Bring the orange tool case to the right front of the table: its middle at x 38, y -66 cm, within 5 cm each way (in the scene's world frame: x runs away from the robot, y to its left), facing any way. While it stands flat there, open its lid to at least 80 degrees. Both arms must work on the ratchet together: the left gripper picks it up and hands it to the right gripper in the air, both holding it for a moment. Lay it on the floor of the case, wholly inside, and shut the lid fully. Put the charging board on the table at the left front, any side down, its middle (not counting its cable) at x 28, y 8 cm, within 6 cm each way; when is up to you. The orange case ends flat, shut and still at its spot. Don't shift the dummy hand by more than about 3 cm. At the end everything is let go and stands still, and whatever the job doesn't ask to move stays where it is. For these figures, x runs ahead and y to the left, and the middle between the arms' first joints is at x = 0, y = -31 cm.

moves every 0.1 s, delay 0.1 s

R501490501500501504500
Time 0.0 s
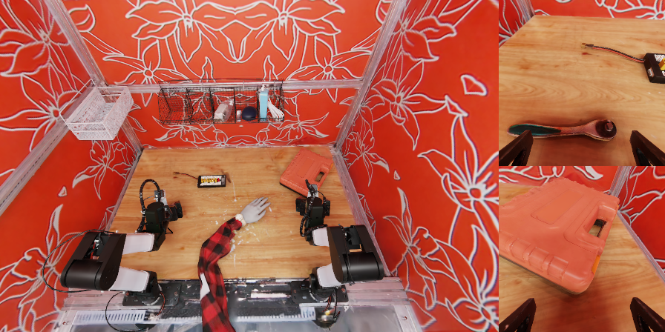C551 R571711374527543586596482479093 L405715370483548586598502518094

R501480503499502507500
R506464512495507514460
R510454520491511521460
R516470528480517524463
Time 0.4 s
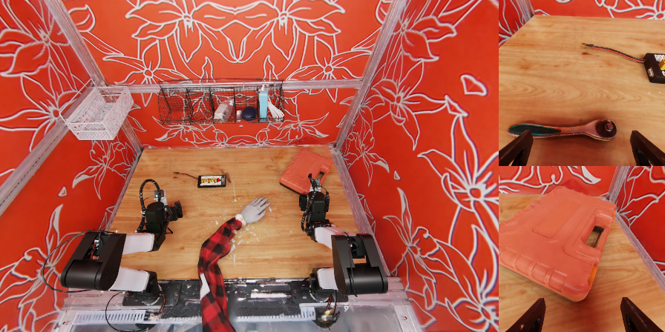C551 R571702378527545585596489476064 L405715370483548586598502518094

R520497527469520525482
R521528525460522523491
R522544519455522522500
R519547510461519518500
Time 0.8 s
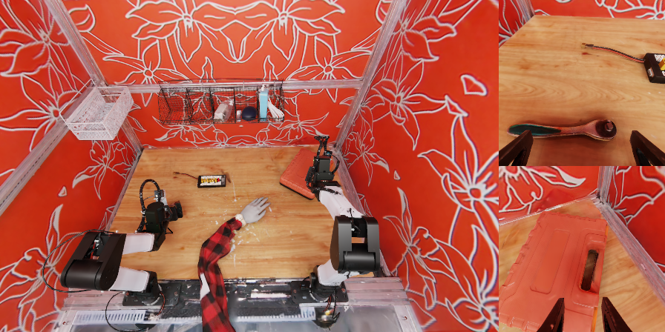C551 R578692396530565570591503459036 L405715370483548586598502518094

R517543504469515514500
R511537493479510509500
R507531492486507506500
R503519491491504503500
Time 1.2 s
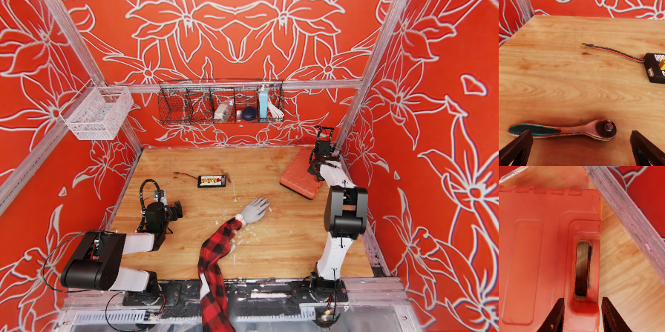C551 R584704401528585545584501446036 L405715370483548586598502518094

R502508496495503502500
R502502498498502501500
R502501499
R502502498
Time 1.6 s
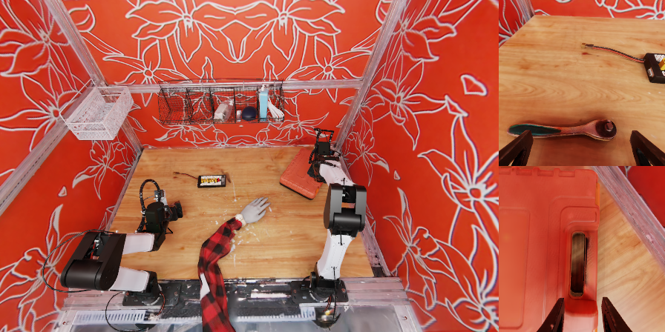C551 R584706400528587541583500444036 L405715370483548586598502518094

R502502498
R502502498
R502502498
R502502498
R502502498
R502502498
hold
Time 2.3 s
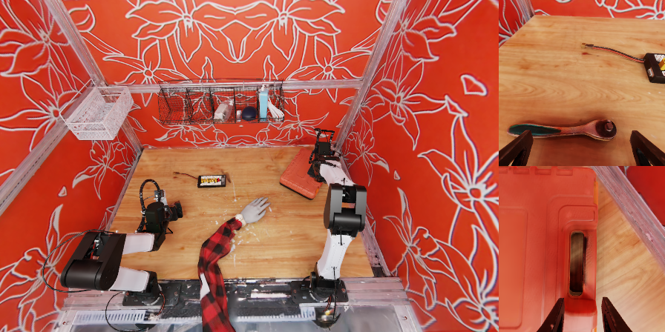C551 R584707400528587540583500444036 L405715370483548586598502518094

hold
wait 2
R507506505500501500500
R513511509500503500500
R517518512500504500500
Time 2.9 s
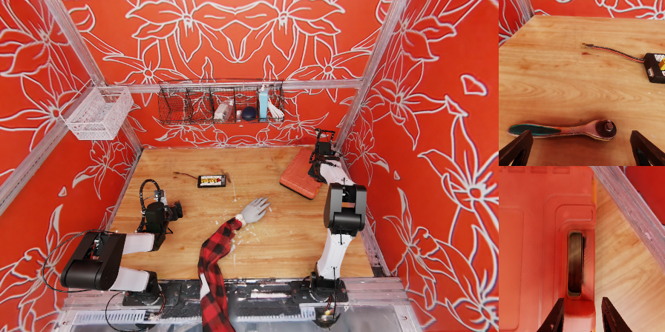C551 R585708400528588539582499443036 L405715370483548586598502518094

R516519513501503500500
R510512512
R507508513503500499500
R505505514504500499500
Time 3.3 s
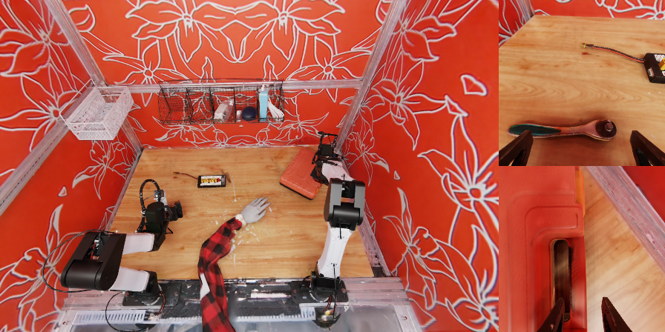C551 R590715402529589535580498440036 L405715370483548586598502518094

R505506513504500499500
R505507511503499499500
R504504508
R503503508
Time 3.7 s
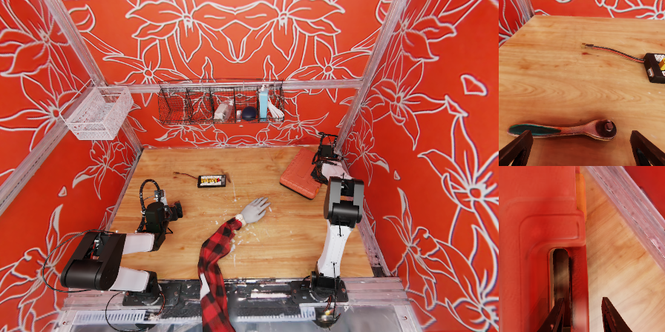C551 R591718404529589536579498439036 L405715370483548586598502518094

R503503509
R503505509
R503506509
R502503507
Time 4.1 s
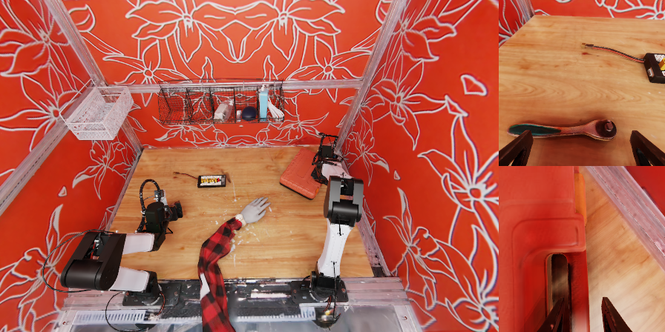C551 R592720405529589536579499439036 L405715370483548586598502518094

R502500507
R500499506
R500499505
R500499505
R500499505
R500499505
R500499505
R500499505
R500499504
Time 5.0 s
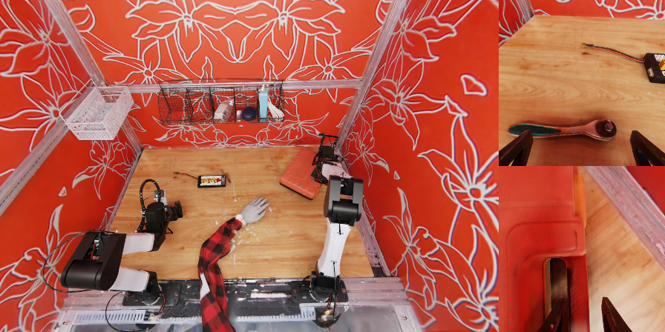C551 R592720406529588537579499439036 L405715370483548586598502518094

R500500503
R499500502
hold
hold
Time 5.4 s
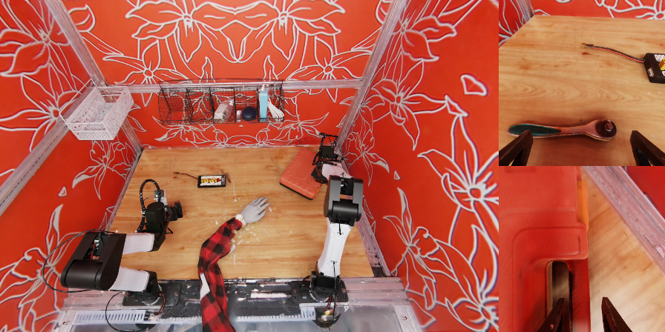C551 R593720406530588538580499440036 L405715370483548586598502518094

hold
R499501501500500500464
R499501500500500500464
R501501499499501500483
R500501499499501500483
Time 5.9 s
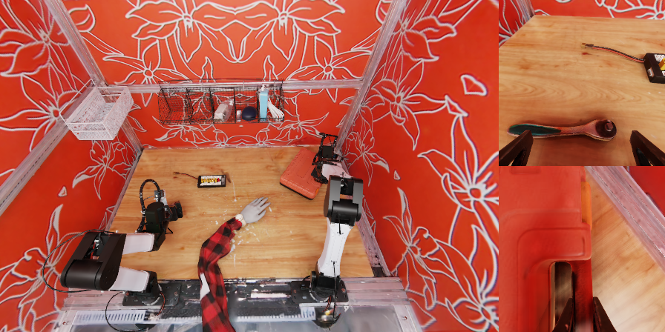C551 R592720407529588539580500440018 L405715370483548586598502518094

R501501499499501500483
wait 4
R501500492499494499490
R502499485499488498490
R503498477499482498490
R504497469497477497490
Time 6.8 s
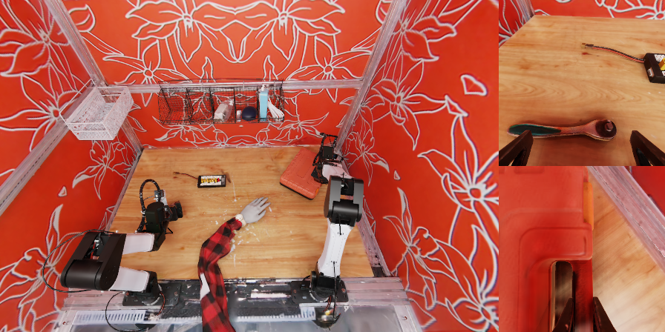C551 R592720407527587541582501443018 L405715370483548586598502518094

R503496463495474496490
R500495460495472496490
R497495459495471496490
R494494459495469496490
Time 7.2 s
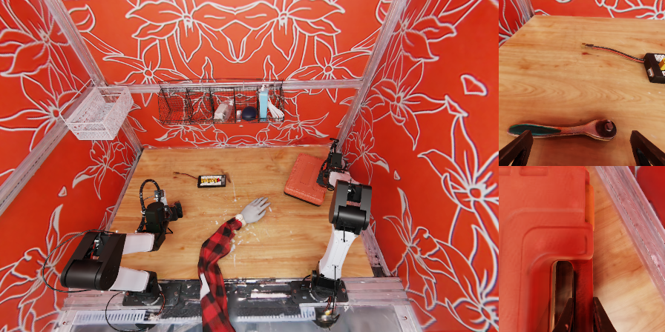C551 R595720400521586547591500459018 L405715370483548586598502518094

R492494459495468497490
R490495458496468497490
R487495457496468498490
R485496456497467499490
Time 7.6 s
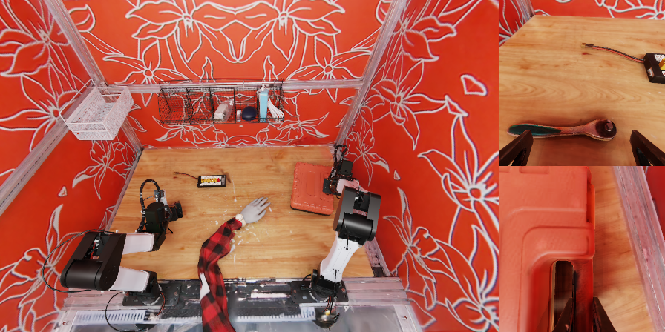C551 R597719390512586549598497480018 L405715370483548586598502518094

R484496459497468499490
R483496462498470500490
R483496470498476500490
R482496478498482501490
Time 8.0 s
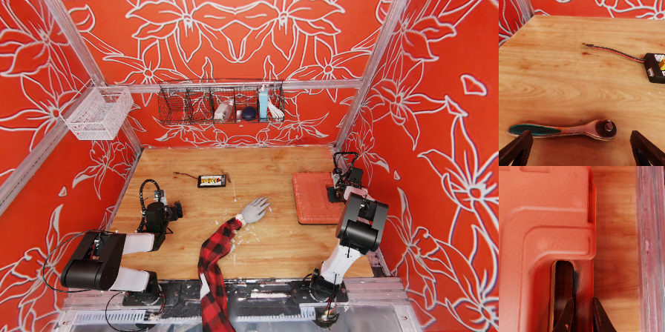C551 R598719381503587550600496502018 L405715370483548586598502518094

R482496484498487501490
R483497492498492502490
R484498497498494503490
R486498500499496503490
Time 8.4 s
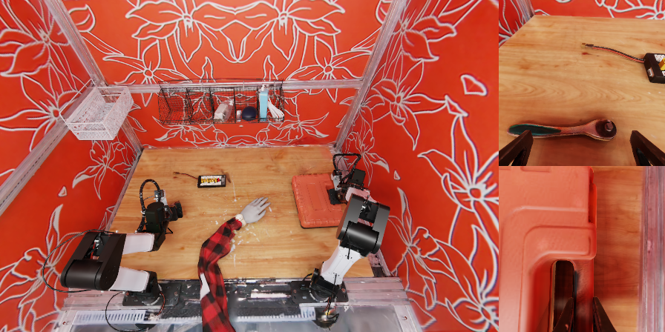C551 R598719380501587550600495507018 L405715370483548586598502518094

R486499502498498503490
R486499504498499503490
R487499507499500504490
R487499509500501504490
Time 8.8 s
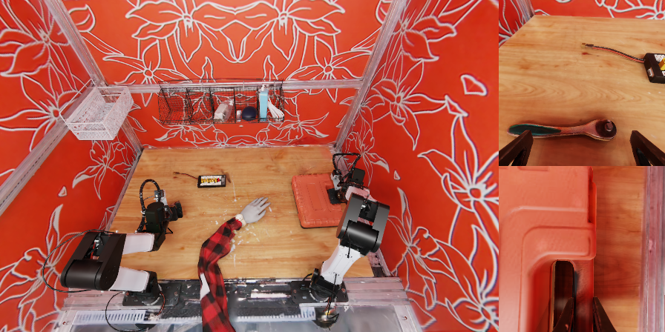C551 R597719380500588548600496507018 L405715370483548586598502518094

R488498511501502504490
R488498510501501503490
R489498508502501503490
R490498506502501503490
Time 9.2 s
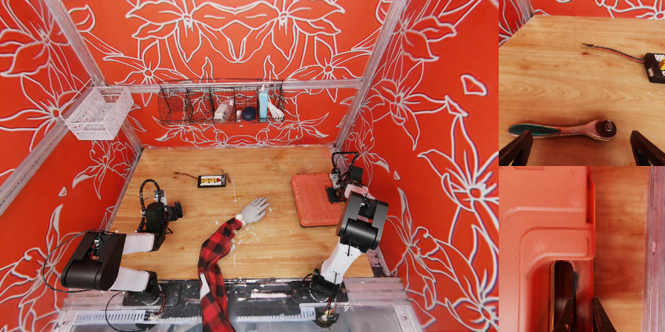C551 R597720381500588547600497506018 L405715370483548586598502518094

R490498505502500503490
R490498505502500503490
R490498505502500503490
R490498505502500503490
R490498505502500503490
R491498505502500503490
R491498505502500502490
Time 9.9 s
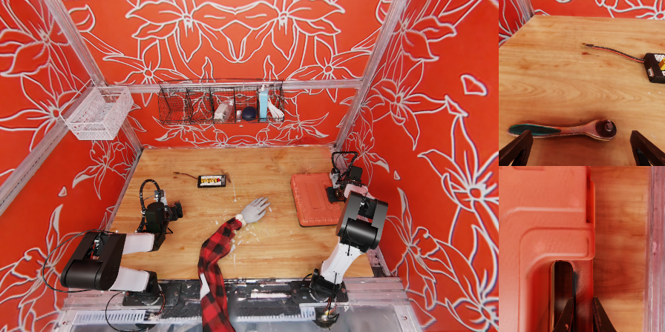C551 R596720382500588547600497505018 L405715370483548586598502518094

R492498504502499502490
R492498504502499502490
R493498504502499502490
R493498504502499502490
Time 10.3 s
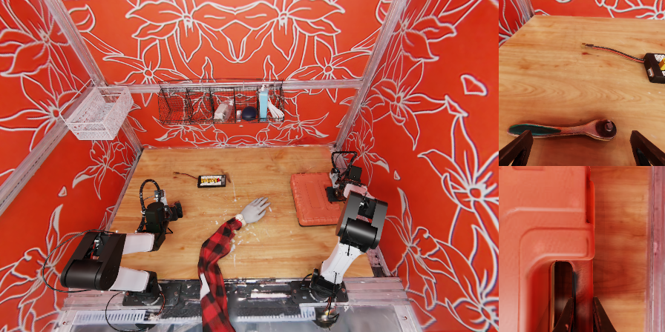C551 R596720382501588547600497504018 L405715370483548586598502518094

R493498504502499502490
R493498504502499502490
R493498504502499502490
R493498503502499502490
R494498503502499502490
R494498503502499502490
R495498502502498502490
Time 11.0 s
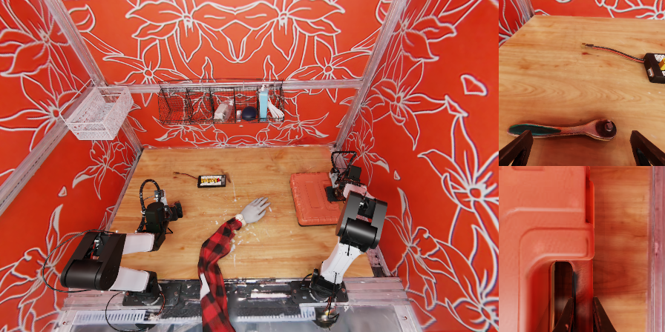C551 R596720382500588547600497504018 L405715370483548586598502518094

R495498502502498502490
R494498502502498502490
R494498502502498502490
R495498502502498502490
R495498502502498502490
R494498502502498502490
R494498502502498502490
R495498502
R502492496499501493490 L495498500497509502460
R509485489495504484490 L491496500494517504460
R509470488496505475490 L485493501490528507475
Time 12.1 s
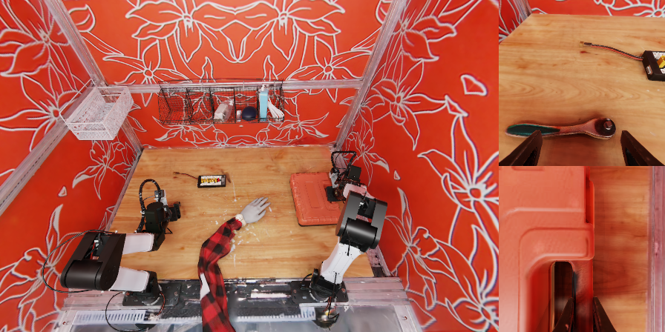C551 R596719382501589546600497503018 L404716370486550586599503515065

R509457487496505469490 L488488503488538510495
R507451487497504465490 L493488503485546511500
R505451487498505465490 L499493497483551511500
R502452487499505465490 L502499492481553509500
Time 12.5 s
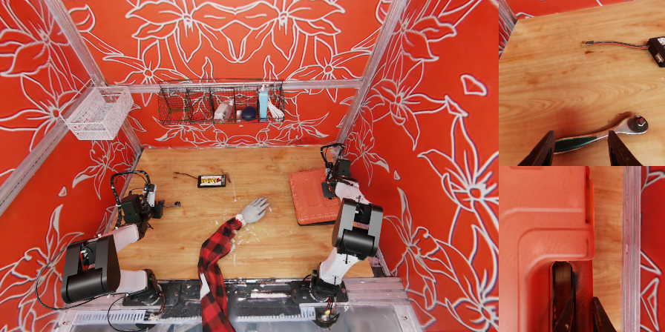C551 R593709383524585546596472502018 L393710373502558582598513489051

R499452487499505465490 L503506486478554508500
R496454487499505466490 L503507482478553507500
R494454487499505466490 L503504479479552507500
R490456488500505466490 L502501476479551506500
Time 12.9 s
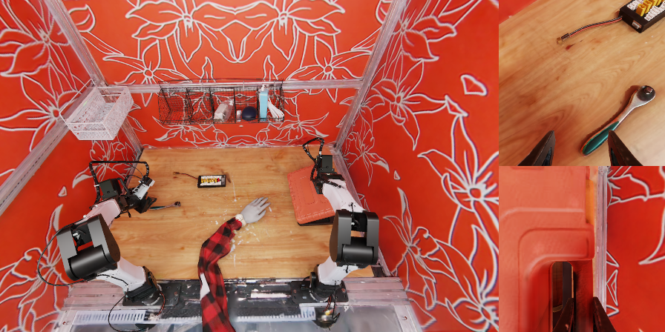C551 R588696382549573547583444502018 L386708376527573563581519444051

R487457488500504466490 L500500474478550505500
R484459488501504467490 L498499472478548504500
R482461489501504467490 L497498469477545505500
R479465489501505468490 L499499467479537504500
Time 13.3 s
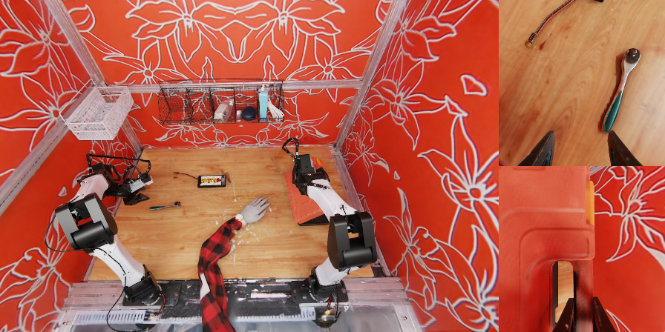C551 R578686382567555550562422502018 L381706377539585535545515412051

R478468489501505468490 L501499467481530502500
R476473491501505469490 L505500469485520499500
R475477492501503471490 L507501474488512497500
R478485495500502477490 L508501478490507496500
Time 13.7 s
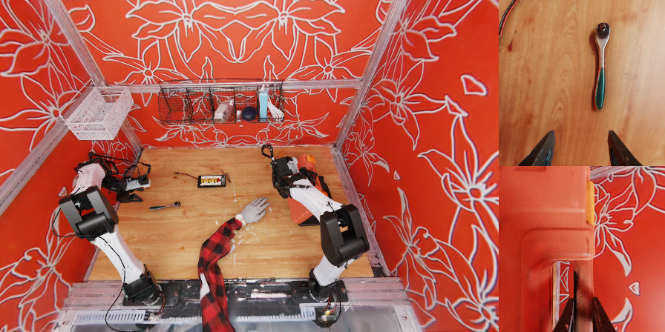C551 R566679381579533551538407501018 L378706374540590515520507402051

R481491498499500483490 L507501484492504496500
R487501502498498495490 L506500487493502497500
R490510506497496504490 L506500489494501497500
R500519504495497514514 L505500489494501497500
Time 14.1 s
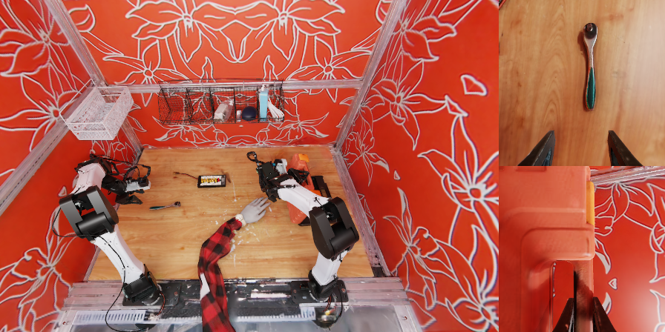C551 R559677381583519553523403500018 L378706372541591511517505402051

R505527501494497521514 L505500490494501497500
R504530498492498528512 L506500490494501497500
R503530493491500530500 L506500490494501497500
R498530492489500530500 L506500490494501496500
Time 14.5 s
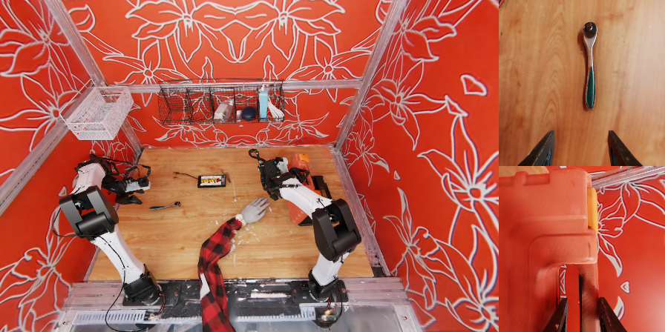C551 R560678382579530554537407499031 L378706372541591511517505401051

R492530492488499530500 L506500490495501496500
R485530491488497531500 L506500490495501496500
R482531491488497532500 L506500490495501496500
R475531490487497534500 L506500490495501496500
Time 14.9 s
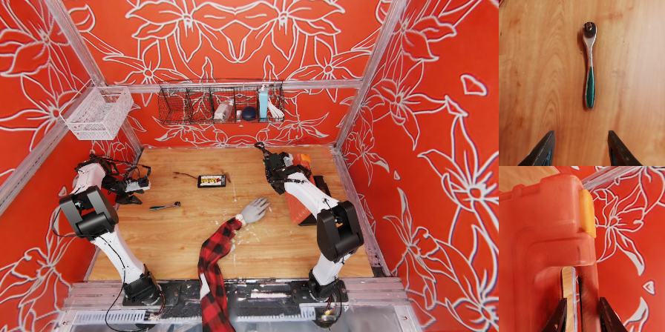C551 R560678383572546552556417496031 L378706372541591511516504401051

R470532489486496534500 L506500490495501496500
R464533488486496535500 L506500492495501497500
R461534487487496535500 L506500493495500497500
R455535487487496534500 L505500493495500497500
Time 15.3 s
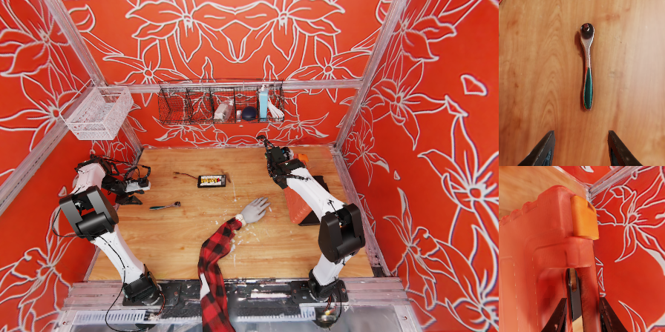C551 R556676383560560553574433493031 L379706371541591510516504401051

R450536486486495533500 L504500493496500497500
R450537483484494528500 L504500493496500497500
R455540481483495523500 L504500494496500497500
R468534475481496515519 L505500494496500497500
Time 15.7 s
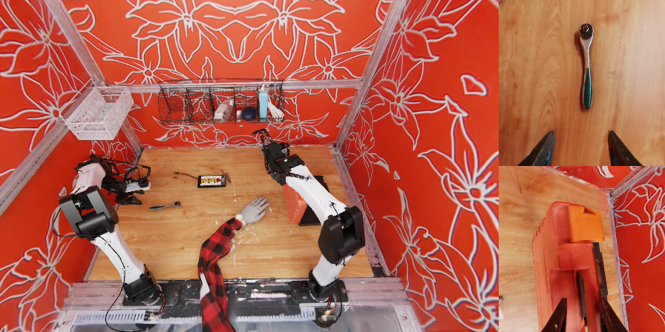C551 R544674383542571557588453493031 L379706371541591510516503401051

R481527469480498506519 L504500494496500497500
R493512466481500500510 L504500494496500497500
R504496462483501494500 L504500494496500497500
R508488470488500494500 L505500494496500497500
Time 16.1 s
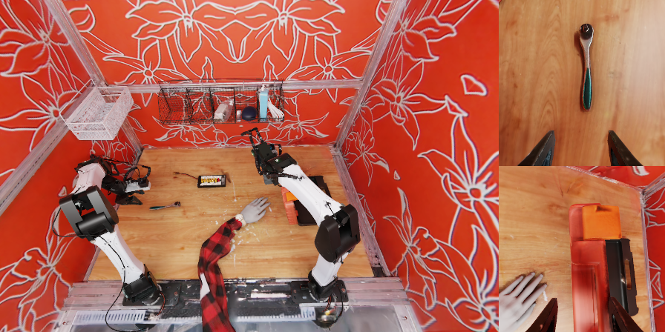C551 R531676379528579554594466501050 L379706371541591510516503401051

R505480486497498496500 L505500494496500497500
R507485493499499496500 L504500495497500498500
R511492494499500495500 L503500496497500498500
R515496494498501494500 L503500496497500498500
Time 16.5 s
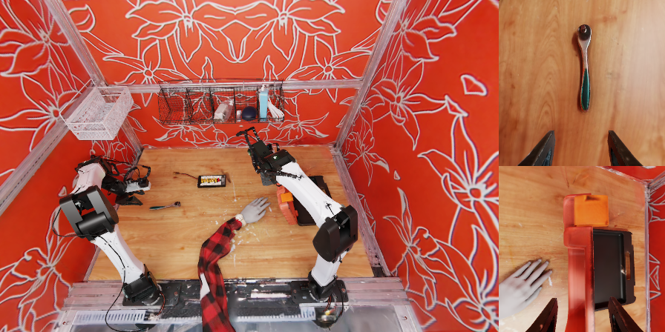C551 R528672376526582552594467504050 L379706370542590508516502401051

R516497494498501494500 L503500496497500498500
R516497495498501494500 L503500496498500498500
R516497495498501494500 L502500496
R516497495498501494500 L502500497
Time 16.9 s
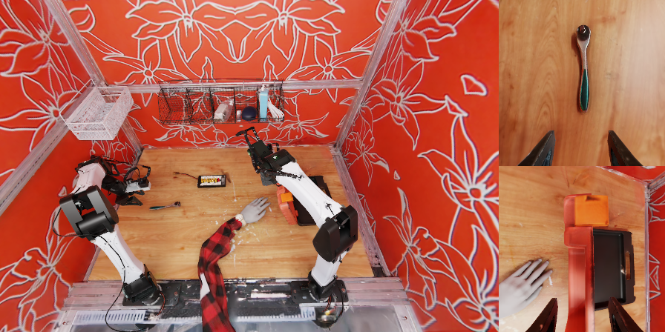C551 R528672376526582551594467505050 L379706370542590508516501401051

R516497495498501494500 L502500497
R516497495498501494500 L503500497
R514496496498501494500 L503500497
R511496497499500495500 L503500498
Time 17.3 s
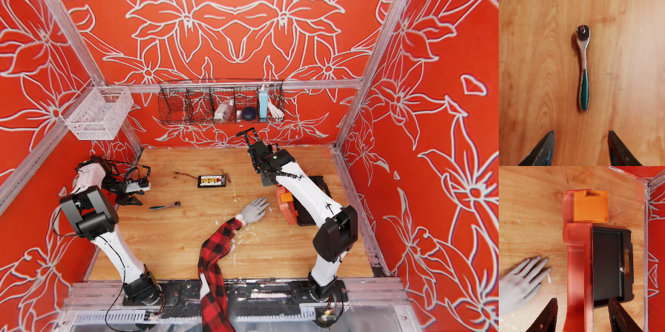C551 R529672374527582550594466505050 L379706370542590508516501401051

R509495499501500496500 L502500497
R508496501501500497500 L502500497
R508496501501501497500 L502500497
R508496501 L503500497
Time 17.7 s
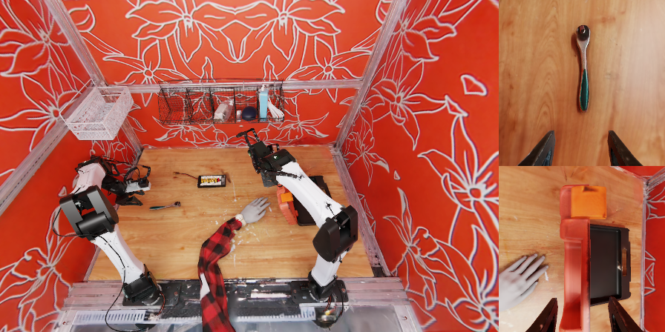C551 R530672374528582549593464506050 L379706370542590508516501401051

R507496501 L503500498
R507496501 L503500498
R507496502 L502500498
R507496502 L502500498
R507496502 L502500498
R507496502 L502500498
R507496502 L502500498
R507495502 L502500498
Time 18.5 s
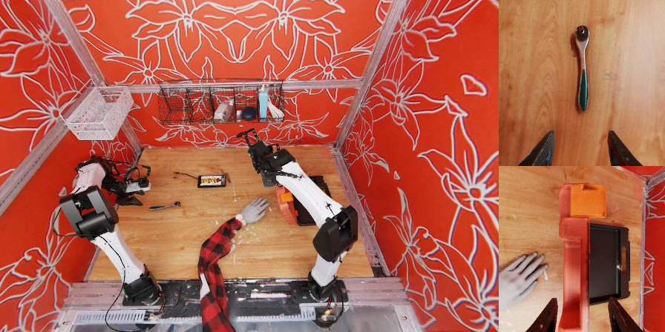C551 R530672374529582549593464506050 L379706370543590507516501401051

R506496501 L502500499
R503496501
R502497500
R502497500
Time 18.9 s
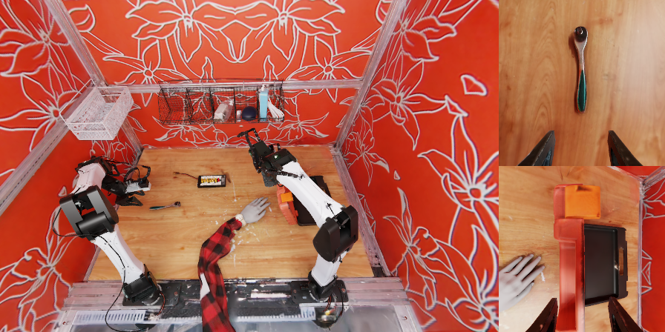C551 R531672374531582549593462505050 L380706369543590507516500401051

R502498500
R502498500
R501498500
R501498500
R501498500
R502498500
R502498500
R501498500
R501498500
R501498500 L500509500
R501498500 L499519500
R501498500 L501531500
R501498500 L503538501
R501498500 L502530503
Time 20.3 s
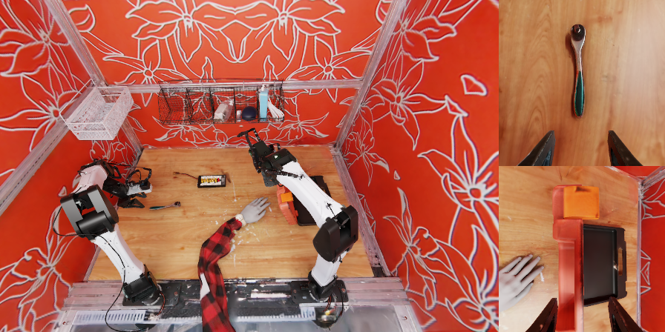C551 R531672374531581549592462505050 L381711368545589505516498401051

L503525506502499502500
L505520508503499502500
L507520506
L505516505
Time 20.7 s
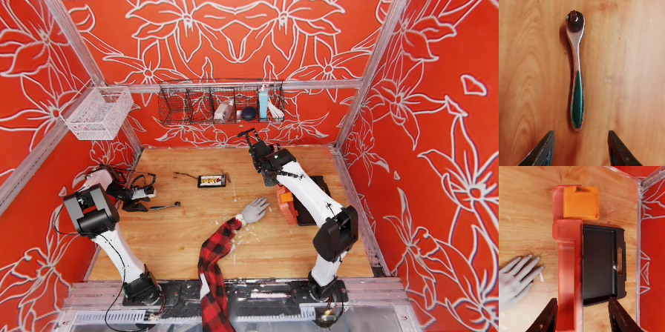C551 R531672374531581549592462505050 L382718368545589505515498401051

L504515505
L504514504
L505514503
L504512502
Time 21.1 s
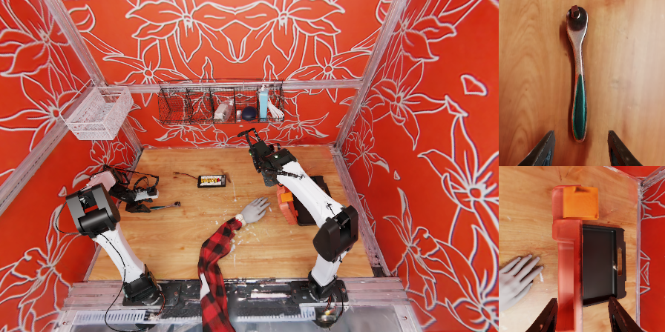C551 R532672374531581549592462505050 L383721369544590506515499401051

L504512502
L504512502
L505512501
L504510501
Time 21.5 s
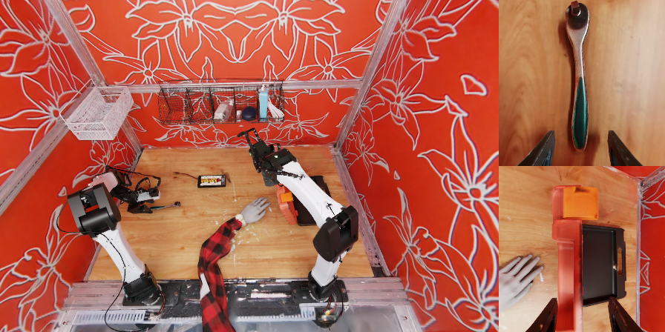C551 R532672374531581549592462505050 L384724369544590506515500401051

L503507501
L502505501
L502505501
L502505500
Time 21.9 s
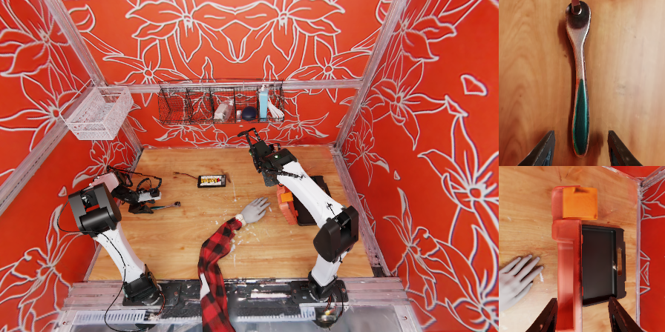C551 R532671374531581549592462505050 L384724370544590507515500401051

L502505500
L502505500
L502505500
L502505500
L502505500
L502504500
L501502500
hold
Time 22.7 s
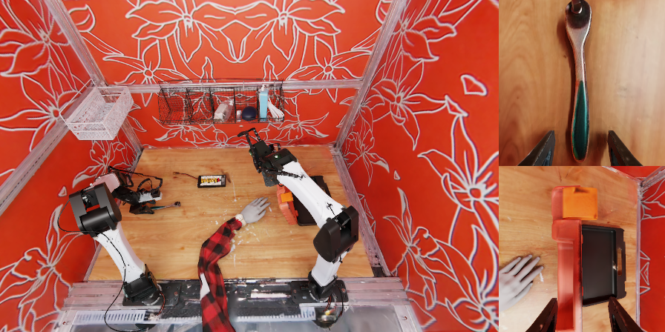C551 R532671374531581549592462505050 L385725370544590507516500401051

hold
hold
hold
L500500499500500500460
L500500500500500500460
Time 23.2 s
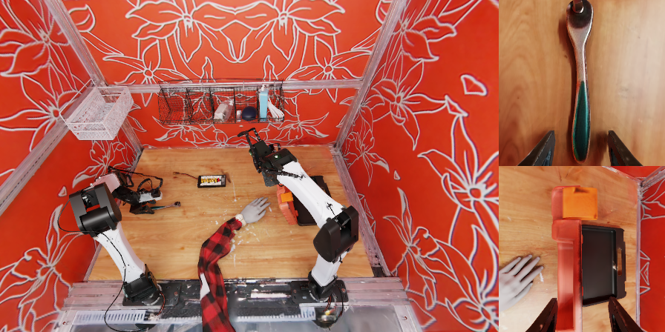C551 R532671374531581549592462505050 L385726370544590507516500401041

L500500500500500500468
L500500500500500501484
L500500500500500501484
L499500500500500501484
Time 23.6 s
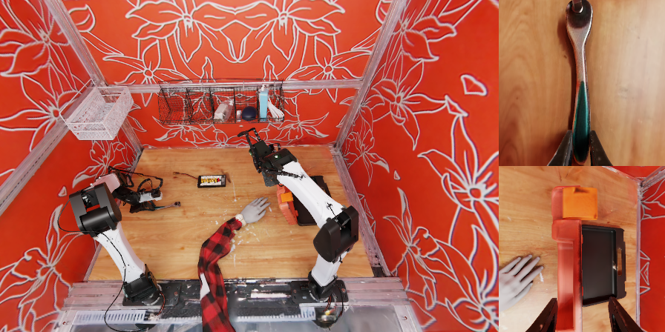C551 R532671374531581549592462505050 L385726370544590507516500401017

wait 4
L499489500
L500479500
L500459500
L499440501
R495497500501493505510 L501425501
R491494500501485510510 L506418497501501500490
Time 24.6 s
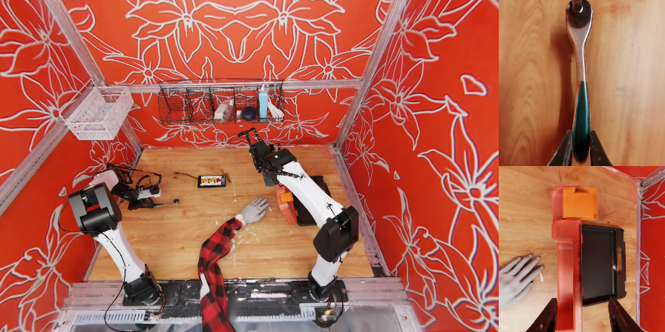C551 R532671374531581550592462505052 L385719371544590506516499401017

R484491499502477517506 L527425491499502498490
R477490499502471521500 L545436488498504497490
R469492501502466523500 L564451486497505495490
R463494503501463524500 L571458490499505495490
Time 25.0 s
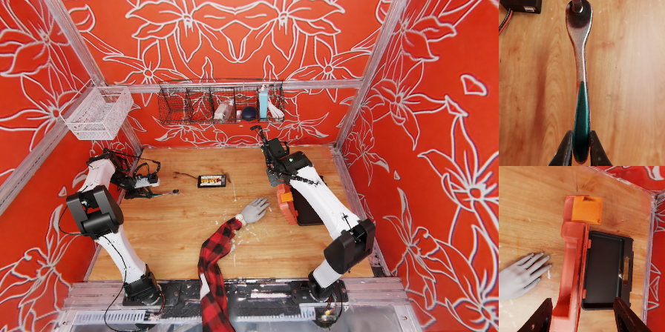C551 R532667373511583555595474520060 L392701372543590505512500401017

R459497503501460523500 L572462493501503494490
R455497501501458521500 L572465494501502493490
R452498498501456519500 L571467495501501493490
R451497496502455517500 L570468497501501492490
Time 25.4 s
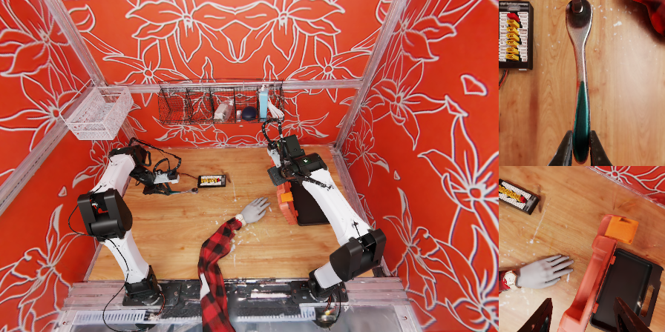C551 R526665373478582553587492549060 L415694371546589499503497400017

R450500495502455515500 L570467499502501492490
R449504496502454512500 L569465502504501492490
R449504496502454511500 L568462506506501492490
R451503494502454510500 L567463507506501492490
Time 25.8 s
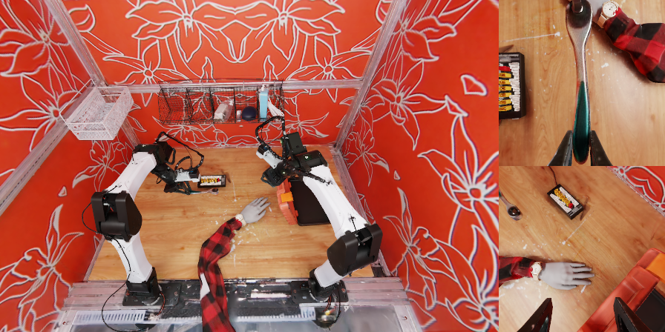C551 R515665372451578539562499578060 L438690369548587493497494400017

R455504490501456509500 L558467507505500492490
R458505487500457509500 L550474507503500492490
R465506486499464508500 L536482507502499493490
R470506485497470508500 L527485508502499494490
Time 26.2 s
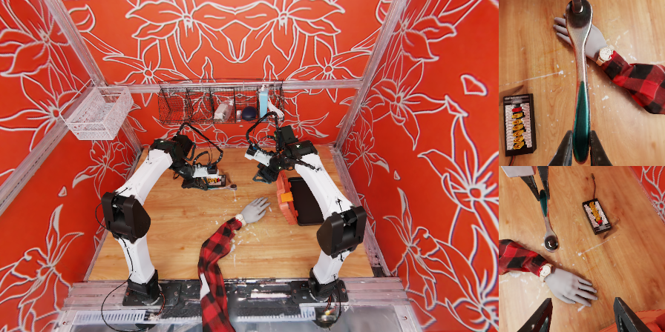C551 R506665374438575523533498594060 L455683369551586494493498400017

R478506484496479507500 L516486507502499495490
R483504486496486506500 L509485508503499495490
R487504488495491505500 L506486506503499495490
R488504491495493505500 L505487505503500495490
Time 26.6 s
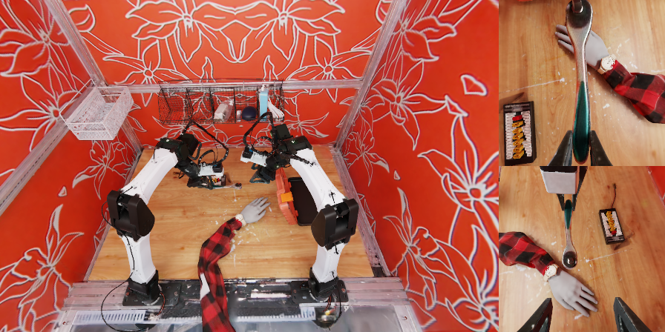C551 R501666372433573511513497599060 L460683370552585493494496400017

R488504493495494505500 L505487505504500495490
R488505494495495505500 L505487505504500495490
R489505494495495505500 L505487504504500495490
R489505494495495505500 L505487504503500495490
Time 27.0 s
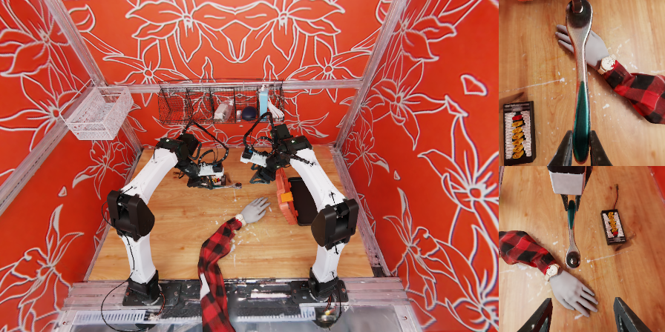C551 R501665371432573510511497599060 L460683370552585493494496400017

R489505494495495505500 L505487503503500495490
R489505494494496505500 L505487503503501495490
R489505494494496505500 L505487504504501495490
R489505494494496505500 L505487504504501495490
R489505494494496505500 L505487504504501495490
R489505495494496505500 L505487504504501495490
R489505495494496505500 L505487504504501495490
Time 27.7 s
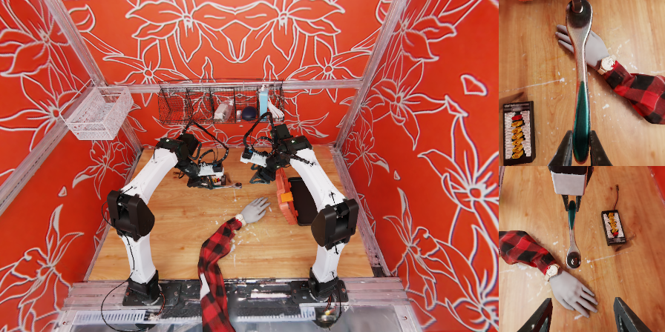C551 R501665371432573510510497599060 L460683370552585493495495400017

R490505495495497504500 L505487504504501495490
R491503495496497504500 L505487504504501495490
R491503495496497504500 L505487504504501495490
R492503496496497504500 L504488503503500496490
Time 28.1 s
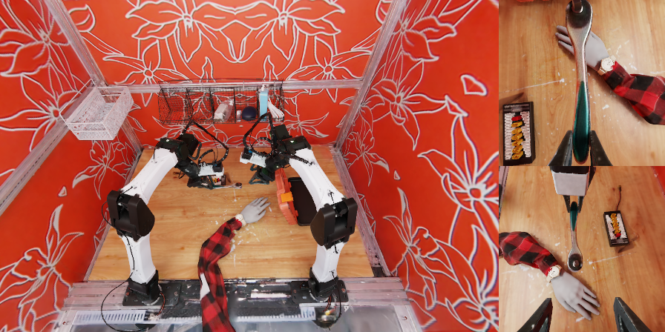C551 R500666371431572508510499600060 L461683370553585493494495400017

R492503496496497503500 L503489503503500497490
R492503496496497503500 L501493502503500498490
R492503496497497503500 L500494502
R492503496497497503500 L500495502
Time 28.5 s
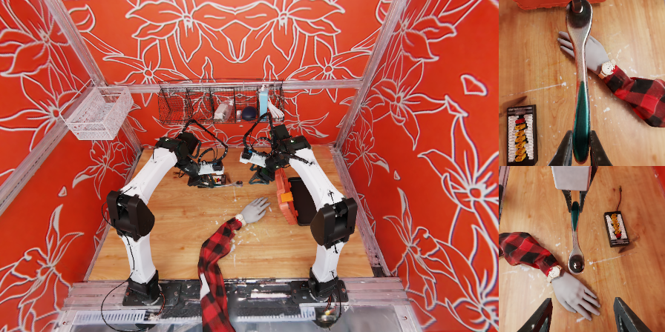C551 R500666371431572507509499600060 L462681371555584494494497400017

R493503496497497503500 L500495501
R493504497497498503500 L500495501
R493503497497498503500 L500495501
R493503497497498503500 L500495501
R493503497497498503500 L500495501
R493503497497498503500 L499495501
R493504497497498503500 L499495500
R494504497497498503500 L499496500
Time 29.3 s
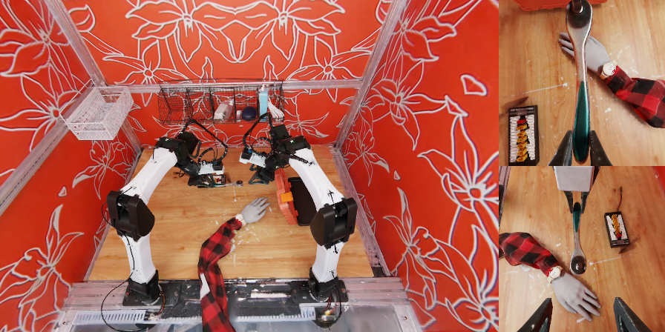C551 R500666370431572507509499600060 L462681371555583495494497400017

R495504498497498502500 L500496500
R496505499497499502500 L500496499
R497505499497499501500 L500496499
R497504499 L499496499
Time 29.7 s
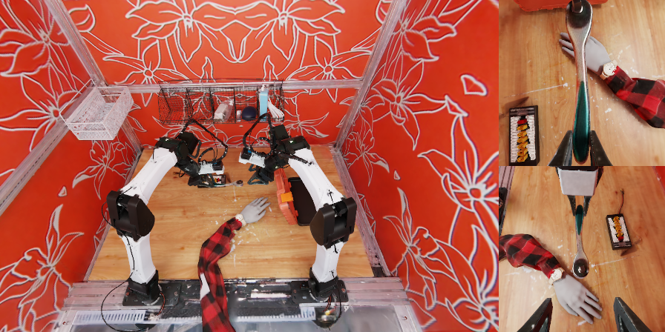C551 R499665370430571506508500600060 L462681371555583495494498400017

R497504499 L499496499
R497504499 L499496499
R497503499 L499496499
R498503499 L499496499
R498503499 L499496499
R498503499 L499496499
R498503499 L500496499
R498503499 L500496499
R498503499 L500496499
R498503499 L500497499
R498502499 L500497499
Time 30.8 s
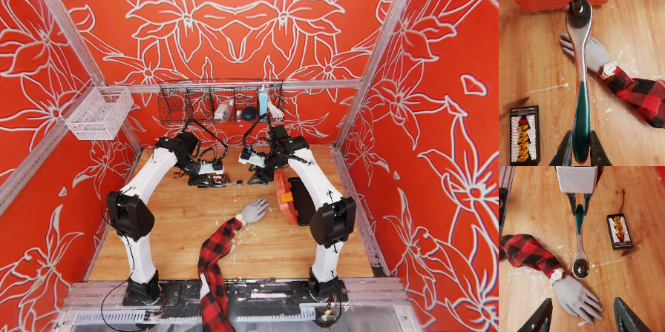C551 R499666370430571505508501600060 L462680371555583495494498400017

R499501499 L499498499
hold
hold
hold
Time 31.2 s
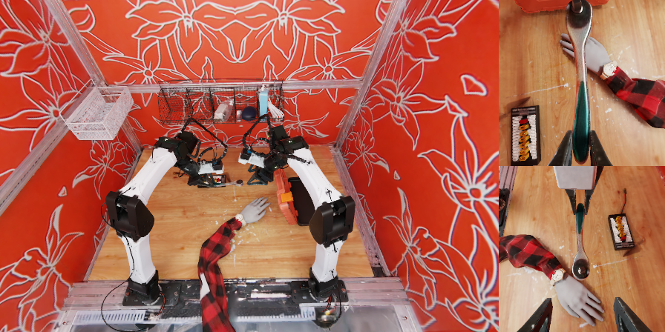C551 R498667370429571504507502600060 L462680371555583496494499400017

hold
R494505500
R489510500
R483516500
R482520501
R482520504501501500500
R482519507
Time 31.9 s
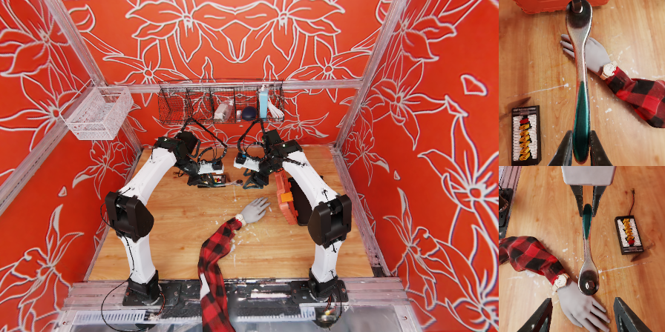C551 R493671368429570500504504600060 L462680371555583496494499400017

R485517508503502500500
R487517508502503499500
R493512508502503499500
R498508509502503499500
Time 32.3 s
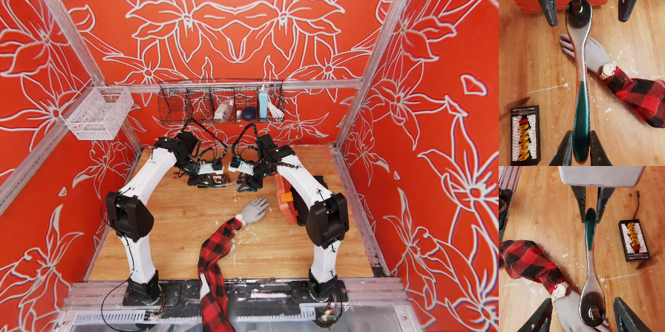C551 R488675368428569500503504600060 L462680371555583496494499400017

R501506508502503498500
R502507506501503498500
R502507506501503498500
R502507506501503498500
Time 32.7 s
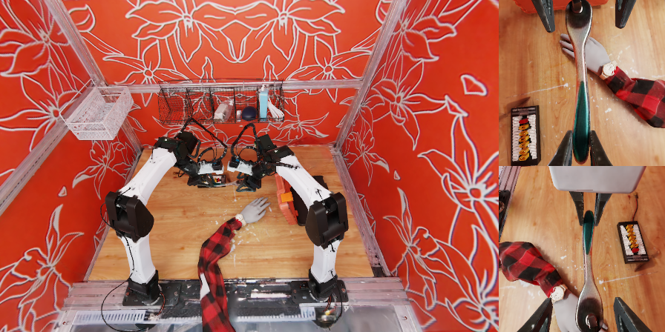C551 R487675368428569500503503600060 L462680371555583496494499400017

R503507505501503498500
R503507505501503497500
R503507505501503497500
R503506505501503498500
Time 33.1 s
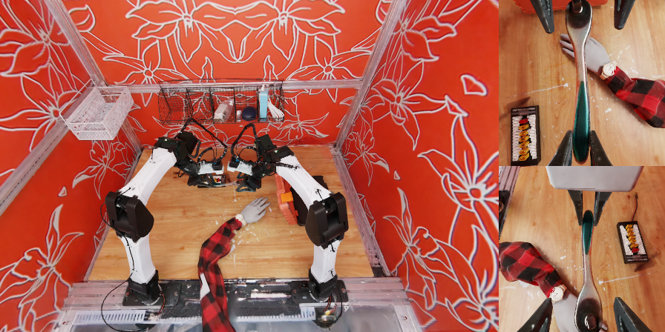C551 R487675368427569501504503600060 L462680371555583496494499400017

R503506505501503498500
R503506505501503498500
R503506504501503498500
R503505504501502498500
R503505504501502498500
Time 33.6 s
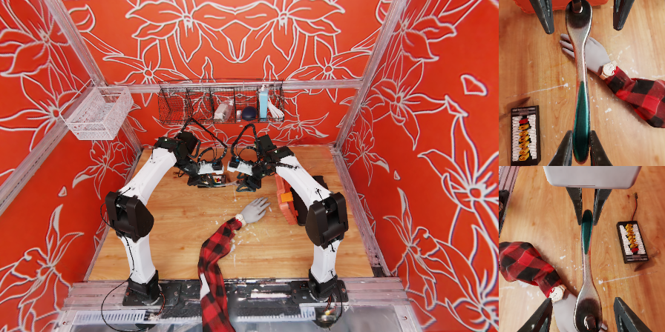C551 R487676369428569501504503600060 L462680371555583496494499400017

R503504504501502498500
R502504504501502498500
R502504504501502498500
R502504504501502498500
R503504504501502498500
R503504505501502498500
R502504504501502498500
R502504504501502498500
R502504504501502498500
R502503504501502498500
R502503504501502498460
R502503503501502498460
R502503503501502499460
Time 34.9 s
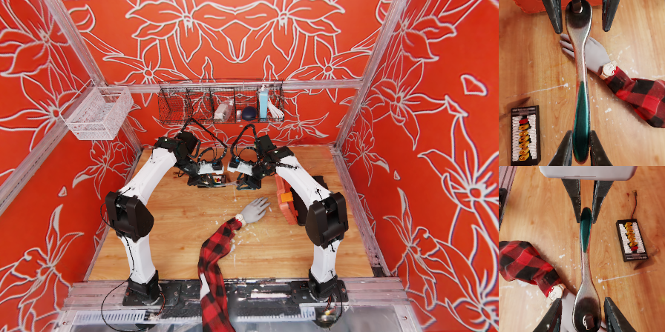C551 R487676369428570502504502600033 L462680371555583495494499400017

R501502502500501499476
R501502502500501499477
R501502502500501499477
R501502502
R501502502
R501502502
R501502501
R501502502
R501502501
R501502501
R501502501
R501502501
R501502501
R501502501 L500500501500500500540
R501502501 L500500501500500500540
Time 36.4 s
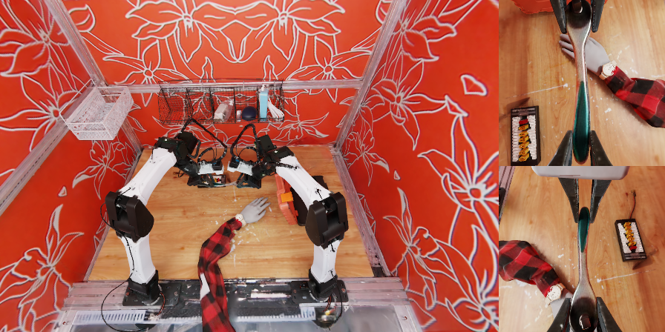C551 R487676369429570502505502600024 L462680371555583495493499400021

L500500500499500500534
R499497498 L499500499499500501506
R498494498501499503490 L499501498
R498494498501499503490 L498501498
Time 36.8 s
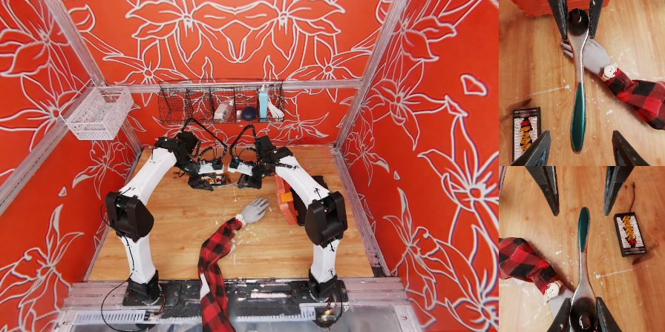C551 R488679370431572503507503600024 L462679371556582496494500400059

R498493498501499503490 L498501499
R497491499502498503490 L498501498
R505483499502501505490 L498501498
R513476500503503507490 L498501498
R529462499504509511490 L488498499
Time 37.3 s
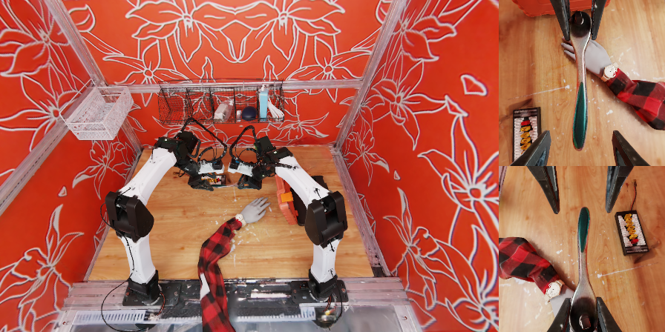C551 R489680370431573502508504600024 L462679371557582496494500400059

R544445500506514515490 L479496500
R558437500509522516490 L466497507500500502534
R564438500510527516490 L457500512501500503534
R569455499508532512490 L460513522503499504518
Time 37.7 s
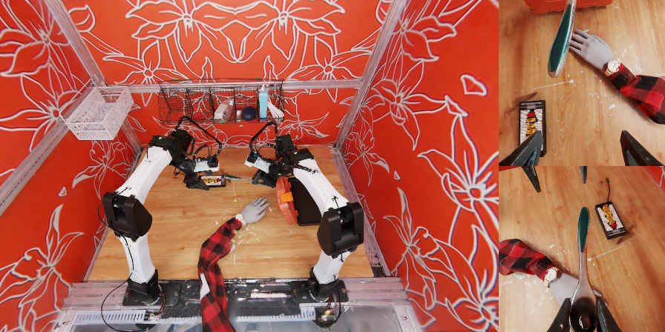C551 R506672371429568519529504596024 L456677374557582500497502400083

R571469501507536509490 L465528530503499505500
R573479505506539505490 L470542538503499506500
R576482508506541503490 L470549545504498507500
R580481510508543501490 L470551548506497508500
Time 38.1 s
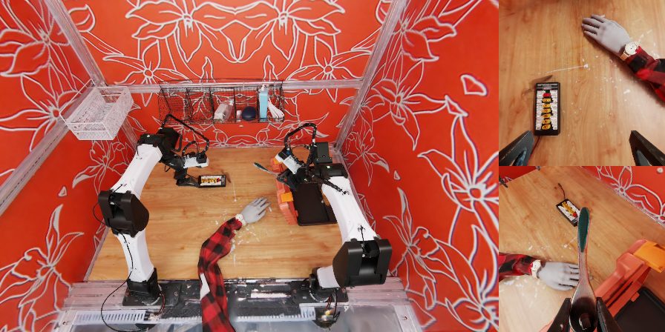C551 R531667371439564546564505576024 L446681382556583506501507400092

R582482510508544500490 L471549548507497508500
R580492509508543499490 L479548544506498507500
R578501510508542498490 L485550540504499506500
R561522509508535498490 L491549535502500506500
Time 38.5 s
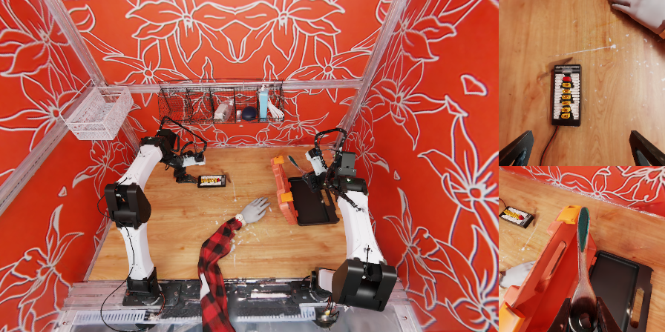C551 R557668372467565568592505539024 L439692395553583514505513401092

R545536510509528497490 L494547532501501505500
R526544511511519496490 L495539525501501505500
R517542514513513496490 L495534519500501505500
R512535518516510495490 L495526511499501505500
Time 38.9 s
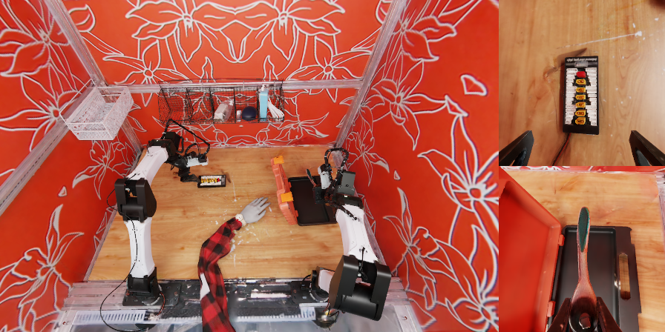C551 R569692369487571569599507512024 L439702404553584516505516401092

R509531522518508495490 L495521507499501505500
R508525523517506495490 L494519503498501505500
R508519523517504495490 L494519501497501505500
R508509525518503495490 L494519501497501505500
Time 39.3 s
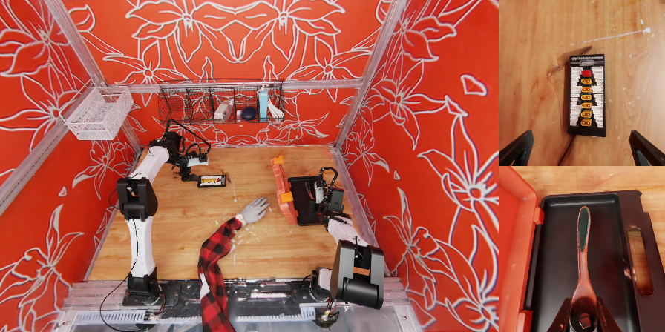C551 R570714367493572569600506504024 L439703406552583517505517402092

R507506525518501495490 L494519501497501504500
R506500524517500495490 L494521500497500504500
R505497521515500495490 L494521499496501504500
R503499515511500496490 L495521499496501505500
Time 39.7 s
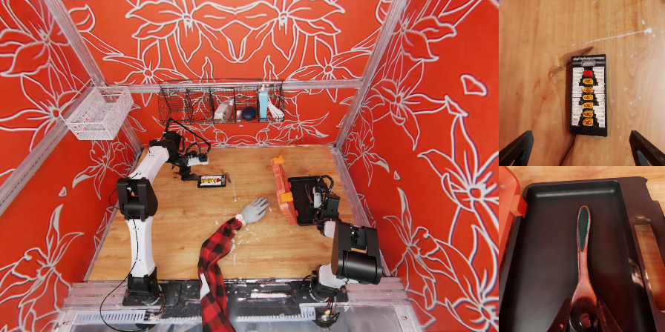C551 R571722370496567574600504503024 L439702406552583518505518402092

R502502511509500497490 L495522498496501505500
R502505508506500498490 L494521498496501505500
R502508505505500498490 L494522498496500504500
R501508501 L494522498496500504500
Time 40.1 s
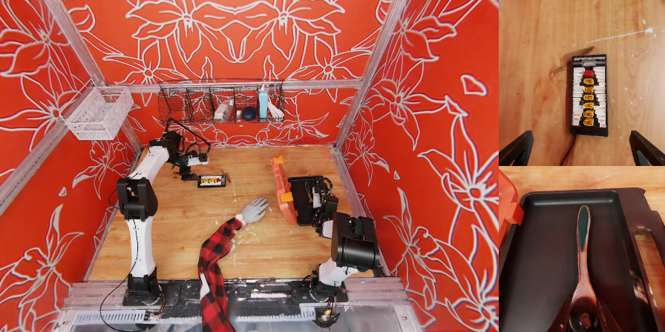C551 R571724374496561579600502503024 L439702407552583518505518402092

R500508497 L494522498495500504500
R500509495 L494521497495501505500
R500509494497500499490 L495521497495501505500
R500508494497500499527 L495521497495501504500
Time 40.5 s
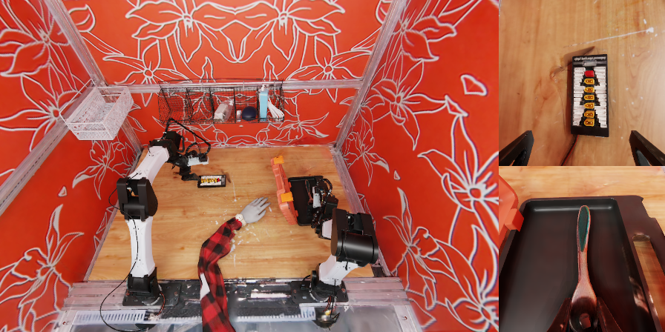C551 R572724375497558582600501503024 L439702407552583519505519402092

R499507494496500499527 L494521497495501504500
R499504494496500499522 L494521497495500505500
R499501494496499499500 L495521497495501504500
R499491493494499499500 L494521497495501504500
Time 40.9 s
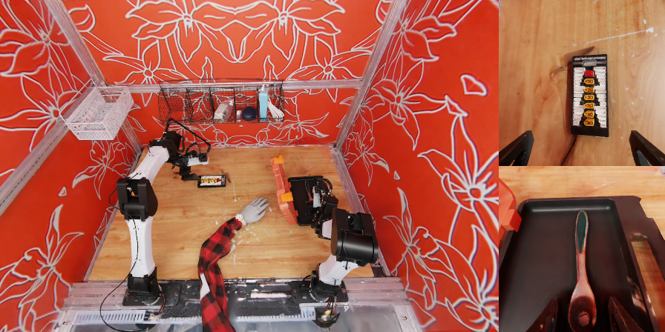C551 R572724375498558582600501502049 L439702407552583519505519402092

R500480494492499499500 L494521497495500504500
R502458497489499499500 L495521497495501504500
R505440500488499498500 L495521497495501504500
R503430497484499498500 L495521497495501504500
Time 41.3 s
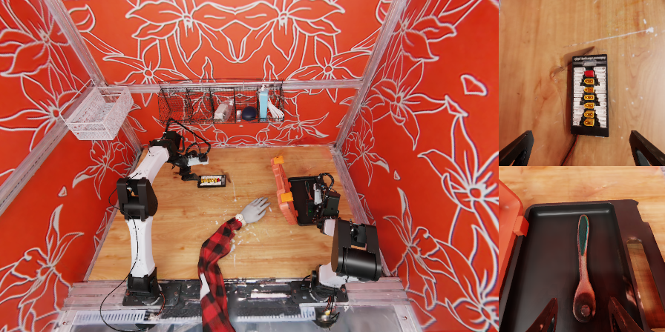C551 R572715375496562578600502503049 L439702407552583519505519402092

R499433489479499498500 L495521497495501504500
R491440483476499499500 L495521497495500504500
R484443481476499499500 L495519497496500504500
R473446481477499498500 L496512498497500504500
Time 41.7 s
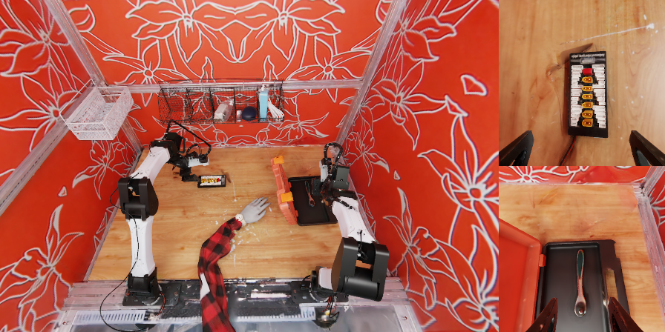C551 R572687380498569572600501503049 L439705407552584517505517402092

R468450484478500498500 L497508498498500503500
R458472484479502495500 L497507498
R452489483481504493500 L497507498
R448509483484505490500 L497507498
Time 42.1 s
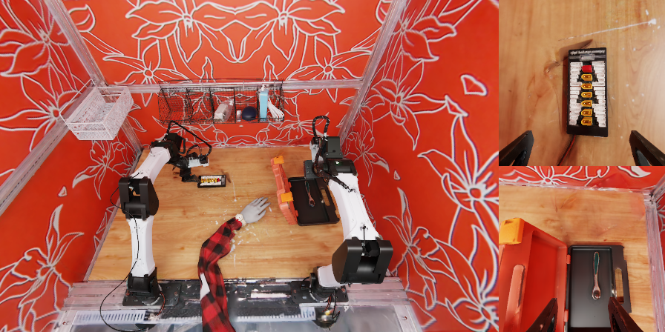C551 R558668381496579562600499508049 L438706407550585517505516401092

R452515487488507488500 L497507498
R462513492493508487500 L498507498
R469507497496509488500 L498507498
R481500501500508490500 L498506498
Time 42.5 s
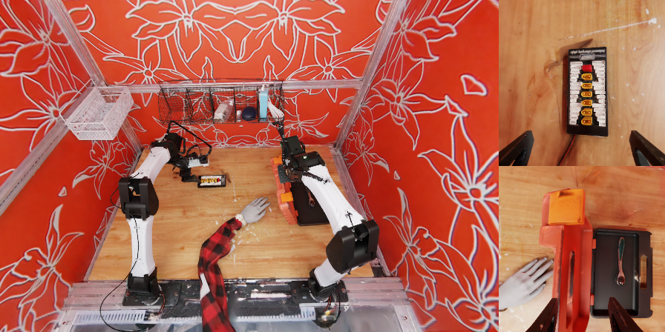C551 R537674377503587549599491510049 L438706407550585517505516401092

R489496502501507492500 L498506499
R499494500502506494500 L498505499
R505492501502505496500 L499505499
R507492500502504497500 L499505499
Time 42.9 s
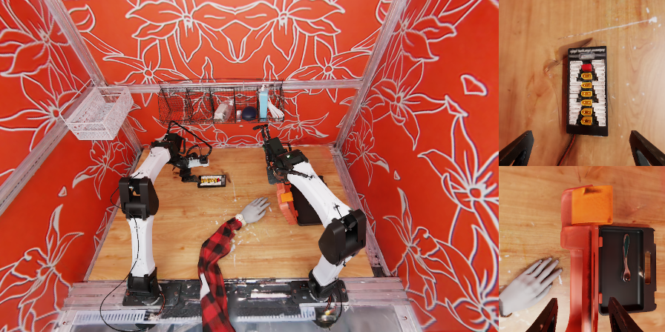C551 R531676377511587547599485506049 L438706407550585516505516401092

R505492501502502498500 L499504499
R505493501502501498500 L499504499
R504493502502501498500 L499504499
R504493502502501498500 L499504499
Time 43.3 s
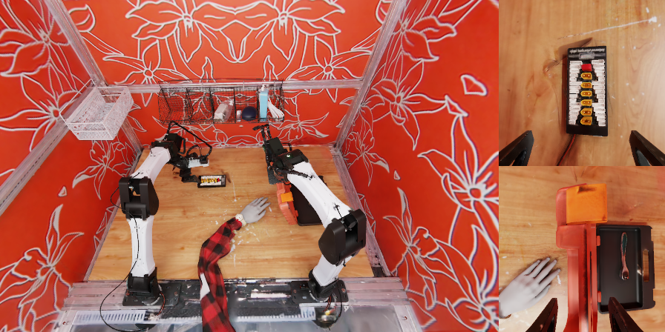C551 R532676377512587547599484504049 L438707407550585516505516401092

R503493501502501498500 L498505499
R504493501502501498500 L498504499
R504493502502501498500 L498504499
R504493502502500498500 L499505499
R504493502502500498500 L499504499
R504493501502500497500 L499504499
R503493501502500497500 L499504499
R503493501502500498500 L499504499
R505500506502500498500 L503513501495500501500
R506508510502500498500 L507521502492500501500
R507516515502500498500 L512530503490500500500
R507522517 L515532499490500500500
R506517516 L514524496491500500500
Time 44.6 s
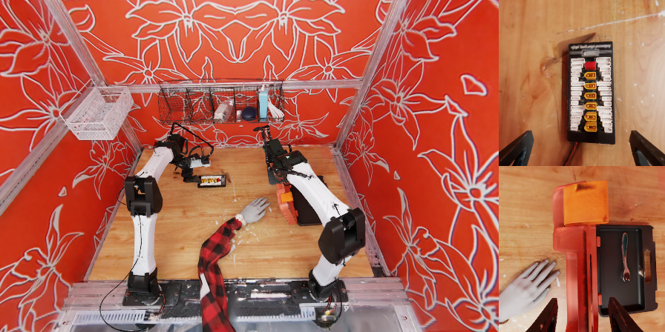C551 R532679378513587547599484503049 L439713409550586512504511401092

R503509513503499499500 L513517497495499500500
R502503511504498499500 L510512499
R502502510503498499500 L509511500
R503503508502498499500 L508513500
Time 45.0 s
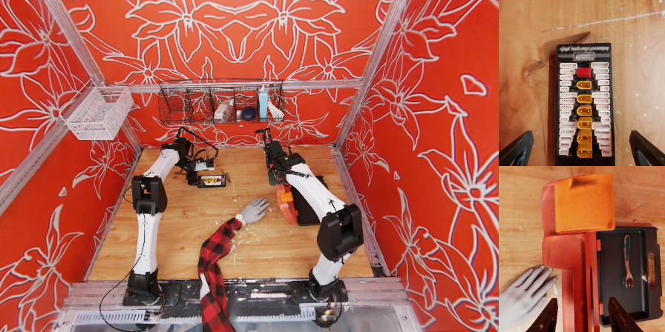C551 R533684381513587547599484503049 L443719408550587507503506400092

R503502507 L508512500
R503502505 L507512500
R502501504 L506514499
R502501504 L506514500
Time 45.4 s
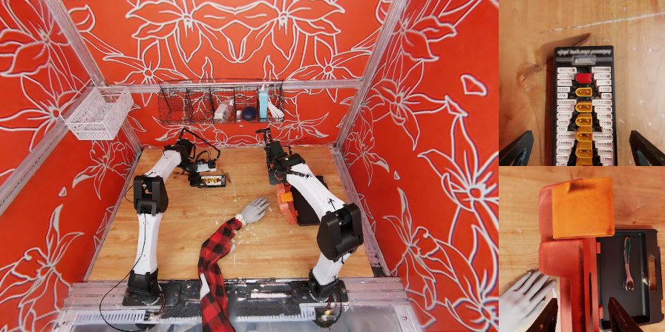C551 R534684382513587548599484503049 L445721408550586507504506400092

R502500503 L506514500
R502500503 L505513499
R502500503 L504512498
R502500503 L502510498
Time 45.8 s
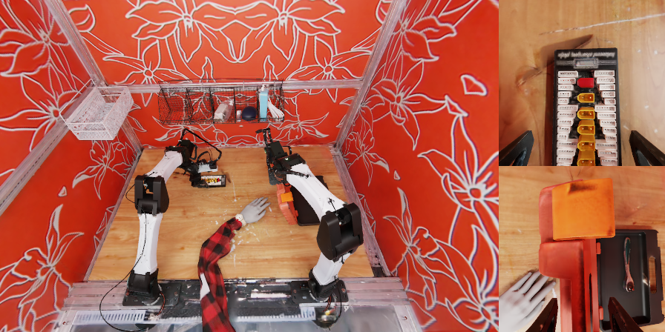C551 R534684382513587548599484503049 L446722409550586508504507400092

R502500503 L502510498
R502500503 L502509498
R502500502 L502509497
L502509497
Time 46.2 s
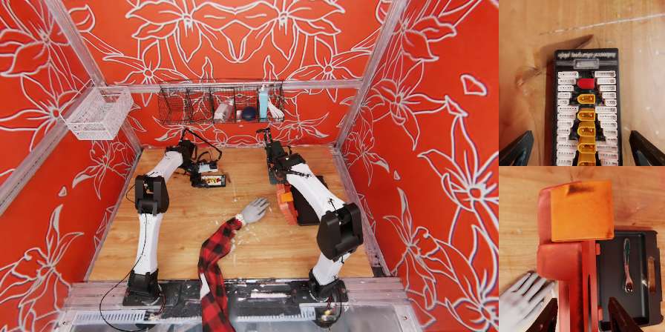C551 R534684383513587548599483503049 L446722409550586508504507400092

L502508498
L502508497
L502508498
L501508498
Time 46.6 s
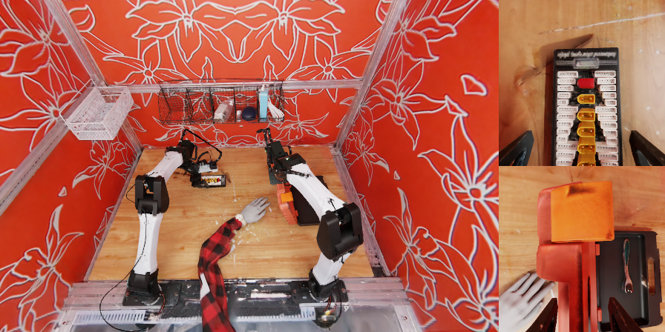C551 R534685383513586549598483504049 L446723409550586508504507400092

L502508498
L502507498
L502508497
L502507498
L502508498
L502507498
L502507497
L502507497
L502507498
L502507498
L502507498
L502507497
L502507498
L501507498
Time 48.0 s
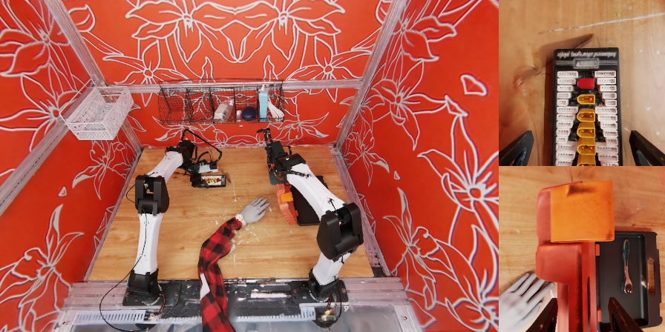C551 R534685383513586549598483504049 L446723409550586508504506400092

L501507498
L501506498
L501505498
L501506498
L501508497
L501510496
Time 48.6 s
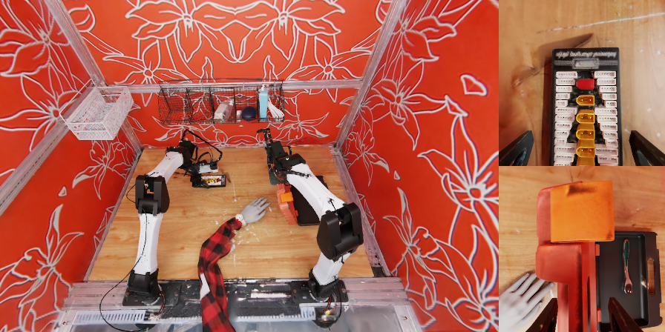C551 R534685383513586549598483504049 L446723408550586507504506400092

L501509497
L501505499
hold
L501502501500500500460
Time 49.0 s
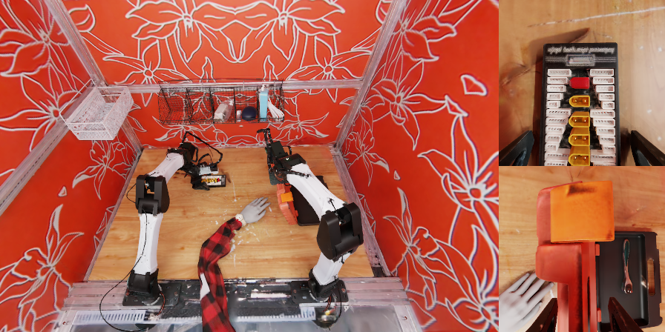C551 R534685383513586549598483504049 L446726407550587506505504400092

L501501501501501500460
L501501500500501500460
L501501500500501500460
L501501500500500500460
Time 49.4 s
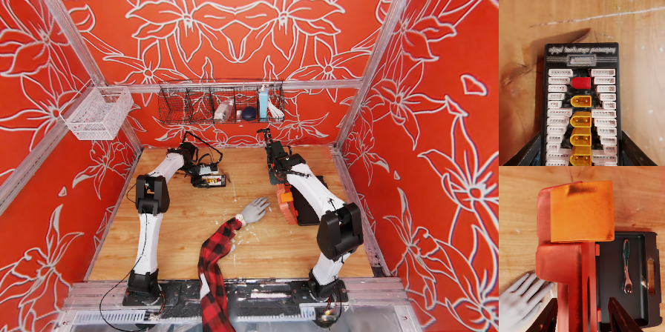C551 R534685383513586549598483504049 L446726408550587506505504400067

L501501500500500500460
hold
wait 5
R509497501500500502480 L497491496
R519495501500500504480 L494481493
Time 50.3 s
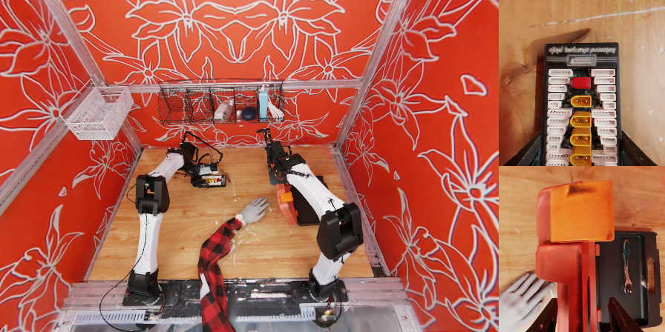C551 R534685383513587548598483504045 L446726408550587506505504400067

R535492502500500506489 L488468488
R545490502501499508500 L483455483500498500490
R553495502500499508500 L475448474500492500490
R554501501500498509500 L468442471502485499490
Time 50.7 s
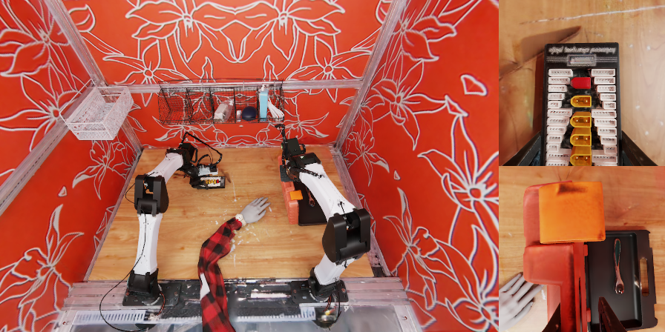C551 R546682384508587549600491501030 L445724404549587503505501400067

R548508501499496509500 L463445472504479499490
R545513501499494510500 L464451479506475498490
R541519501499493511500 L465460483506473498490
R538523503500492511500 L465466483506472498490
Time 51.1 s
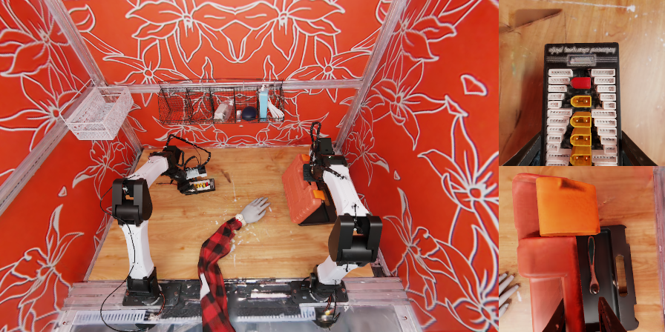C551 R567684383502588548600500496030 L434714390547588508524496403067

R534530505501492513500 L464469481506472499490
R530537507501492514500 L463469480506472499490
R524541508501492515500 L462470480507472500490
R518540508502492516500 L461473480508472500490
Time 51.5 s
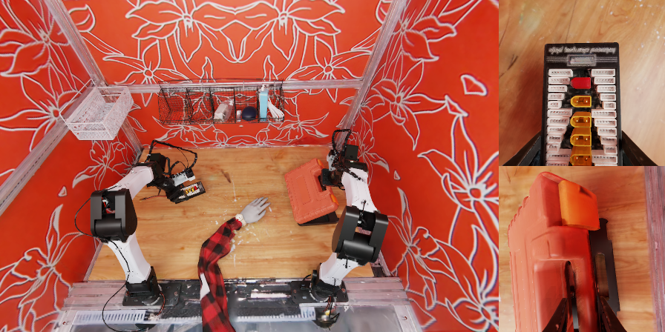C551 R583693382492588547599511495030 L423711379543589518549493413067

R510537509502492515500 L459478477508472500490
R506535508503492515500 L458481476508472500490
R502534508503493513500 L457482475508472501490
R503534506503494512500 L456483475508473501490
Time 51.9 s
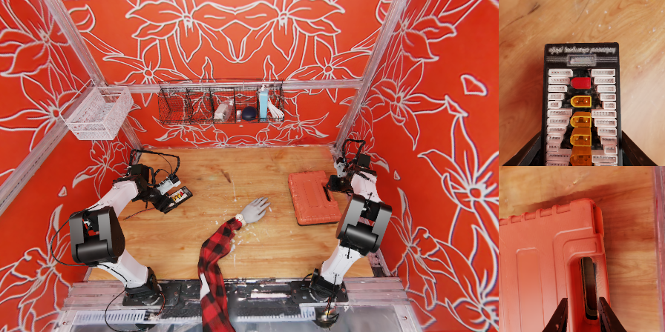C551 R590704383480586547597524497030 L411709367535589529572494431067

R502532505502495510500 L456484474508473502490
R500530505502496508500 L456486473507473502490
R498528505502496507500 L460492475507476503490
R497526504501496506500 L463497478507478503490
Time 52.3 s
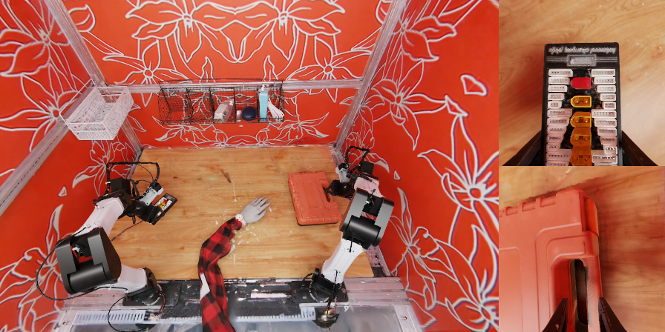C551 R593713383473584547595531499030 L398709356525589538589495454067

R498525504501497505500 L474509489507485503490
R498524503500497505500 L482517498507491503490
R496518502500497505500 L489518507508496503490
R496513502500497504500 L490515511508497503490
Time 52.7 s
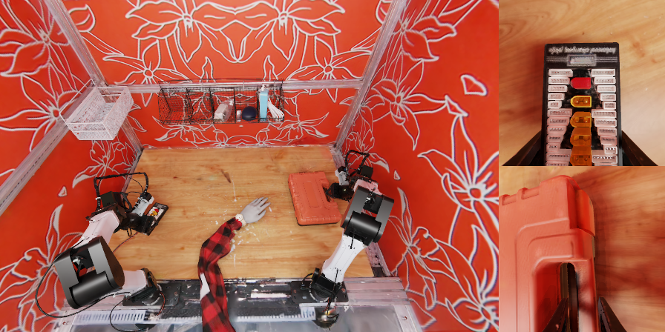C551 R594718384471583548594533500030 L392715348519590540595494468067

R498501496500498504506 L490510514508498504490
R501491490500498504506 L490506514509498504490
R503481485500498502540 L490504513509498504490
R502471482500498500540 L491505512508499503490
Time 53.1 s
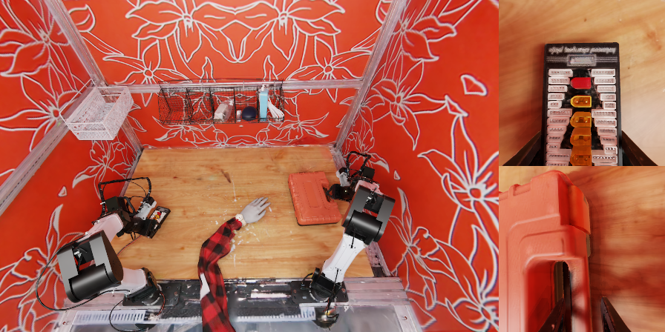C551 R595719383470583548594534500044 L392722348519589541595495468067

R496456483502497492540 L491505512507499503490
R492449484503497484520 L492505511506499503490
R490450484502498479509 L493503507505499502490
R488458483500498477500 L495501504503498502490
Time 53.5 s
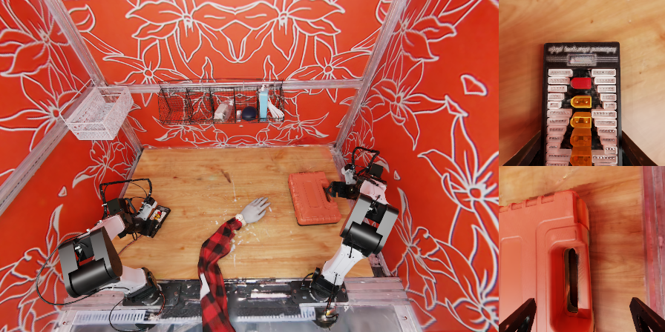C551 R597704379480583552597523501092 L391725350517588544595497468068

R490475485497499481500 L495500501502498501490
R495487486495500485500 L495500501502498501490
R499499489495501492500 L496500501
R500505492495501496500 L496500501
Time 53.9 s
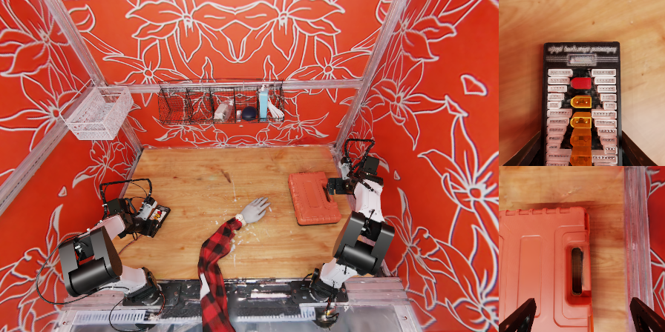C551 R594692376496584555600503503092 L391725350517588545595498468067

R499506494496500498500 L495499501502499501522
R498505496497499499500 L496499501502499501522
R496504497 L496497501502499501519
R496503498 L496493502503499502500
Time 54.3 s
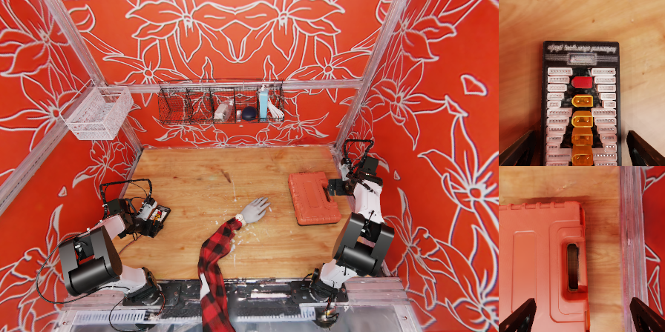C551 R595693374499585553600501501092 L391726350518588544595497468087

R496502498 L496481502503499502505
R496502499 L496469502503499502505
R496502499 L495450501503499502500
R496502499 L493436502504499502500
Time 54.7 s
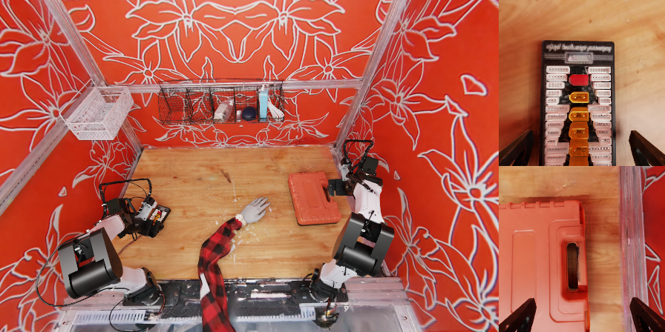C551 R595693374499585553600501501092 L391723350518588544595497468092

R496502499 L494434497503499501500
R496502499 L496439490
R496502499 L500455486
R497501499 L503465486
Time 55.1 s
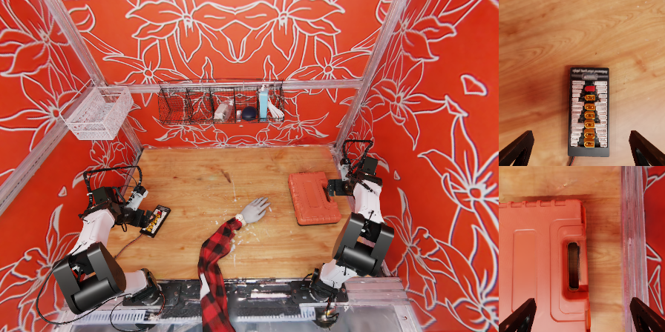C551 R594694374498585552600501502092 L388704352515587548595500470092

L504478489
L503484493
L501487497
L499486500504500501500
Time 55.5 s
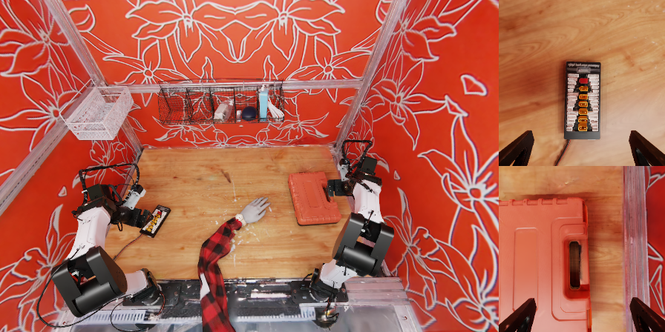C551 R594694374498586552600501503092 L389700348517589543595497470092

L498485502505500502500
L498485503505500502500
L498485503505500502500
L498485503505500502500
L497485503505500502500
L497485503506500502500
L497485504506500502500
L497485504506500502500
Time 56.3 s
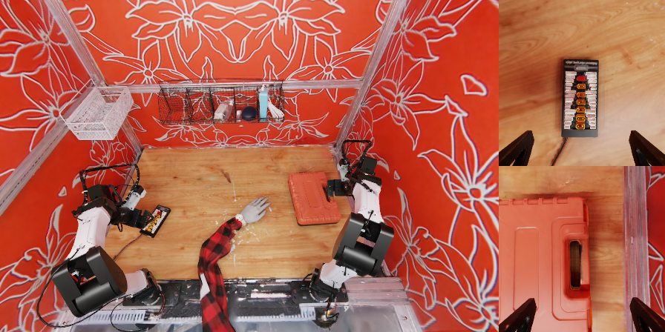C551 R594694374498586551600501503092 L389700348517589542595496470092

L497485504506500502500
L497485504506500502500
L497485504506500502500
L498486504505500502500
L499491503504501501500
L500496501
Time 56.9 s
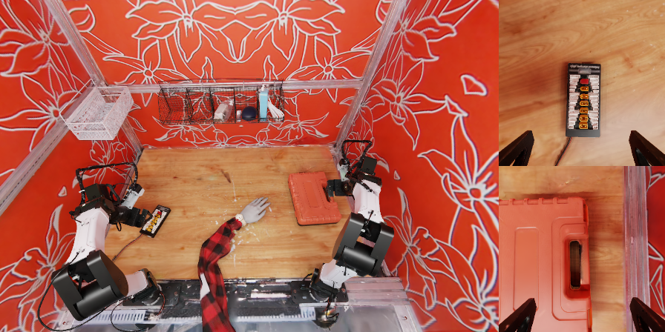C551 R594694374498586551600501503092 L389697348515587546595499470092

hold
hold
hold
hold
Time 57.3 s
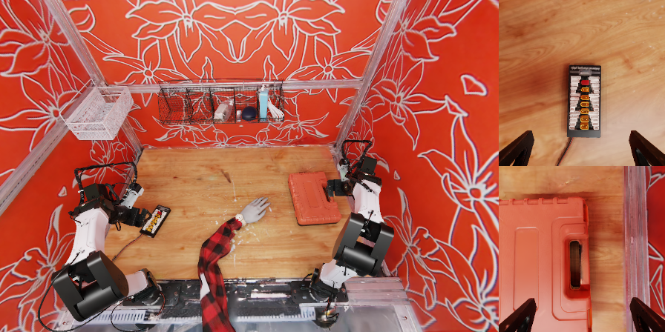C551 R594694374498586551600501503092 L389697349516587547595499470092

hold
hold
hold
hold
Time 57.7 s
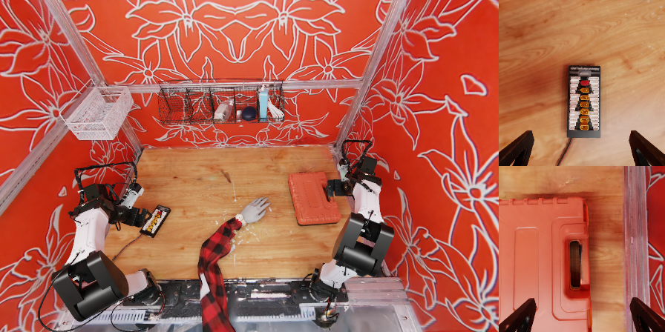C551 R594694374498586551600501503092 L389697349516587547595499469092

hold
hold
hold
hold
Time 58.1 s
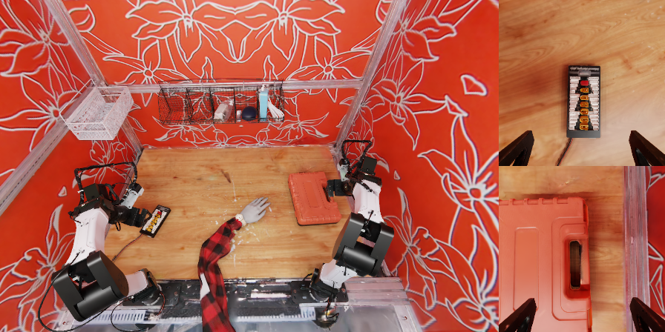C551 R594694374498586551600501503092 L389697349516587547595499469092

hold
hold
hold
hold
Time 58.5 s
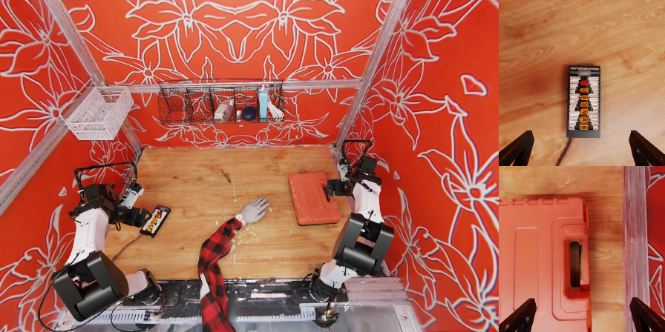C551 R594694374498586552600501503092 L389697349516587547595499469092

done
